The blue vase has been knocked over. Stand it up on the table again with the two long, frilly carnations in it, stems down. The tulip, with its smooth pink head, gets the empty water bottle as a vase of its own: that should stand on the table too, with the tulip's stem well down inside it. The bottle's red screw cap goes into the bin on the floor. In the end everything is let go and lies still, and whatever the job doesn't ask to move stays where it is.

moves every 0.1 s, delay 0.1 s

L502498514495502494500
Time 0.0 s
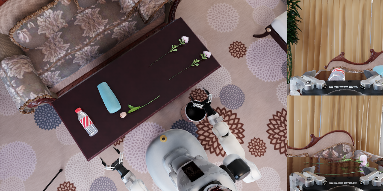C580 R588828316448499585585496552103e675844177 L440823217437492577578494563103e543840092

L504497528489504488500
L508486535489506488500
L508486535490506488500
L506488535490506488500e436512532
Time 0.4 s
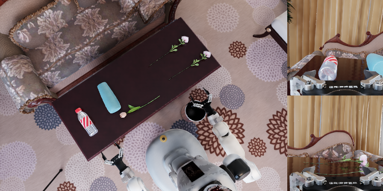C580 R588828316448499585585496552103e675844177 L442824229443519580580488559103e526842098

L505489535490505489500e410487518
L503490535490505491500
L503496534489506490500
L500498533489505490500e414447523
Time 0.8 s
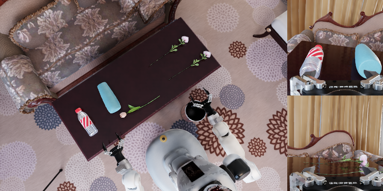C580 R588828316448499585585496552103e675844177 L445821243455540580581480555103e493835108

L497498533489504491500e429450531
L496500533489504491500
L494499533490503492500
L494501533491503492500e462459537
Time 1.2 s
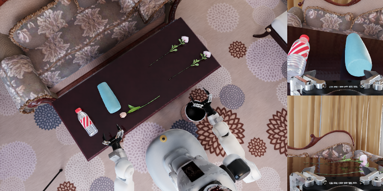C580 R588828316448499585585496552103e675844177 L446821257468557576582476552103e467816121

L494502533491503492500e467456534
L491502531492503492500
L491503532492503492500
L492504534492503492500e481455534
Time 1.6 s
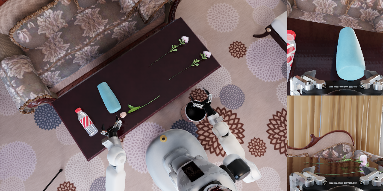C580 R588828316448499585585496552103e675844177 L446821270481569570582472550103e456800135

L491504534493503493500
L490505530494502495500
L491505524494501496500
L493505520495501496500e496462522
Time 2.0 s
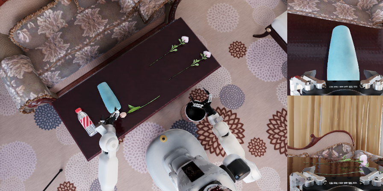C580 R588828316448499585585496552103e675844177 L445823283491576564581468549103e451785147

L493502511497500498500
L492502508498500499500
L496503510498501498500
L497502510
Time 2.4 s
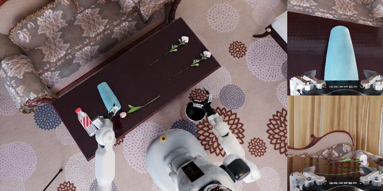C580 R588828316448499585585496552103e675844177 L443823288495578562581467549103e450775153

L496502507498500499500
L498502507498501498500e501478510
L497501507e502478510
L495501506498500500500
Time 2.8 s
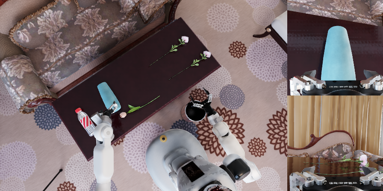C580 R588828316448499585585496552103e675844177 L443824291497579561581466548103e450769157

L497502506498500499500
L498500505
L498500501e501492502
Le501493500
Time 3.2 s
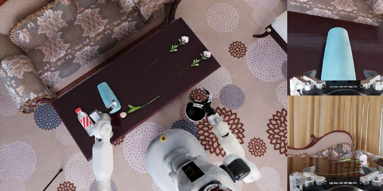C580 R588828316448499585585496552103e675844177 L442824293498580559580466549103e451765160

hold
hold
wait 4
L498511509
L497522517
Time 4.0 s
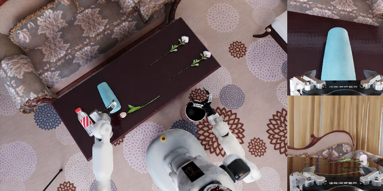C580 R588828316448499585585496552103e675844177 L442824295497580560581466549103e451764162

L497530517
L496528516e504499520
L496525516e505496520
L496524515
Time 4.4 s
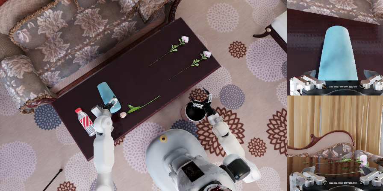C580 R588828316448499585585496552103e675844177 L442836302498580560581466549103e453766169

L495519512
L497517508
L497508504500501500465e503496507
L499504500500501500465e501494503
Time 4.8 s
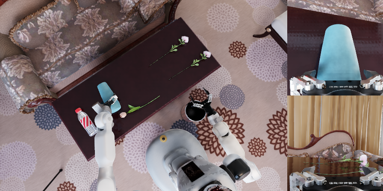C580 R588828316448499585585496552103e675844177 L441842306498580560581466548094e454766174

L498500499499500500475
L499499500499500500480
L499499499500500501480
L499499499500500501480
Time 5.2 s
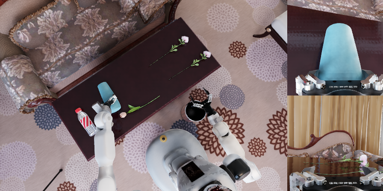C580 R588828316448499585585496552103e675844177 L441842306498581559581466548090e454765175

L499492499
L499485500
L499463502
L500445503
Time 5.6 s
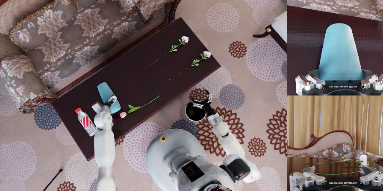C580 R588828316448499585585496552103e675844177 L440838304498582557581468549090e455763175

L500456506503500500490
L500481505e502489500
Le501494501
L500496502
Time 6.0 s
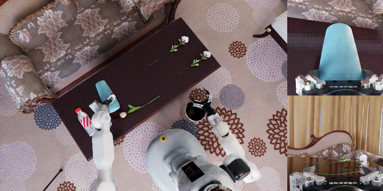C580 R588828316448499585585496552103e675844177 L440828305498581558581467549090e455758174

L500493504
L501495504
L501496503
L500497502
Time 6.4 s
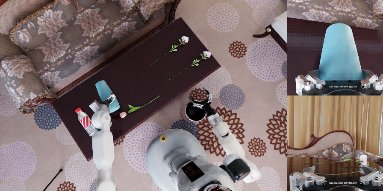C580 R588828316448499585585496552103e675844177 L440827306498581559581467548090e455758174

L500498501
hold
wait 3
L500500497501492500490
L501500495502484501490
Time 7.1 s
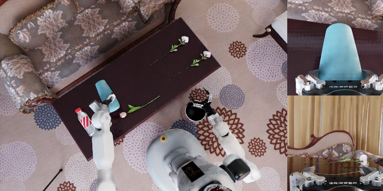C580 R588828316448499585585496552103e675844177 L439826306495580560578466553090e455758174

L505502493501483501490
L508504494501484500490
L505504494501483500490
L504505495500483500490
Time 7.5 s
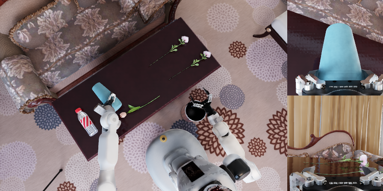C580 R588828316448499585585496552103e675844177 L439827304477578558561465571090e455759173

L503507496499483500490e501519511
L502508497500483500490e501524514
L501509498500483498490
L501508499499483499490
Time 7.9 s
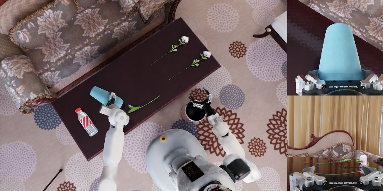C580 R588828316448499585585496552103e675844177 L439829302463579550540465585090e456763178

L497508500499483499490
L495510500499483499490e509519523
L493511499499482499490e510521524
L496512500499482498490
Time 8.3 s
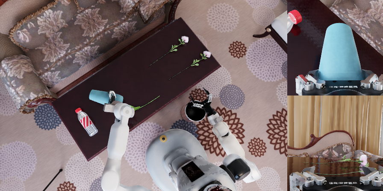C580 R588828316448499585585496552103e675844177 L438831303453579539516465592090e460767188

L494510501498482499490
L492509500498482500490
L494507499499489500490
L496508498499495500490
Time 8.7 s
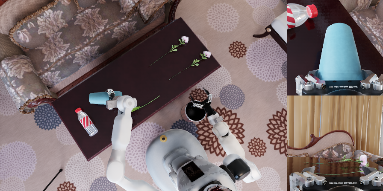C580 R588828316448499585585496552103e675844177 L437834304447580527495465594090e465769196

L496510497499496500490
L498512498499497500490
L499511498498497501490
L497511497498497501490
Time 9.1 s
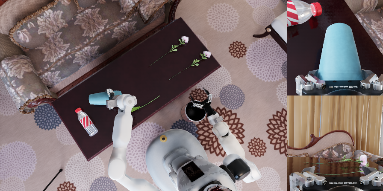C580 R588828316448499585585496552103e675844177 L435836304446581524490466593090e466770199

L499508498
L498505498
L499503498
L499503498
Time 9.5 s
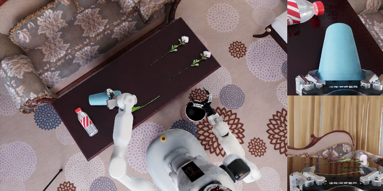C580 R588828316448499585585496552103e675844177 L435837304445581523488466593090e467771200

L499503498
L499503498
L500503498
L500502499
hold
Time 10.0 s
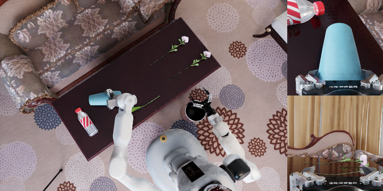C580 R588828316448499585585496552103e675844177 L435838303445581522489467594090e467771200

hold
L500503500
L500505500
L500507500
L499506501
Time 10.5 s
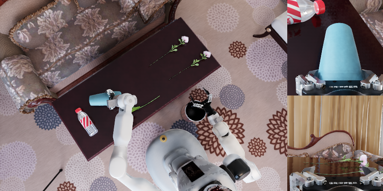C580 R588828316448499585585496552103e675844177 L435840303445581522489467594090e467772200

L499506501
L499505501
L500506501
L500500500
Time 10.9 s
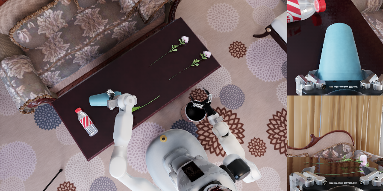C580 R588828316448499585585496552103e675844177 L435842303445580522489467594090e467772200

L500500500
hold
hold
L500501500500500500514
L500501500500500500514
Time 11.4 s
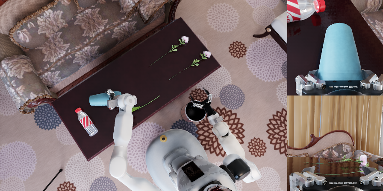C580 R588828316448499585585496552103e675844177 L435842303445580522489467594090e467773200

L500501500500500500512
hold
hold
hold
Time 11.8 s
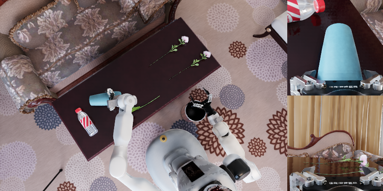C580 R588828316448499585585496552103e675844177 L435842303445580522489467594102e466771199

hold
L513484495
L525466491
L523462494504503497500
L514471495506505494500
L499480492509506491500
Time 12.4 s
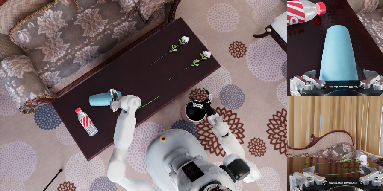C580 R588828316448499585585496552103e675844177 L442830300449582526489464593102e463768193

L496483496511508490500
L493488492511507489500
L497492492510507487500e484524463
L499495492509507487500e488529469
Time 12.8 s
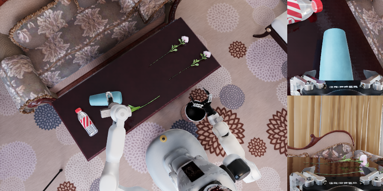C580 R588828316448499585585496552103e675844177 L440824297466583544492451587102e456771179

L500498493508505488500
L501499495505504491500
L500500495505504492500
L501501494505504490500e499527486
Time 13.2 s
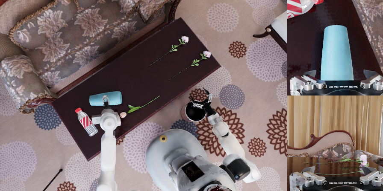C580 R588828316448499585585496552103e675844177 L440823296482583553490444582102e453779170

L498502491504503490500e501532488
L500501496503502494500
L498500498
hold
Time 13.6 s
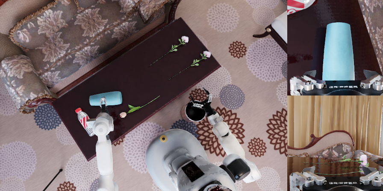C580 R588828316448499585585496552103e675844177 L440824293490582557487442581102e453786167

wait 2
L499511507
L497522513
L496529514e509523516
L494528514e511527518
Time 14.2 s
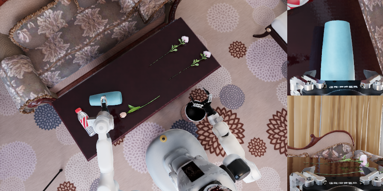C580 R588828316448499585585496552103e675844177 L438830297490581557489442581102e454789170

L498526515
L496524515
L496519511
L497515507e508514510
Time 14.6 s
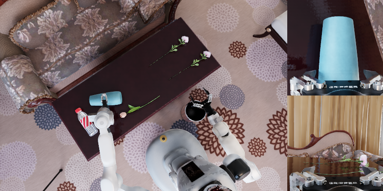C580 R588828316448499585585496552103e675844177 L438839304491581557488442580102e458796175

L498508503500500500466e506513506
L501504501500500498466
L499500499500500499475
L499500499500500500479
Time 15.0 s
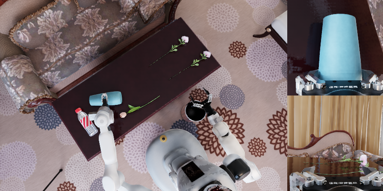C580 R588828316448499585585496552103e675844177 L437841305491581557488442581090e459798177

L499500499500500500479
L499500499500500500479
L499492499
L499485499
L499463501
L499443504
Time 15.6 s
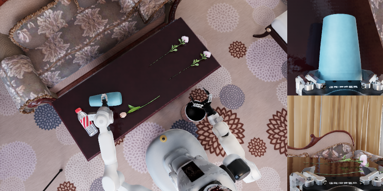C580 R588828316448499585585496552103e675844177 L437838302492583555487445582090e459797178

L499455507e502491511
L501481505e503501507
L503499502
L502496503
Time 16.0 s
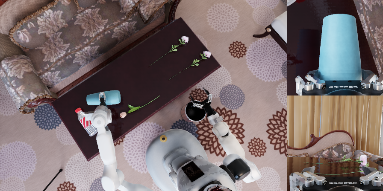C580 R588828316448499585585496552103e675844177 L437828303491582556487443581090e459795180

L501494504
L501494503
L500494503
L500495502
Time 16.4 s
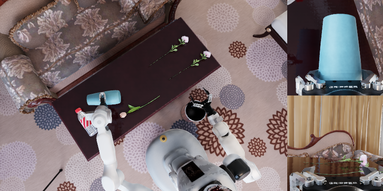C580 R588828316448499585585496552103e675844177 L437827304491582557488443581090e459795180

L500497501
hold
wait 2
L510492503502503507490
L520484507505506514490
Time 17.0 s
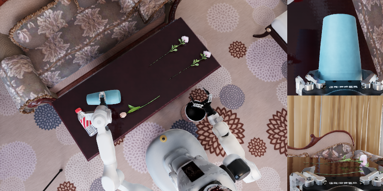C580 R588828316448499585585496552103e675844177 L437825304489581558490441580090e459795179

L530481509507509516490
L530483507506509516490
L526483506506508517490
L527483507506508516490
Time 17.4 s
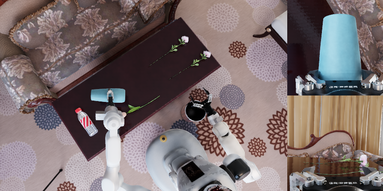C580 R588828316448499585585496552103e675844177 L448817308478570568515434573090e458795176

L528483507506509516490
L527483507506508516490
L527483506506508516490
L528483507506508517490
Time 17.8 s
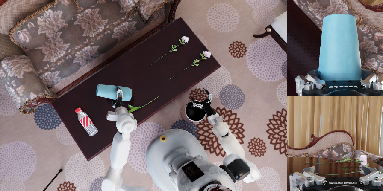C580 R588828316448499585585496552103e675844177 L458809311471558577538434564090e457796175

L526483507507508517490
L527482507507508516490
L525482506506508516490
L525482507506508516490
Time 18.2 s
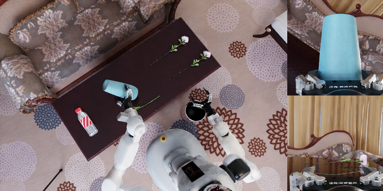C580 R588828316448499585585496552103e675844177 L468802314469542585561440552090e457795174

L525484507507508516490
L525488507507507516490
L523496507506507516490
L522502507506508516490
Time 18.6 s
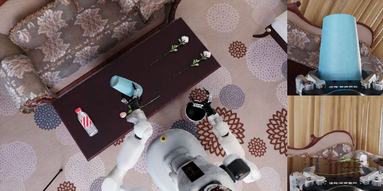C580 R588828316448499585585496552103e675844177 L477795318470526592579452539090e457796174

L521510507506508516490e503514496
L518515506506507516490e504516496
L517523506506507515490
L516526507506507515490
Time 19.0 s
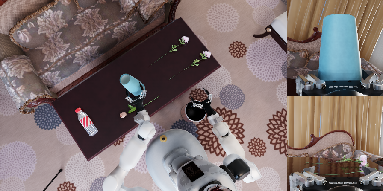C580 R588828316448499585585496552103e675844177 L487799321478509597592470524090e458800173

L512532506505506515490
L511532506506506515490
L506523504503503509490
L504520503502502507490
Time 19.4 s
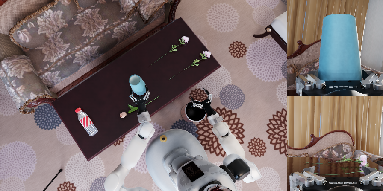C580 R588828316448499585585496552103e675844177 L492810323486500599598487514090e459804172

L505514504504503508490
L506520504503503507490e506513500
L502515502502502505490e505512499
L499510501
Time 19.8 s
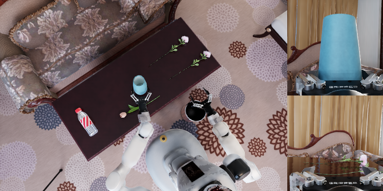C580 R588828316448499585585496552103e675844177 L494817325491495600600496508090e461807172

L497506501502499501490
L499507501
L500508500501500501490
L499508500
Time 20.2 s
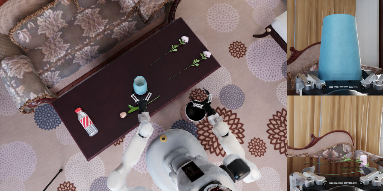C580 R588828316448499585585496552103e675844177 L494819325492494599600498508090e461809172

L499508500
L500508500501500501490
L501505500
L499502500
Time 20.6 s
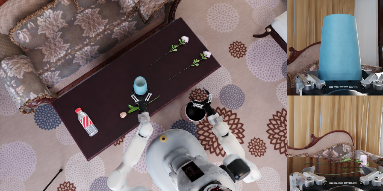C580 R588828316448499585585496552103e675844177 L494822325492493599600499508090e462810172

hold
hold
hold
L499502499
L500505500
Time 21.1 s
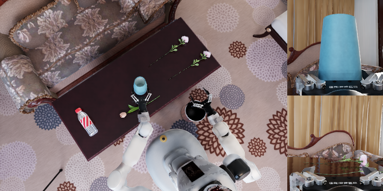C580 R588828316448499585585496552103e675844177 L494821325492492599600499508090e462810172

L500507500
L500507500
L499507499
L499507499
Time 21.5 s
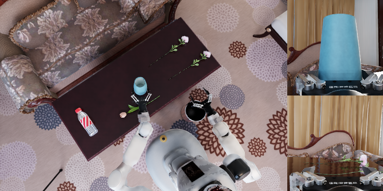C580 R588828316448499585585496552103e675844177 L494824325492493599600499508090e463811173

L500507500
L500507500
L501508500
L500500500
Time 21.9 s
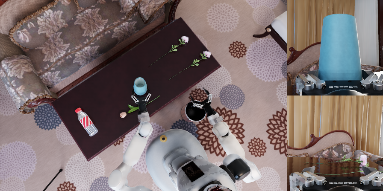C580 R588828316448499585585496552103e675844177 L494825325492491599600499508090e463811173

L500500500500500500490
hold
hold
hold
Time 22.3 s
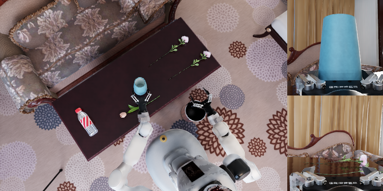C580 R588828316448499585585496552103e675844177 L494825325492492599600499508090e463811173

hold
L500501500500500500514
L500501500500500500514
L500502500500500500512
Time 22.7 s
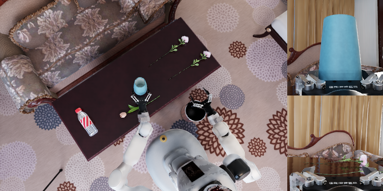C580 R588828316448499585585496552103e675844177 L494824325492491599600499508099e463811173

L499504500
L499504500
L500503499
L500503499
L502499486
L503495472
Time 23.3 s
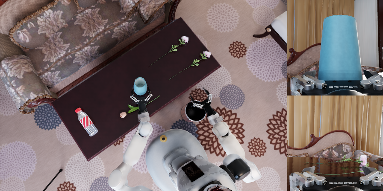C580 R588828316448499585585496552103e675844177 L494824324492491599600499508103e462811170

L505493466
L507492466
L505491467499500500500
L503490468e494497470
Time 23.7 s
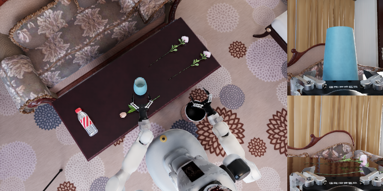C580 R588828316448499585585496552103e675844177 L495822310491492599600499509103e459808160

L488482475494497499500e492490471
L471476481489494498500
L460461486488492498496
L457462488486492498500
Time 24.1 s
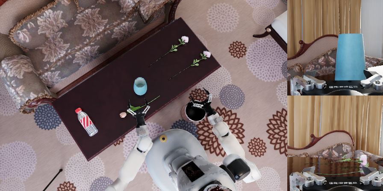C580 R588828316448499585585496552103e675844177 L484816301483509598599498517102e455802151

L457460489486492499494
L455462489486491500500e495481495
L461469490488492500495e497487498
L464476491491493499500
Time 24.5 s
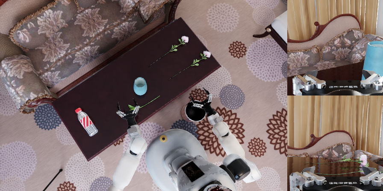C580 R588828316448499585585496552103e675844177 L468804296473531591596501528096e452793148

L471484493493495499500
L469488491492494499500
L465491488490493499500
L475490493494495500500
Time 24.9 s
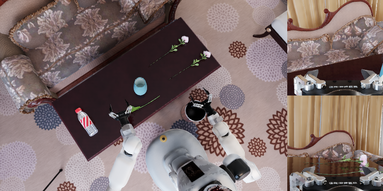C580 R588828316448499585585496552103e675844177 L456801292467544584594504535094e451787149

L476496492494495500500e497481499
L473504488491495499500e497478498
L465506485491493499500
L468512485491494499500
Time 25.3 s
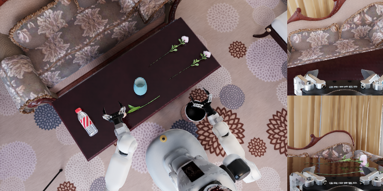C580 R588828316448499585585496552103e675844177 L446801288462553576591506541094e450781149

L471516484491494499500
L470516484492494498500e499484495
L472516484492494498500e499480495
L470515483492494499500
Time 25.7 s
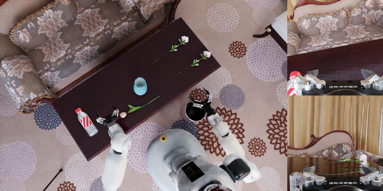C580 R588828316448499585585496552103e675844177 L436808281459564565588509546094e450776147

L471517484491495499500
L471517483491494499500e500470499
L470516483491494499500
L472516485491495499500
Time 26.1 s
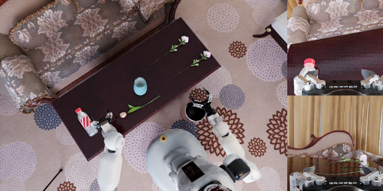C580 R588828316448499585585496552103e675844177 L426816274456572553585513551094e450767147

L471516484491494499500
L471515483491494499500
L481508490495496500500
L482506491496497500500
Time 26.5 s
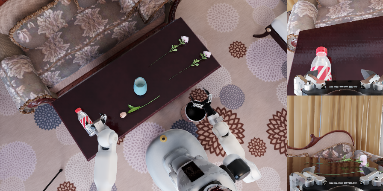C580 R588828316448499585585496552103e675844177 L416822269455579542582518555094e451757149

L484510491495497499500e504480507
L481509489495496500500
L488504494497498500500
L491503495498498500500e504484506
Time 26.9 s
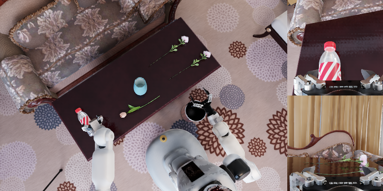C580 R588828316448499585585496552103e675844177 L411826265455582536580520557094e452751152

L491503496497498500500e505483508
L490503495497498500500
L491503496
L493503496498499500500e505486506
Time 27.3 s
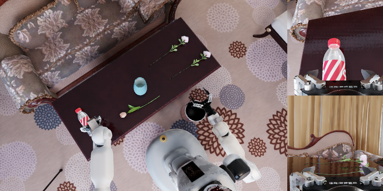C580 R588828316448499585585496552103e675844177 L408827264454583532579521558094e454746154

L494504496e507481509
L492500497498499501500
L492501496
L495501498
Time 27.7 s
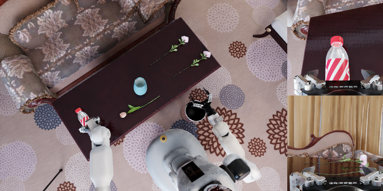C580 R588828316448499585585496552103e675844177 L406828262454584529578523558094e455742156

L498500499e504492504
Le504492504
L498498500
hold
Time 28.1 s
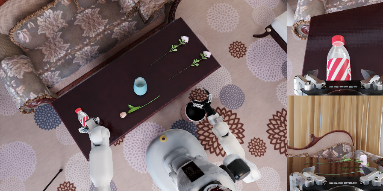C580 R588828316448499585585496552103e675844177 L406829262454584529578523558094e456741158

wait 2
L492508506500499500500
L485518511
L483524511
L484523510e505499525
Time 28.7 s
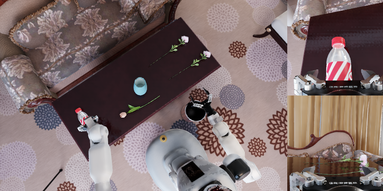C580 R588828316448499585585496552103e675844177 L402835265454584529578523558094e456743163

L485522509e507497525
L484520506
L487517503
L491514503
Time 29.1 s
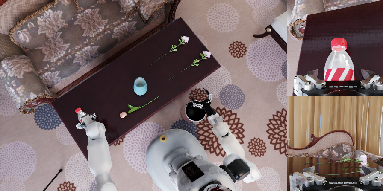C580 R588828316448499585585496552103e675844177 L396843268454584529578523558094e458744170

L496506503499500500460e504497511
L498502501499500500460e504494507
L499498500500500501463
L499499499500500500482
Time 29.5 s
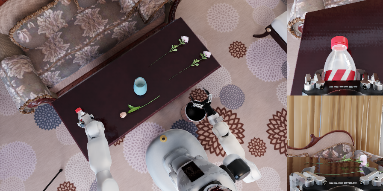C580 R588828316448499585585496552103e675844177 L395845269454584528578523558065e458744173

L500500499500500500482
L500500500500500500482
L500492500
L500485500
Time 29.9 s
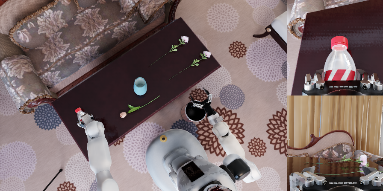C580 R588828316448499585585496552103e675844177 L395844269454584528578523558065e459742172

L500465500
L500451500e510472494
L499465502e509479498
L499489501
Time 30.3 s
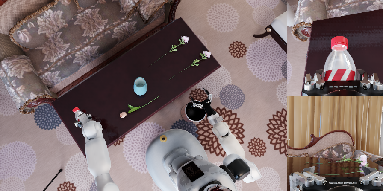C580 R588828316448499585585496552103e675844177 L395828270454584529578523558065e461737171

L501504497
L502503500
L502502500
hold
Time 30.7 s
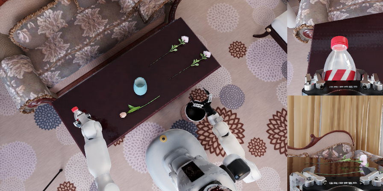C580 R588828316448499585585496552103e676844177 L395829269454584528578523558065e461735169

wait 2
R489495494497494501492 L513498500502506505490
R478491488494488502492 L525496500504512510490
R475484486495486502487 L536497498504514510490
R475484486495487503491 L537498498504514510490e502487476
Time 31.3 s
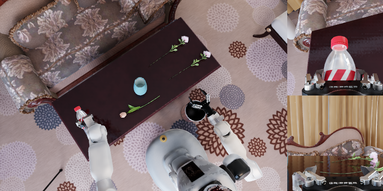C580 R581826312436504577577503563094e678843181 L402828269449577538582530549065e461733163

R474485486495487503487 L536497498504515511490e503489478
R474486486495486503491 L535497497503515511490
R474486487495486502487 L535498497504514510490
R475487487495486502491 L535496498504514511490
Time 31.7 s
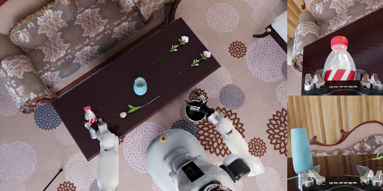C580 R570821305422507562563512577079e681843190 L415825270446565554584542534065e461730154

R475488487494486503487 L535497497504514511490
R475490488494486502491 L535497498504514511490e496507481
R474491487494486502488e514487539 L534497497504514511490e495509482
R474491487494486503492e517483541 L534496498505514510490
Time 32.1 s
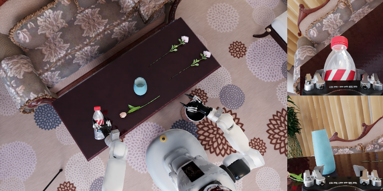C580 R559816299410508544544523587065e683842202 L427823269449551569581555519065e460731147

R474494487494486502495 L534496497505514510490
R474494487494486502500 L533496497504514510490
R473494487494485503500e507482542 L533496497504513510490
R473494487493485503500e509477545 L531495498505513511490
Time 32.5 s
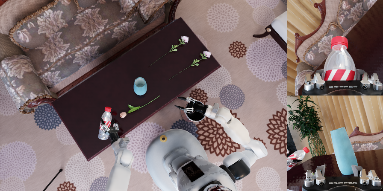C580 R548813293403507523524533591060e685837218 L440820269457539582574567507065e459733144

R474498487493486501500 L532496499504514511490e497506494
R474497486494486502500 L531498498503514510490e497506494
R477496488495487502500e495485536 L531497499503514509490
R480497491495489502500e498481535 L531496500503514509490
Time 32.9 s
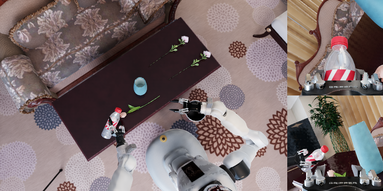C580 R538811286400505502504542591060e684832232 L454818269471528591562578496065e459733143

R483500493496491501500 L530495502503514510490
R485500494496492501500 L530495503503514510490
R488498495497494501500e494491519 L530496504502515510490
R489498496498495501500e498487519 L531497504501515510490e499501500
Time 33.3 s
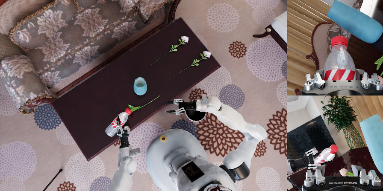C580 R532810283401502490492547588060e682828242 L467816271488521597548587487065e459732144

R492500496498495500500 L529496505501515509490e499502499
R493500497498496500500 L528495507502515509490
R494499498498497501500 L528495508501515510490
R494499497498497501500e499490512 L529495509500515509490
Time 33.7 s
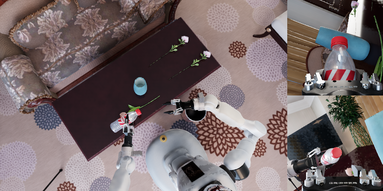C580 R529810281401502484487549586060e680826247 L480815274507519598531593479065e460731146

R495499498e502485513 L527495509500514508490e503495507
R497501499500498500500 L522494509500512507490e501498504
R497501499 L517495507500510506490
R498500501 L509496505501506503490
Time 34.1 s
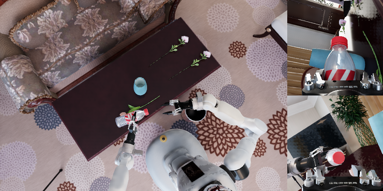C580 R528810281402501481484550585060e680823250 L490813277523522595517595474065e461729150

R499499500e502490507 L507497504501505502490
R499500500e503488508 L509498504500505503490
R499501500500499499500 L509497505500505503490
L508496504500504503490
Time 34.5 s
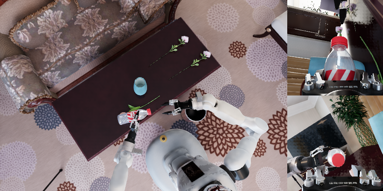C580 R527810280402501480484551585060e681821251 L494813278529523593512595473065e462728152

L506497504500504503490
R499500500 L507497503500504502490
Re502490506 L507497504500504502490
Re503489506 L507497503500504502490
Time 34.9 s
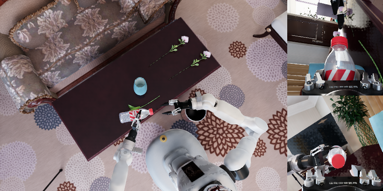C580 R527809280402500480483550585060e680821252 L496812279533525591508595471065e463727154

L503497502
L500498501
L500498501
L500498501
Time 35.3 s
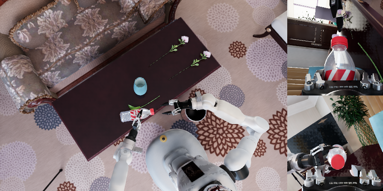C580 R527810280402501480483550585060e681819253 L497812279534525591506595471065e463726154

L500498501
L500498501
hold
hold
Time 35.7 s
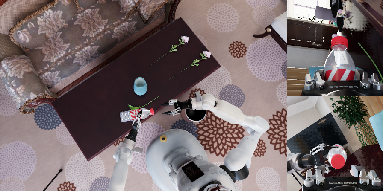C580 R527810280402501480483551585060e680819253 L497812280534525591506596471065e463726154

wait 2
R486500497
R475500494
R480499492
R484499495
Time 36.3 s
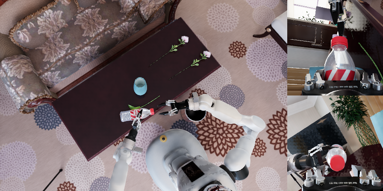C580 R521810279402501480483551585060e676822255 L497812280534525591506596471065e463726154

R483500497
R483500495e488502509
R489500496e493498508
R491500497
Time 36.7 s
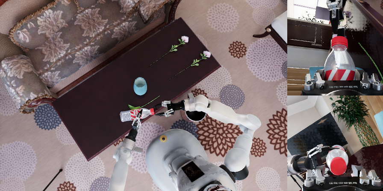C580 R515810278402501480484550585060e671824257 L497812280534525591506596471065e463726154

R492500498
R491500497
R492500497
R495500498500499500462e498497505
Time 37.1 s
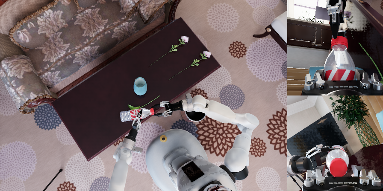C580 R512810277402501481484551585060e669825259 L497812280534525591506596471065e463726154

R498500499500499500462e500495504
R500500500500500500472
R500500499500500500484
R501500499500500500484
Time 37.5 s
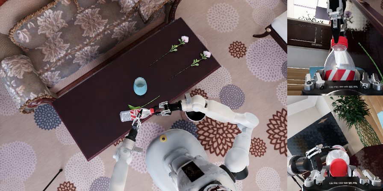C580 R511810277402501480483550585039e669824260 L497812280534525591506596471065e463726154

R501500499500500500484
R500500499523500505490
R500500499545500509490
R500501499552500509490
R500501500553500509490 L499500500
R501500500552499510490e500501499
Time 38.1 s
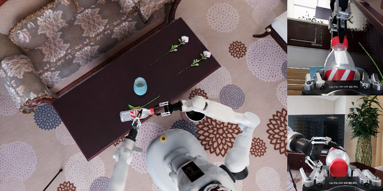C580 R511810277402501481481477596039e670822260 L497812280534525591506596471065e463726154

R501500500552499510490e499505498 L499500499
R500500501551500510490 L498501499
R499500501551501510490 L498501499
R499500501551501510490 L498501499
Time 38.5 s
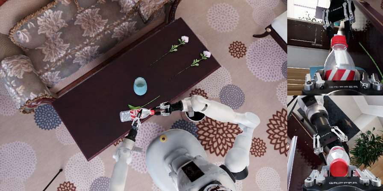C580 R512811276402502482489413549039e670823260 L497812280534525591506596472065e463726154

R500499501551500510490
R500498501552500511490 L501500499
R499498501551500511490e494512495 L501500499
R499498500553500511490 L500501499
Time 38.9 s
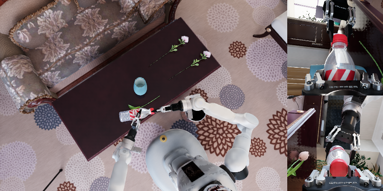C580 R512812277401501483503403476039e669825259 L496811280534525591506596472065e463726154

R500498500556499511490 L500502498
R500498500559499512490 L500502498
R500498500560499512490e502489507 L500502499
R500498499561499512490e503487509 L500502499
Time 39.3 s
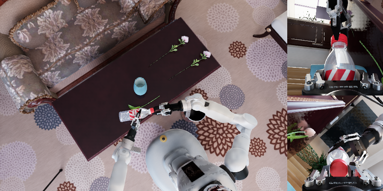C580 R511812278401499483515450415039e668826259 L495811280534524591506596472065e463726154

R500498499558499511490 L501502499
R500498499530500506490 L500502499
R500497499507500502490 L499502499
R500497499
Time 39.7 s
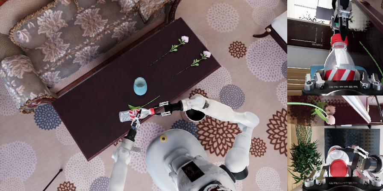C580 R511812279402499482518499402039e669823261 L496811280534524591506596472065e463726154

R500497499
R500497499
R500497499
R499497499
R499497499
R503497500 L497501499
R505497500 L494501499
R505497501 L494501499
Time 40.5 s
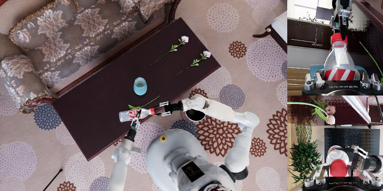C580 R512812279402499482518499402039e670822260 L495811279535524591506596472065e463726153

R505497501 L494501499
R506498500 L495500499
R505505501 L496496501
R503506501 L497495502
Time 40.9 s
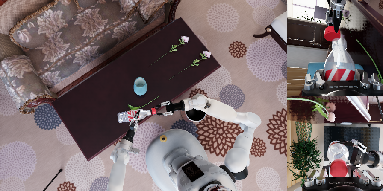C580 R514810279402498482518500402039e671821260 L493813278534526590506595470065e463726153

R501505500 L499495502
R501505500 L500495502
R501505501 L500495502
R500505501 L500495502
R500504501 L500495502
R500503501 L500496502
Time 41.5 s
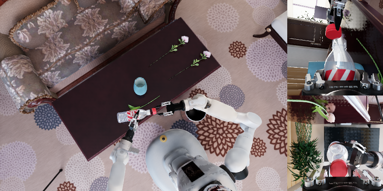C580 R514811279402498482518500402039e672821260 L492813278534525590506595471065e463727152

R500503501 L500497501
hold
hold
hold
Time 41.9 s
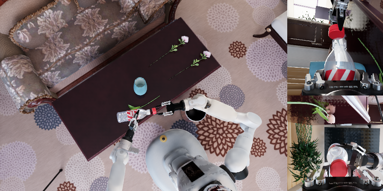C580 R514811279402498482518499402039e673820258 L492812279534525591506596471065e462728151

hold
R509511500496504498490 L492496493503498495490
R517523501493508497490 L484492486505496489490
R522528498492510496490 L479494481504495487490
R522527497491510496490 L480493481504495488490
R522526496492509497490 L480492481505495488490e491526462
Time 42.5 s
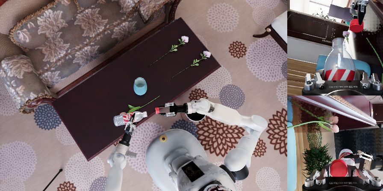C580 R522822280400503496503487401039e682817253 L485808272532512594524595480065e459734142

R521527497492509497490 L480493481505495488490e492530460
R522527498491510496490 L479492482505495487490
R522527498491510496490 L480492482504496488490
R521527497492509496490 L478493482504495488490e500529463
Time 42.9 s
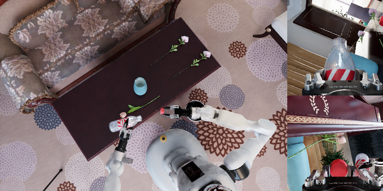C580 R532833281401508511488476404039e690810247 L477804265527500596542590488065e457744128

R521527497492509496490 L478492483505494488490e501535460
R521526498491510497490 L479493484506495487490
R521527497491510497490 L480494485505496488490
R521529497491509496490 L477496486505495488490e505531474
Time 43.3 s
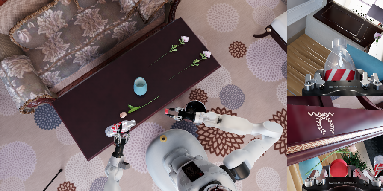C580 R540845281404515524472466410039e696804243 L469801258519488597558581499065e458755115

R522528497491509496490 L478497487506495488490e506536473
R522527498492510496490 L478498488506495487490
R521528497491510496490 L478498491506495488490
R521528497491510497490e505497493 L478501492506495488490e502523493
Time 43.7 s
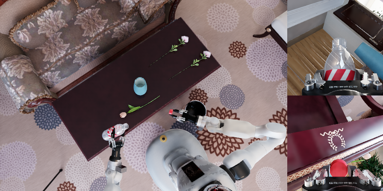C580 R550856281410524535457457420039e698799241 L460799253509477597572569510065e459765109

R521527498492510497490e504498493 L477502492507495488490e497511504
R521527499491510497490 L477502494507495488490
R520527499491510497490 L479505497506495488490
R521528499492510496490 L480507498506495488490
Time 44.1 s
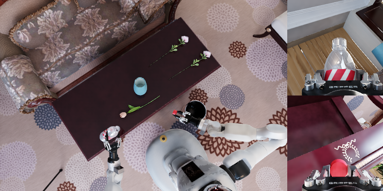C580 R559868281417533545444451433039e700798239 L450799251496465594582553523065e458770110

R521527498492510496490 L479507498506493488490
R511515498495505498490 L486504498505498493490
R511515498495505499490 L489504501504497493490e505530494
R508511500496505499490 L488503500504497495490e506529491
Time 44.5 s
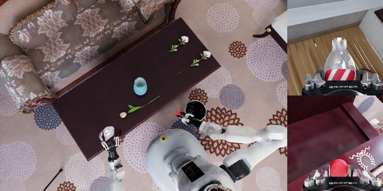C580 R565876281423540550436448444039e700798238 L444801250485461591586541532065e458777111

R504507499 L493504499504501497490e507527491
R508511500497504499490 L485505499506499493490e511539490
R517521500494508498490 L476508498509497488490e524569484
R522529500492510497490 L467510497511494485490e531580486
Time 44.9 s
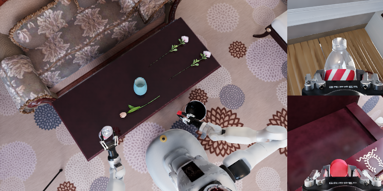C580 R570882281428545553431447452039e701800237 L444801253484457589588535532065e462790109

R521529500492511497490e502512487 L456512490512490482490e535581489
R521529500492511496490e502513485 L448514485512488481490e536574492
R521528500492510497490 L457515487509490484490e530555498
R522527502493510497490 L475510495507494490490
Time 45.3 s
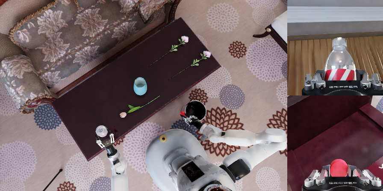C580 R579894281439555557422446469039e701804233 L430805251464451579589509545065e470812108

R523528502493511496490 L488507500505497494490
R521528501493511497490 L492508501503498495490
R521528500492510497490 L494507500501499497490e515521502
R522529500492510496490 L497506500e518524501
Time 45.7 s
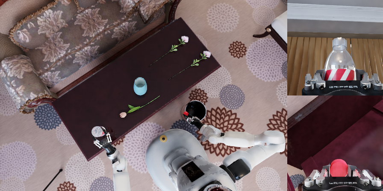C580 R588906281451564559416447487039e701808229 L427807251459449576588501548065e475821110

R522527502493510497490e500516482 L497509499501499499490
R521527502493511497490e499517480 L498508500
R524528502493511496490 L500508501
R521527501493510497490 L501506501e517518501
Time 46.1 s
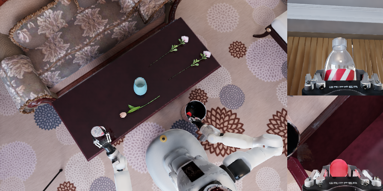C580 R597917281463573558413452505039e700814224 L425810251458449575587499549065e480828111

R521527503493511497490 L502506501e522522501
R521527504493511497490 L499507498
R520526504493510497490 L499505500
R521526504493510496490e494516488 L501505501e516514502
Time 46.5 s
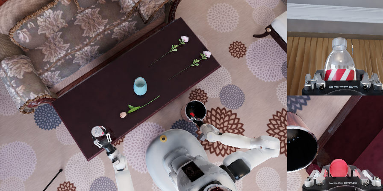C580 R606929280476581554413458524039e698819221 L425811251458449575587499549065e486833111

R520526504493511497490e493518488 L501504501e520517502
R521527503493511497490 L499504499
R522527503493510496490
R521526504493511497490 L501502500e515512502
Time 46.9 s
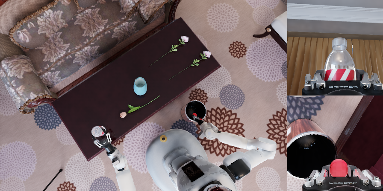C580 R615940280488587547415466540039e696825217 L425812251458448575587499549065e490837112

R520527505494511497490 L501503501e519515504
R520527505494510497490
R517528506494508497490
R515528508495507497490 Le517513505
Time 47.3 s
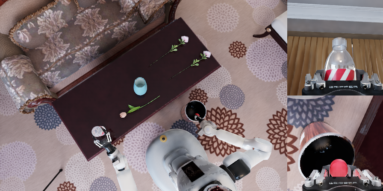C580 R623951281498592540420474555039e691831216 L425812251458449575587499549065e494840113

R511529509497506498490 Le522517506
R509531509498505499490 L499501498
R505532511498503500490
R503532513 Le517512506
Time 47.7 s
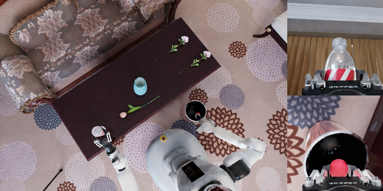C580 R627964284501593536423478560039e685838217 L426812251458449575587499549065e498843115

R502532514 Le521514508
R502533513
R501533514
R501533515
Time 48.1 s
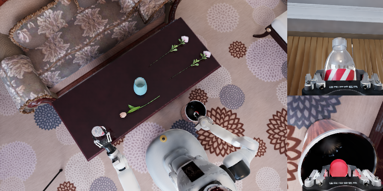C580 R627977289501593536423478561039e676845218 L426812251458449575587499549065e502846116

R501533515 Le518512508
R502533515 Le520513510
R501530513 L498500499
R502525511
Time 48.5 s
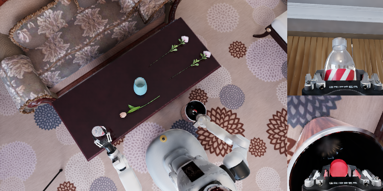C580 R627990294501593536424478561039e666851221 L426812251458449575587499549065e505848118

R501520509
R501511507 Le516510509
R500509506 Le518511510
R499510506
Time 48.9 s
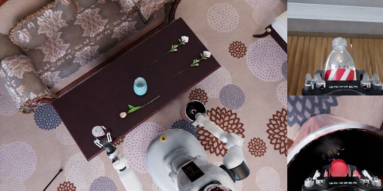C580 R628996296502593536424478561039e658854224 L426812251458449575587499548065e507850119

R498510505
R498507505
R498506505 Le514507508
R498506505 Le516508509
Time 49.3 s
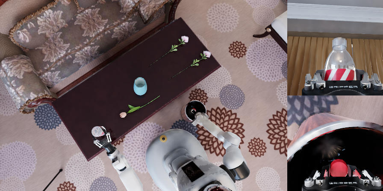C580 R628999297502593536424478561039e654856226 L426812251458449575588500548065e509851121

R498507504
R498506504
R498503503
R498500503 Le508504504
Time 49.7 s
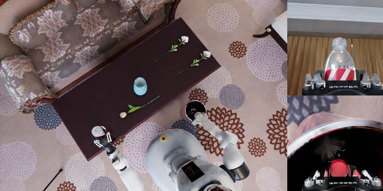C580 R628999298502593535424479561039e651856227 L425812251458449575587499549065e512852122

R497499502 Le508504504
R497499502
R497500501
R498500501
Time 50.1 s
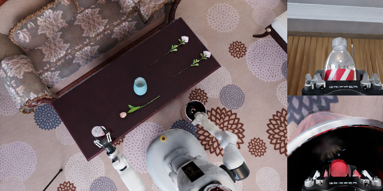C580 R628999299502593536424478561039e650856227 L425812251458449575587499549065e513853123

hold
hold
L501503500
L500505500
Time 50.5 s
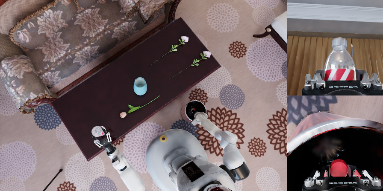C580 R627999299502593536424478561039e650856227 L426813251458449575587499549065e514853124

L500506500
L501507500e510505506
L501507500e513506508
L499507499
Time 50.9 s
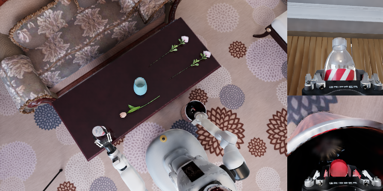C580 R627999299502593536424478561039e650856227 L426815251458449575588500548065e515854125

L498506499
L500508500
L500500500
L500500500500500500490
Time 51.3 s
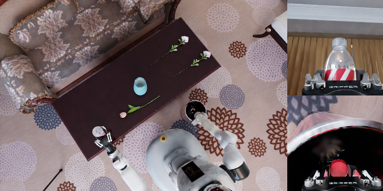C580 R627999299502593536424478561039e650856227 L426816251458448575587499549065e517855126

hold
hold
hold
hold
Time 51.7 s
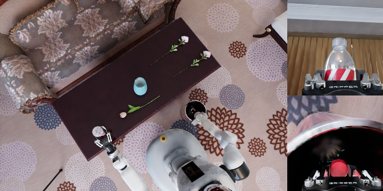C580 R627999299502593536424478561039e650856227 L426815251458448575587500549065e517855126

R500500500500501499522 L500501500500500500529
R500500500500501499522 L500501500500500500529
R498500500500500500518 L500501500500500500523
R499500499500500500505 L501500500500500500507
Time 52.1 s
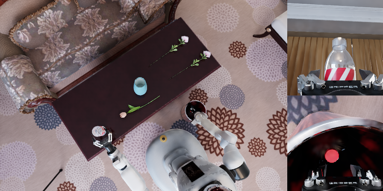C580 R627999299502593536424479561059e650856228 L425816251458448575587500549092e517855126

hold
hold
hold
R500486494 L505497494
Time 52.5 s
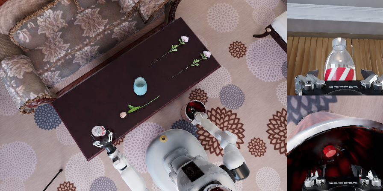C580 R627999299502593536424479561059e653856226 L426816251458448575587500549092e517855125

R500472489 L508495487
R499465487 L508494482
R495475491 L505494487e513501495
R494476491 L505494488e514502496
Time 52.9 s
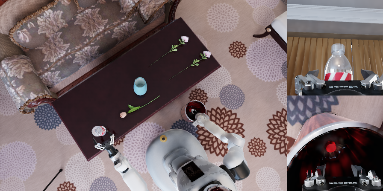C580 R628991294503593536424479561059e664852222 L429814246458448575588500548092e520854121

R498470489 L507493485
R500465488 L509494482
R497475492 L506495488
R496475491 L506495490499501501500
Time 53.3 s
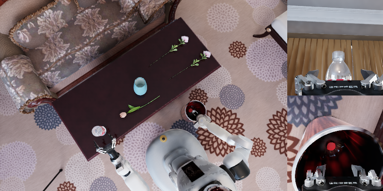C580 R627980290503593536424479561059e674847219 L432813240458448575587500549092e525853117

R499470488 L507495489498502501500
R500465487 L507495487497502501500e508495486
R498476491 L505495491e509498493
R497475492 L504496493496502502490
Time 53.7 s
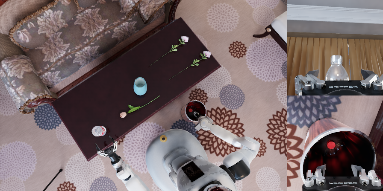C580 R627969286503593536424479561059e682841217 L435811236461450577589502546092e526851112

R499469490 L505498495493504503490
R499464490 L504496494492504503492
R497476492 L503496496495503502500
R497477501500500502500 L504496497494503503491
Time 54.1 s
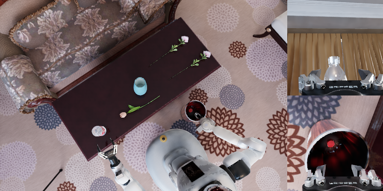C580 R627958283503593536424479561059e688834217 L437810235467456584591509541082e524848105

R499470508 L505498497491505503491e491489484
R500463515501500502500 L505496496490506504494
R498478509 L502496497495503503500
R499480510 L503497497495503503491
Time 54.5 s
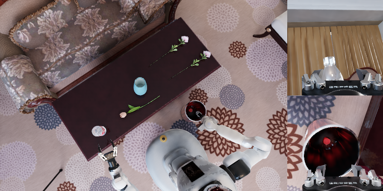C580 R626946287500593537425476562059e693829219 L439810234474465590593517534074e520843099

R499474512500500501500 L505499497492504503491
R498466521501500502500 L504496496491505504493
R499477513 L504496498494504502500
R499477513501500502494 L503497498494503502491
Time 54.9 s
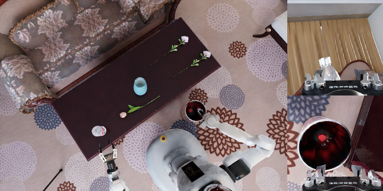C580 R626936292499593537426475562059e695824222 L441810233480474594594523526065e516838094

R499473514500501502494 L506499498492505503491
R499466520501500502495 L505497498491505504494
R498477514 L503497498494503503500
R499477513501500501500 L504497499494504503490
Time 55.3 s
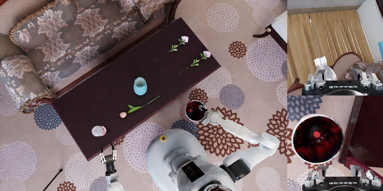C580 R625926298496593537427472562054e698818225 L443809232487483598594529517057e511833090

R499473513500501502500 L505500500492505503490
R498466520 L505498500491505504493
R499477513 L504499500494504502500
R498477513501500502494 L504499502494504503491
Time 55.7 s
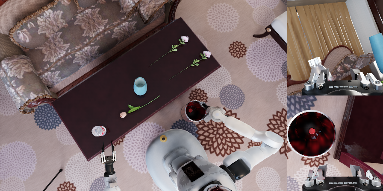C580 R625916303495593537428471563053e699813228 L445809232495493600594534507048e506828088

R498472516500500503494 L505502503491504503491
R499466521 L505500503491505504494
R500477514 L504498502494504503500
R498476515502500502500 L503500503494503502495
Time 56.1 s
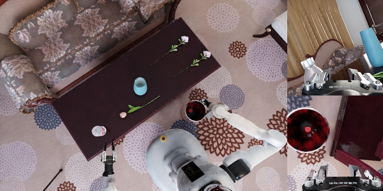C580 R624905309493593537429469563048e700808230 L447810233501505600592538497040e500823086

R498471516 L505503504492504503495
R498466520501500502500 L506502505491506504500
R498476514 L504500504494504503500
R499476515501501501495e501486507 L502501505494503502500
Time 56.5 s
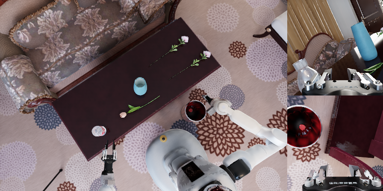C580 R624895316490592538430467563048e701804233 L449811235507515599590541487035e494817086

R499472515501501502495e501485508 L505504507492504503500
R498465522 L506503508491505504500
R499478513 L503501506494503503500
R499476515501500502500 L503502507494504503500
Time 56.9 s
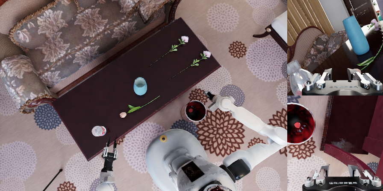C580 R623884321489591539431465563044e701799236 L452813238511526596588543478035e487811088

R500472517 L505505509492505503500
R501466521501501502500 L505505511491505503500
R500476515 L503504508494503502500
R499476516501501501494 L503504509493503503500
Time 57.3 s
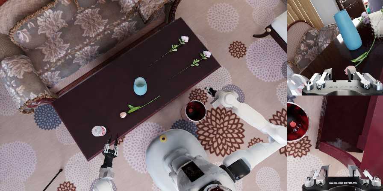C580 R623874327487591539433463564044e701796238 L454815241516537592584543468035e478803091

R499472517501500502494 L505506512491504503500
R499464522 L507505514491505504500
R500476515501501501500 L503505509494503502500
R500475516501501501500 L503505510494503502500
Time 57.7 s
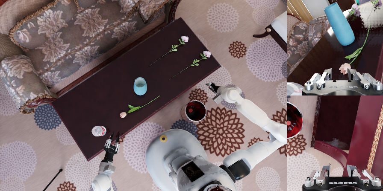C580 R622863333485590540434460563038e700791241 L457817246520547586580542458035e470790096

R500474515500501502500 L504507513492504503500
R501465522 L505507514491505504500
R501477515501501501500e498471508 L502505509494504503500
R502476517501501501495e495448508 L502506510493504503500
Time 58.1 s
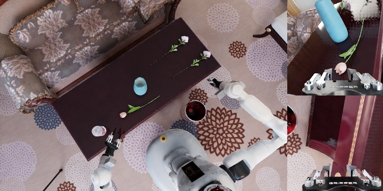C580 R621852339483590541435459564038e699779245 L459819250523557579576541449035e462773103

R498475517499501503495 L505509514490504504500
R505470523501502500500 L506508516490505505500
R501475522500503501500 L507510517489506505500
R496474524500503503500 L506510519488507505500
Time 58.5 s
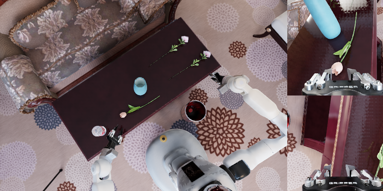C580 R620842346480589540439457566034e695762249 L462824256526569568570535438035e458755116

R497479521501502502500 L505505516491506504500
R496482523501504502500 L504508517491505504500
R492482526499505504500 L507510520488506505500
R495486521500503502500 L505505516492505504500
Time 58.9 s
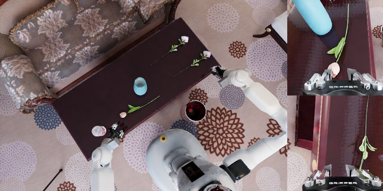C580 R616833355477588541444454569034e690753253 L466827263527580553561528426035e457741134

R496493520500504502500 L504504515493504504500
R492495519499505504500 L505508515490505504500
R492493520500505503500 L507504518491506504500
R496497512500503501500 L500502511496502502500
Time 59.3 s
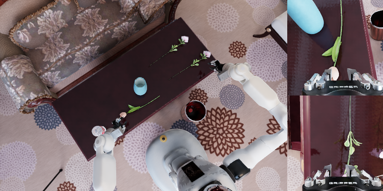C580 R613831362476588542450452572034e684748258 L468830269526587541554522419035e459734150

R496499510500502501500 L500502508497501502500
R495500511499503502500 L503503508496502502500
R495500511499503502500 L505502509496503502500
R496500509 L502502508496502501500
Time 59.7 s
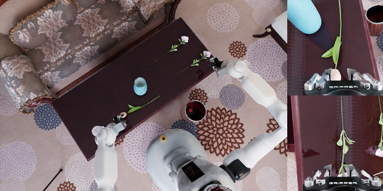C580 R611831366475587542454452574034e680746260 L469831271525590535551519416035e460732159

R497500508500502501500 L501501507497501501500
R496499507500503501500 L501501507497501502500
R496499507 L502501506497502501500
R496499507500502501500 L503501507497502501500
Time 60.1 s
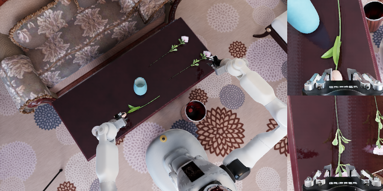C580 R610831368476587542457451576034e678746262 L470832273525592530548515414035e462731164

R498500505 L501500505
R499500503 L501498503
L500498501
L500499501
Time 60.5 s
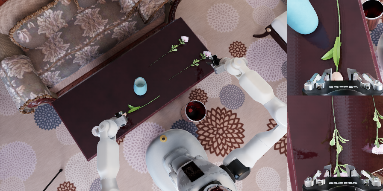C580 R609831369475587542458451576034e676745263 L470833274524593528548514413035e463731167

L500499502
L500499502
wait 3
R498510503500499500500 L503510504501501500500
R496521506 L505520509
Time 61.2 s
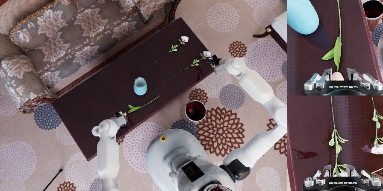C580 R609831370475587543458450576034e675746264 L470833275524593529548515413035e463732169

R496526507 L506525509
R495524509 L506522509
R494520509 L505519508
R495520508 L505519507
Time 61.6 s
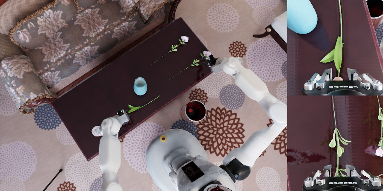C580 R606841374475587542458451576034e671747268 L473843279524593529547515413035e462735173

R496515507 L504515506
R498512505 L504511505
R499506503500499500466 L502505504500501500465
R500502500500499500466 L500501502500501500465
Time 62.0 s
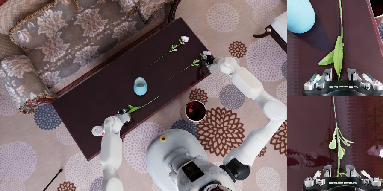C580 R605846376475587542457451576022e668748271 L475848280525593528547514413024e462738176

R500499500500500500478 L499499501501501500477
L500499500501500500490
L500500500500500500490
L500500500500500500490
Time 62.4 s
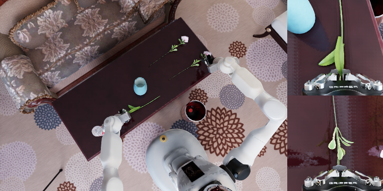C580 R605846376475587542457451576001e667748271 L474848280525593529547515413011e462738176

hold
R500492500 L500492500
R500485500 L500485500
R499466501 L500465500
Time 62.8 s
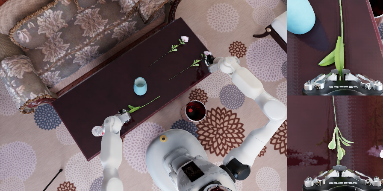C580 R605843376475587542457451576001e668747270 L474845280525593529547515413011e463736175

R499451501 L500451500
R498463503 L499465503
R499485503 L498489502
R502501500 L499502498
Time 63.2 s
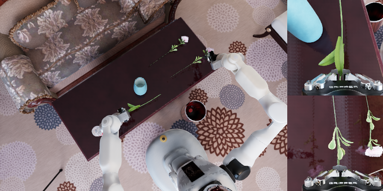C580 R605830376475587542457451576001e669744268 L475832281525592529546515413011e464732173

R501502500 L499502498
L499502498
L500502499
hold
hold
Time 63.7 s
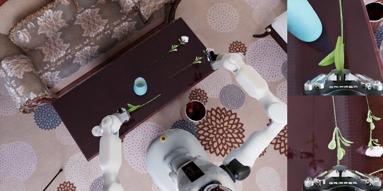C580 R605831376475587542457451576001e669744268 L474833281525592529547515413011e464731172

hold
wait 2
R489481495506494501499 L494485498501504506491
R478461490512488502499 L488470496502509513491
R469450486514485503499 L487460499503511515491
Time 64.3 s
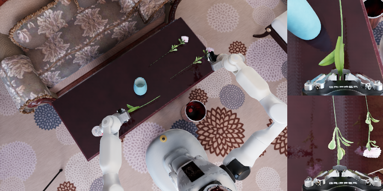C580 R602824375471583547452445568001e672744265 L471827280518594529540520411011e466728171

R468451485514485503499 L488462497503510515491
R469452485513485503499 L487464496503510515491
R470452486513486503499 L488463496502510515491
R470451487514486503499 L488463496502510515491
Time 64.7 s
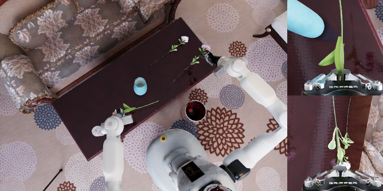C580 R590805370458572555442432545001e679743259 L465812278501595530521530407011e471719166

R470451485514485502499 L488462496503510515491
R469453484514485502499 L488462494503510515491
R468453483514486502499 L488462493503510515491
R467457480514486501499 L489461491504510514491
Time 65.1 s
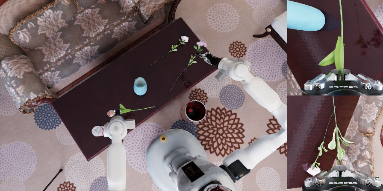C580 R578787365444560558437424518001e682742256 L459796276485592535500536407011e475712158

R465458478514485500499 L489460489504509514491
R463462475514485498499 L488459487505509515491
R461463474514486498499 L490458487505509515491
R459465471514486498499 L491457484506508514491
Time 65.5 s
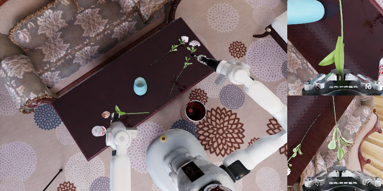C580 R564772356433549556436424489001e682740255 L454779272470585544480540410011e479708146

R459467471515486497499 L491456483506509515491
R459467472515486497499 L491458483506509515491
R459468474515487498499 L491460483506508514491
R460469477515487499499 L491463483506508514491
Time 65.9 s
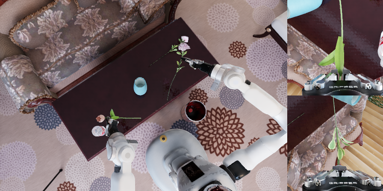C580 R548758346424539552438432461001e678735255 L449761265459573555461541417011e481708131

R461472478515487500499 L490464484506508515491
R462471481516488501499 L491469485505508515491
R463471483516489501499 L491471485504508515491
R466474485514490501499 L491478487503507514491
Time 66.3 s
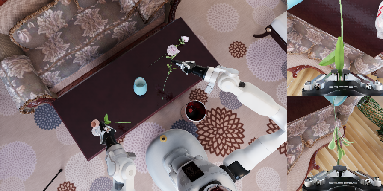C580 R532746338415528545448443436001e672731257 L445747259451558565443535426011e481712119

R470477488512491501499 L492482489503506512491
R476481491510493501499 L495487491502505509491
R476480491511493501499 L494487492502505510491
R474479490512492501499 L492487492502505512491
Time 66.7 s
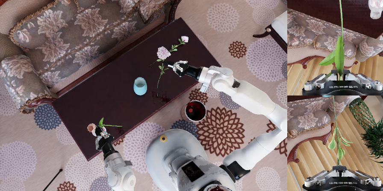C580 R521737334410519538457454422001e666727259 L441740255447547571432527431011e479719111

R476481490510493501499 L493490492502505510491
R476481491510493501499 L494491493502505510491
R473478490512492501499 L492490492502505511491
R475480491510493501499 L494492493502505510491
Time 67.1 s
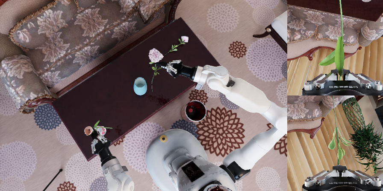C580 R510729329405512530468467411001e659724261 L438735252445536576424517437011e477727105

R476480491510493501499 L493491493502505510491
R476480491511492501499 L493491492502505511491
R477481491510493501499 L493491492502504509491
R486488496506496501499 L498496496501503505491
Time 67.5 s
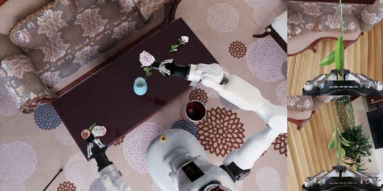C580 R501722325403507521478480405001e651722262 L434732249445525580419507442011e474735100

R489490496505497501499 L498495497501502505491
R488490496505497501499 L497495497501502505491
R487490494505496501499 L497496496501502504491
R490492496505497500499 L498496497500502504491e503503494
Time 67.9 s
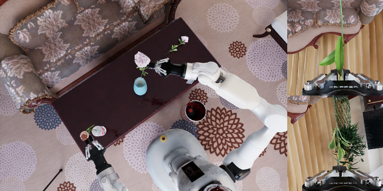C580 R496718323401505516483486402001e647721263 L433730247446520582417502444011e472740098

R493494498504498500499 L499496498500502503491e505499494
R493493497503498501499 L497496497501501503491
R493495497503498501499 L497496497501501503491
R493495497503498500499 L499498498501501503491e504499496
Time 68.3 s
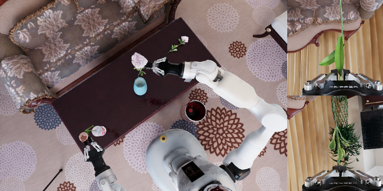C580 R494716323401503514486490401001e644720264 L432729246447518583416499446011e473742097

R494495497 L499497498e506496495
R495495498502499500499 L499498498500501502491
R497498498 L499497499
Le502497499
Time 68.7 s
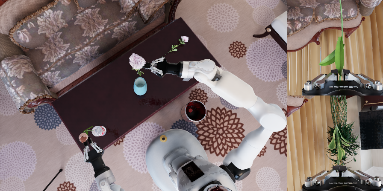C580 R492714322401503512487492401001e642720264 L432728246448516584415497448011e474742096

L499498499e503496499
L499498499
L500498499
L500498500
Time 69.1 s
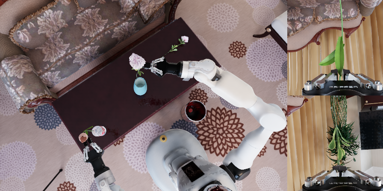C580 R492714322401503512487493401001e642720264 L432728246448516584415497448011e474741095

hold
hold
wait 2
R500512500
R500523500
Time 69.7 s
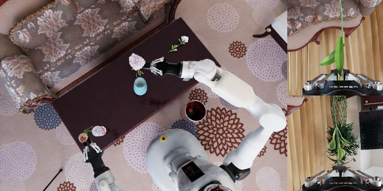C580 R491715321401502512488494401001e642720265 L432728246448516584415497447011e474741095

R502533501
R503533501
R502534500500499499499
R501535500
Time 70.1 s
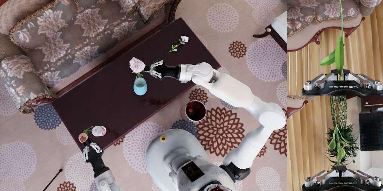C580 R492727321401503512488494401001e643723266 L432728246448516584415497447011e474741095

R501536500499497498499
R500536498499495497499
R500535500500494497499
R499534501500494498499
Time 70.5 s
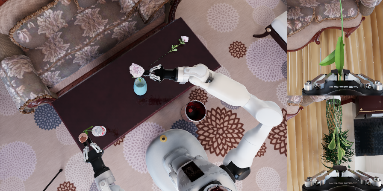C580 R491741320400506504495494400001e642726269 L432728246448516584415497447011e474741095

R497535502500494497499
R496536501500494496499
R495534503500494497499
R495534503500493497499
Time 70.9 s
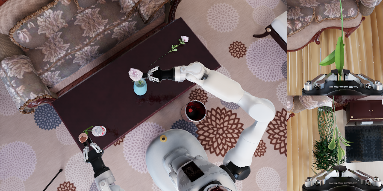C580 R489755319401510494505495400001e637731273 L432728246448516584415497447011e474741095

R496533503499494497499
R497526504500496498499
R497521504500497498499
R498512503
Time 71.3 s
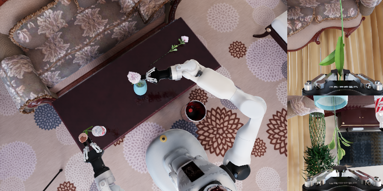C580 R488766319402513487513494401001e632735277 L432728246448516584415497447011e474741095

R499510503500499499499
R499510502
R499512502500499499499
R499510502500498499499
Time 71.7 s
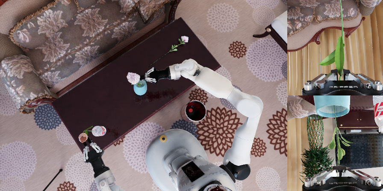C580 R487770319402515485514494401001e629736278 L432728246448516584415497447011e474741095

R499508502
R500507503500499499499
R500507501
R499507502
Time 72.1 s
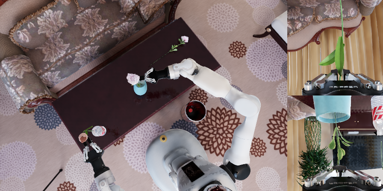C580 R486773319403515483517494402001e628738279 L432728246448516584415497447011e474741095

R500505502
R500503502
R501500502
hold
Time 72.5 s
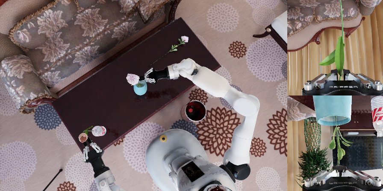C580 R486774319403516483517494402001e627738279 L432728246448516584415497447011e474742095

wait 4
R500500501500499500540 L500505499
R500499501500499500540 L501511499
R499501500500500500540 L501516500
R499501498500500500521 L502516500
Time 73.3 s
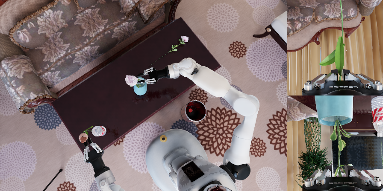C580 R486774320403516483516494402041e627738279 L432731246448516584415497447010e474744095

R500500498500499500509 L502516500e500505497
L502516500e501505497
R514499504 L502518500
R528501505 L502518500
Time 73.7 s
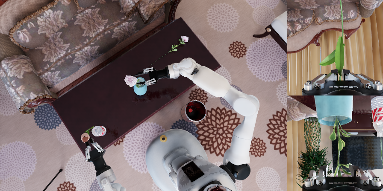C580 R488774319403516481518494402049e629738279 L432737246448515584415497447010e473747094

R538499509 L502522500
R537498508 L503525500
R536499507 L504529500
R536499507 L504529499
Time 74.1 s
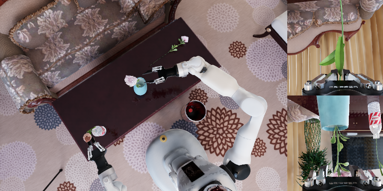C580 R503774323403516482518494402049e639738278 L433746246447515584415497447010e472752093

R535500508499501500500 L504530499
R534501509498502500500 L504531500
R528506512495507500500 L504531501
R523510516492511500500 L503530500
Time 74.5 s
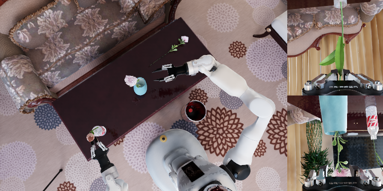C580 R516775328402515486512491401049e648739275 L433757245447515584415497447010e473754092

R518514516489513499500 L503530500
R516516518487515499500 L502531500
R516516518487515500494 L502528500
R516517518488515500494 L501525500
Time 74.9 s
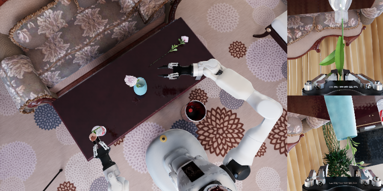C580 R522782336401516505491474404048e657740273 L433768245447515584415497447010e473753091

R516516518488515500493 L500520501
R515515517487515500500 L500518501
R515516518487515500495 L501515501
R515516518488515500500 L501513501
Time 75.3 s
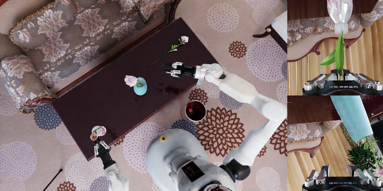C580 R529789345405519525469457415041e663742271 L432774245447515584415497447010e473753092

R515516518488515499495 L502512501
R515516517488515499500 L502511501
R515515518488515500495 L502509501
R515516518488515500500 L501508501
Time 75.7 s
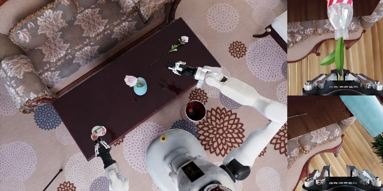C580 R535796353413526542451444433035e666743269 L432778246447515584415497447010e472753092

R515515519488516500500 L501507501
R514514519488515500500 L501507501
R514514518488515500500 L500506500
R514515519488515500500 L500505500
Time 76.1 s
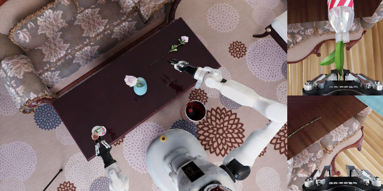C580 R542802361425535556438434458033e666743269 L432780246448515584415497448010e472754093

R513516519488515500500 L500504500
R514516521489515499500 L500502500
R514515521489516499500 L500502500
R514515521488516499500
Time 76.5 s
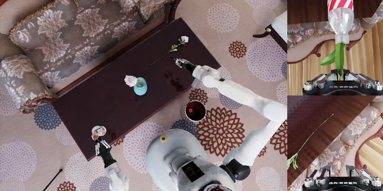C580 R548809369439547564430430485033e662742271 L432780246448515584415497448010e472754093

R514515521488515500500
R515514523489516500500
R516515523489516499500
R514514522489515499500
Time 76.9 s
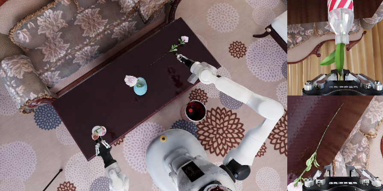C580 R554816377455559567430431514033e655742274 L432780246448516584415497448010e472754093

R515514523488516500500
R515514523488516500500
R515513524489516499500
R516514524489516499500
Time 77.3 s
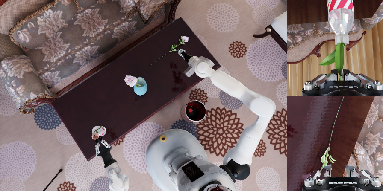C580 R560823385471572563435437542033e646743278 L432780246448516584415497448010e472754093

R514513522490515500500
R513510520492513500500
R510508517493510500500
R506504511497506500500
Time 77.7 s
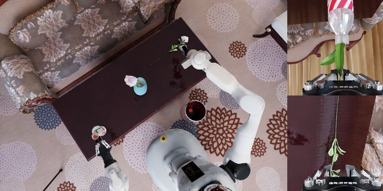C580 R565828392482580557444444561033e636745281 L432780246448516584415497448010e472754093

R506503509498505500500
R505505507496506500500
R505505508496505500500
R504504508497504500500
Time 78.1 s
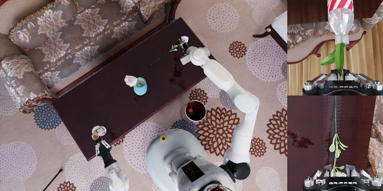C580 R566829394486583554448447568033e631748283 L432780246448516584415497448010e472754093

R505503507497505500500
R503503506497505500500
R504503506498504500500
R503503505
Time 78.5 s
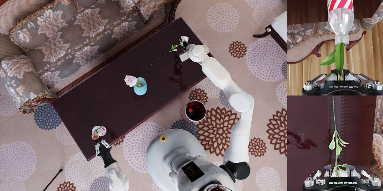C580 R568831396490585552453450573033e627750284 L432780246448516584415497448010e472754093

R502502503
R499501500
R499500500
hold
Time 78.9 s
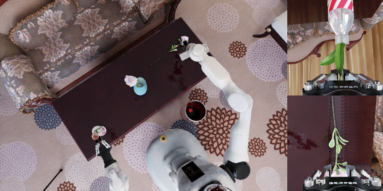C580 R568831397490585552453450573033e625752284 L432780246448516584415497448010e472754093

R498510504
R497521507
R497526510
R498523512
R499519513
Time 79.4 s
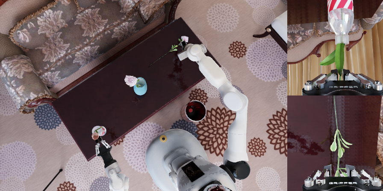C580 R567840400490585551453451573033e621757286 L432780246448516584415497448010e472754093

R499518512
R499513510
R499510508
R501504505500500500466
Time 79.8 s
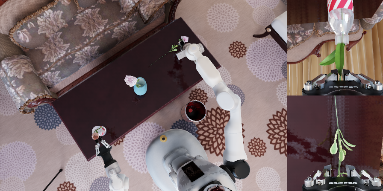C580 R566845404490585551453450573033e616763287 L432780246448516584415497448010e472754093

R501502502500500500466
R500499501500500501478
hold
hold
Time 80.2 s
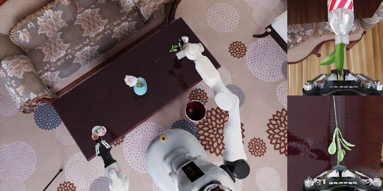C580 R566846404490585551453451573001e615765287 L432780246448516584415497448010e472754093

R502500501
hold
R501493500
R500485500
R500464501
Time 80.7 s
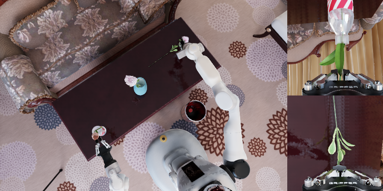C580 R566844404490586551453451573001e616763286 L432780246448516584415497448010e472754093

R500448501
R499460503
R498484502
R498501499
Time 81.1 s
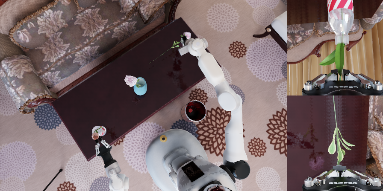C580 R567830405489585551453450573001e616758286 L432780246448516584415497448010e472754093

R499501499
hold
hold
R495488491503496500499 L500500500501500500540
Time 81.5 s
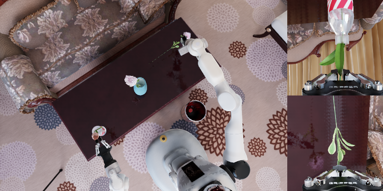C580 R567831405489585551453450573001e618756285 L432780246448516584415497448010e472754093

R491476483507492500499 L500500500501500500540
R489468478508490500499 L501500500500500500533
R491481483505493500499 L501499500500500500514
R491482483505493500499
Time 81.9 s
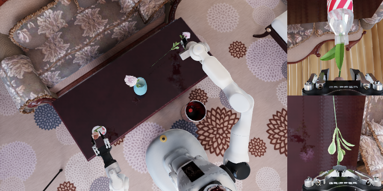C580 R563821399484580558446444563001e629746282 L432781246447515584415497447049e472754093

R492477482507492500499
R490469479508491501499
R493480485505494501499
R493481485505494501499
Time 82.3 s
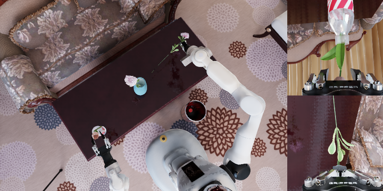C580 R560812392477574563441438551001e638740278 L432781246448515584415497447050e472754093

R492475483507492500499
R490469479508490501499
R493479486505494501499
R494482485505494500499 L502500496
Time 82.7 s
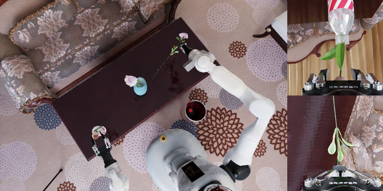C580 R557803386470568567436434539001e645735274 L432781246448515584415497447050e472753092

R491476482508492500499 L505500491500502501500
R489469478509491501499 L507501490
R493480485505494501499 L504502493
R493481485505494500499 L505502493500502499500
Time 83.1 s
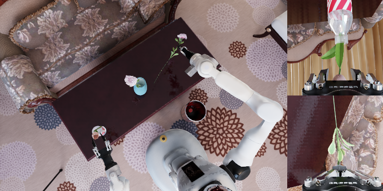C580 R553794379462561569433430525001e652732270 L434780243449515585414496449050e476748090

R491476482508492500499 L506502491
R488470477509491501499 L505501489499502500500
R493481484505494501499 L505502494
R492482484506494500499 L502501493
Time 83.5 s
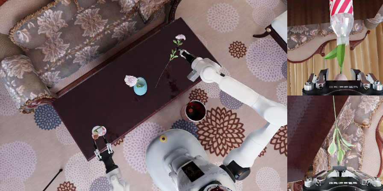C580 R550785372455554571431428511001e657731267 L436780239451515586413497451050e481743088

R490477481508493500499 L505502491500502500500
R487471476509491501499 L506501490
R492480485506494501499 L502502493500501500500
R493482484505494500499 L504501494500502500510
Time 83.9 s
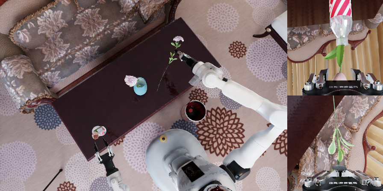C580 R546777365448547571431428497001e661729264 L438780236453515587412497453050e485739086

R490478480508493500499 L504501492500502500510
R487471477509492501499 L504501490500502500507
R492482484506494500499 L503502493
R492481485506494500499 L501501494499501500509
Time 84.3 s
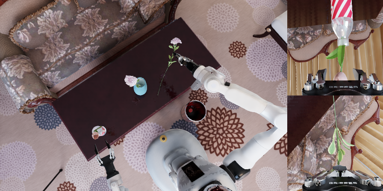C580 R542769358441540571431429483001e665729261 L439780233455515588411497455059e489737084

R489477481508492500499 L503501495500502500509
R486472477510491501499 L502501493500501500507
R485472478510491501499 L502502494499501500508
R483472478510491501499 L503501495500501500507
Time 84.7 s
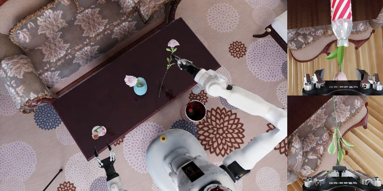C580 R536759350433531568434433466001e667728259 L441780231457515589410496457070e492735083

R485474481510492501499 L502501495500501500505
R484476481510491501499 L502501495500501500506
R482475481511490501499 L501500496500501500505
R485478485509492502499 L501501497
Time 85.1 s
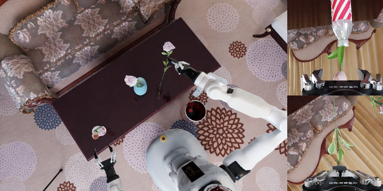C580 R529749343424520562441439448001e668727258 L441780229458515590409497459078e494734082

R483478486510492502499 L500501497
R479476484513491502499 L501501497
R483483489509493501499 L501501498
R483484491509493501499 L501501498500501500506
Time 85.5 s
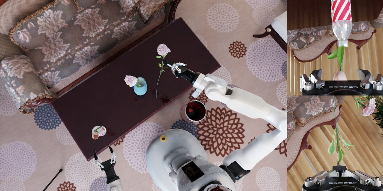C580 R522741337417510555449446433001e666727258 L442781228458515590409497459079e496733082

R478478489513491502499 L501501497500501500506
R483484492509493501499 L499500497
R484485493509493501499 L499500498
R479478490513491502499 L500500498
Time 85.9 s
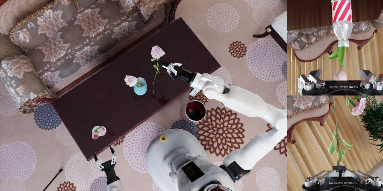C580 R515734333411501546459456420001e662726260 L442780228459515590409497459084e496733081

R483484493509494502499
R483484493509494502499
R478479489512491502499 L501501499
R483484493509493501499 L501501499500501499500
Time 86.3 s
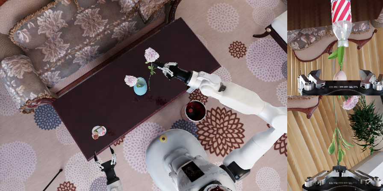C580 R506726328406492534470469410001e657724262 L442780227459515590409496459084e497732081

R485484495509494501499
R483483492510493502499 L498501499
R483483492509493502499 L498501499
R491490498505496501499
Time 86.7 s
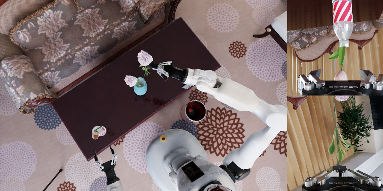C580 R499720325404486523480481404001e651723264 L442781227460515590408497460084e497732081

R493491499505497501499
R492491496505497501499
R491492496505497501499
R493492497504497501499
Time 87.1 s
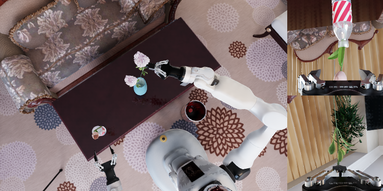C580 R496717323403484518484487402001e647723265 L442781227460515590408497460084e497732081

R494494498503498500499
R495494498503498500499
R495494497503498501499
R495495498503498501499
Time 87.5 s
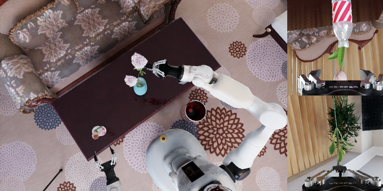C580 R494715323403483514487491401001e645723266 L442781227460515590408497460084e497732081

R495496498503498500499
R498497500
R500498500
hold
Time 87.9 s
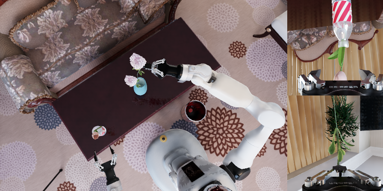C580 R493714322402482512489493401001e643723266 L442781227460515590408497460084e497732081

hold
R500511499
R500522499
R500533501
R501534501
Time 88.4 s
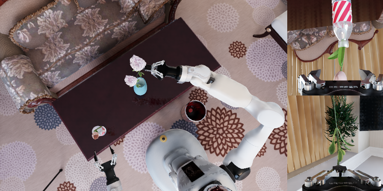C580 R493720322402482512489494401001e644724268 L442781227460515590408497460084e497732081

R503533500499499500499
R504533500
R507535501499497501499
R508536500499495501499
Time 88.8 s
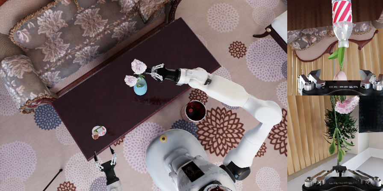C580 R494733321402481509492494401001e644729271 L442781227460515590408497460084e497732081

R509537502499495501499
R508534502499495502499
R506534503499494503499
R505536504499493502499
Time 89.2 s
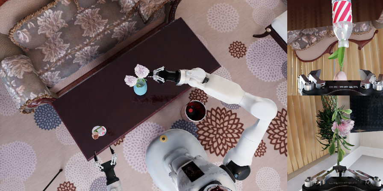C580 R497747320402478500501493400001e644737275 L442781227460515590408497460084e497732081

R504536504500493502499
R504534505500494503499e493531515
R500532504500494502499e492531514
R500526504499496502499
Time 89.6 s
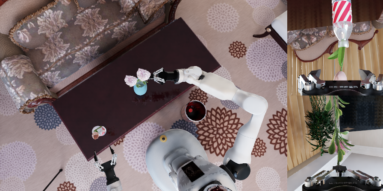C580 R498761320404475490512493401001e640746281 L442781227460515590408497460084e497732081

R499519504500497502499
R499511501
R499509503500499501499
R499508502500498501499e499515505
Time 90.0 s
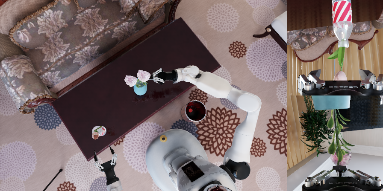C580 R498766321405473486516493401001e638753284 L442781227460515590408497460084e497732081

R498511501e499517505
R500507503499499501499
R501506503
R500507502500499501499
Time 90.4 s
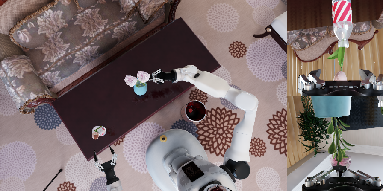C580 R497770321405473484518493402001e637758285 L442781227460515590408497460084e497732081

R499507500
R499506502500499501499
R500503501e501510502
Re502508501
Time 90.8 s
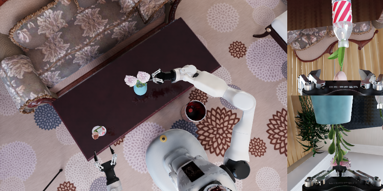C580 R496773321406472482520494402001e636760286 L442781227460515590408497460084e497732081

R501499502
R501499502
hold
hold
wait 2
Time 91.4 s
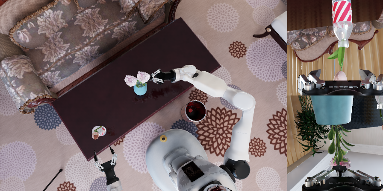C580 R497773321406472483520493402001e636761286 L442781227460515590408497460084e497732081

hold
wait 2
R500501500500500500540
R500501500500500500540
R500501500500500500540
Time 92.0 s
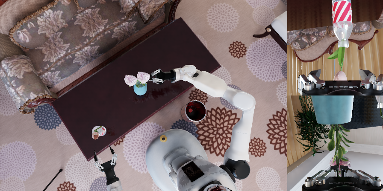C580 R497773321406472483520493402028e636761286 L442781227460515590408497460084e497732081

R500500500500500500521
R500500500500500500509
hold
hold
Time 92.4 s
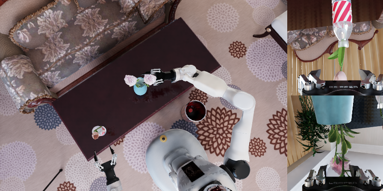C580 R497773321406472483520493402049e637761286 L442781227460515590408497460084e497732081

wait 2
R511500502
R523500504
R530500505
R529499504
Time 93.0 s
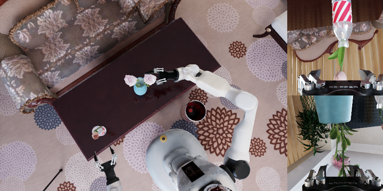C580 R504773323406472483519493402049e642762285 L442781227460515590408497460084e497732081

R528499504
R528499504
R516499501e515506497
R514499501500500500519e514507497
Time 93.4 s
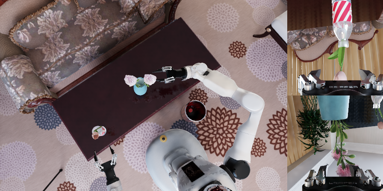C580 R515773326405472483519494402049e649762283 L442781227460515590408497460084e497732081

R516499500500499500519
R518500502500499500514
R509499501
R507499502500500500520
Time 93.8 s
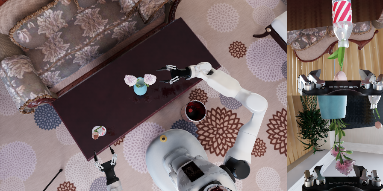C580 R520773326406472482520493402068e654764282 L442781227460515590408497460084e497732081

R509499501500500500519
R510499501500500500513
R507499500
R506499499
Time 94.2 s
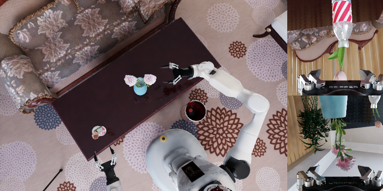C580 R524773327406472483520493402087e656764281 L442781227460515590408497460084e497732081

R507499500e508506498
R508499500e508506497
R505499501
hold
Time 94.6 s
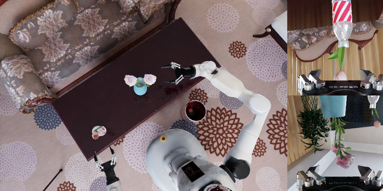C580 R526772328406472483520493402086e658766281 L442781227460515590408497460084e497732081

R499501498
R499501498
hold
hold
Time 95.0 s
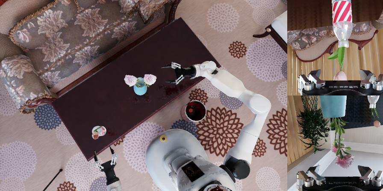C580 R526773328406472483520493402087e658766280 L442781227460515590408497460084e497732081

hold
hold
hold
hold
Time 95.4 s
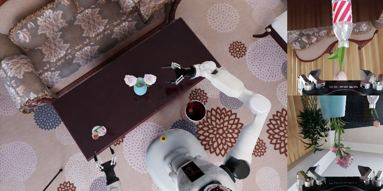C580 R526773327406472483520493402087e658766280 L442781227460515590408497460084e497732081

hold
hold
hold
hold
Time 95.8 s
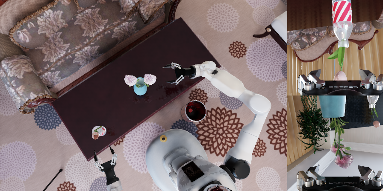C580 R526773327406472482520493402087e658766280 L442781227460515590408497460084e497732081

done
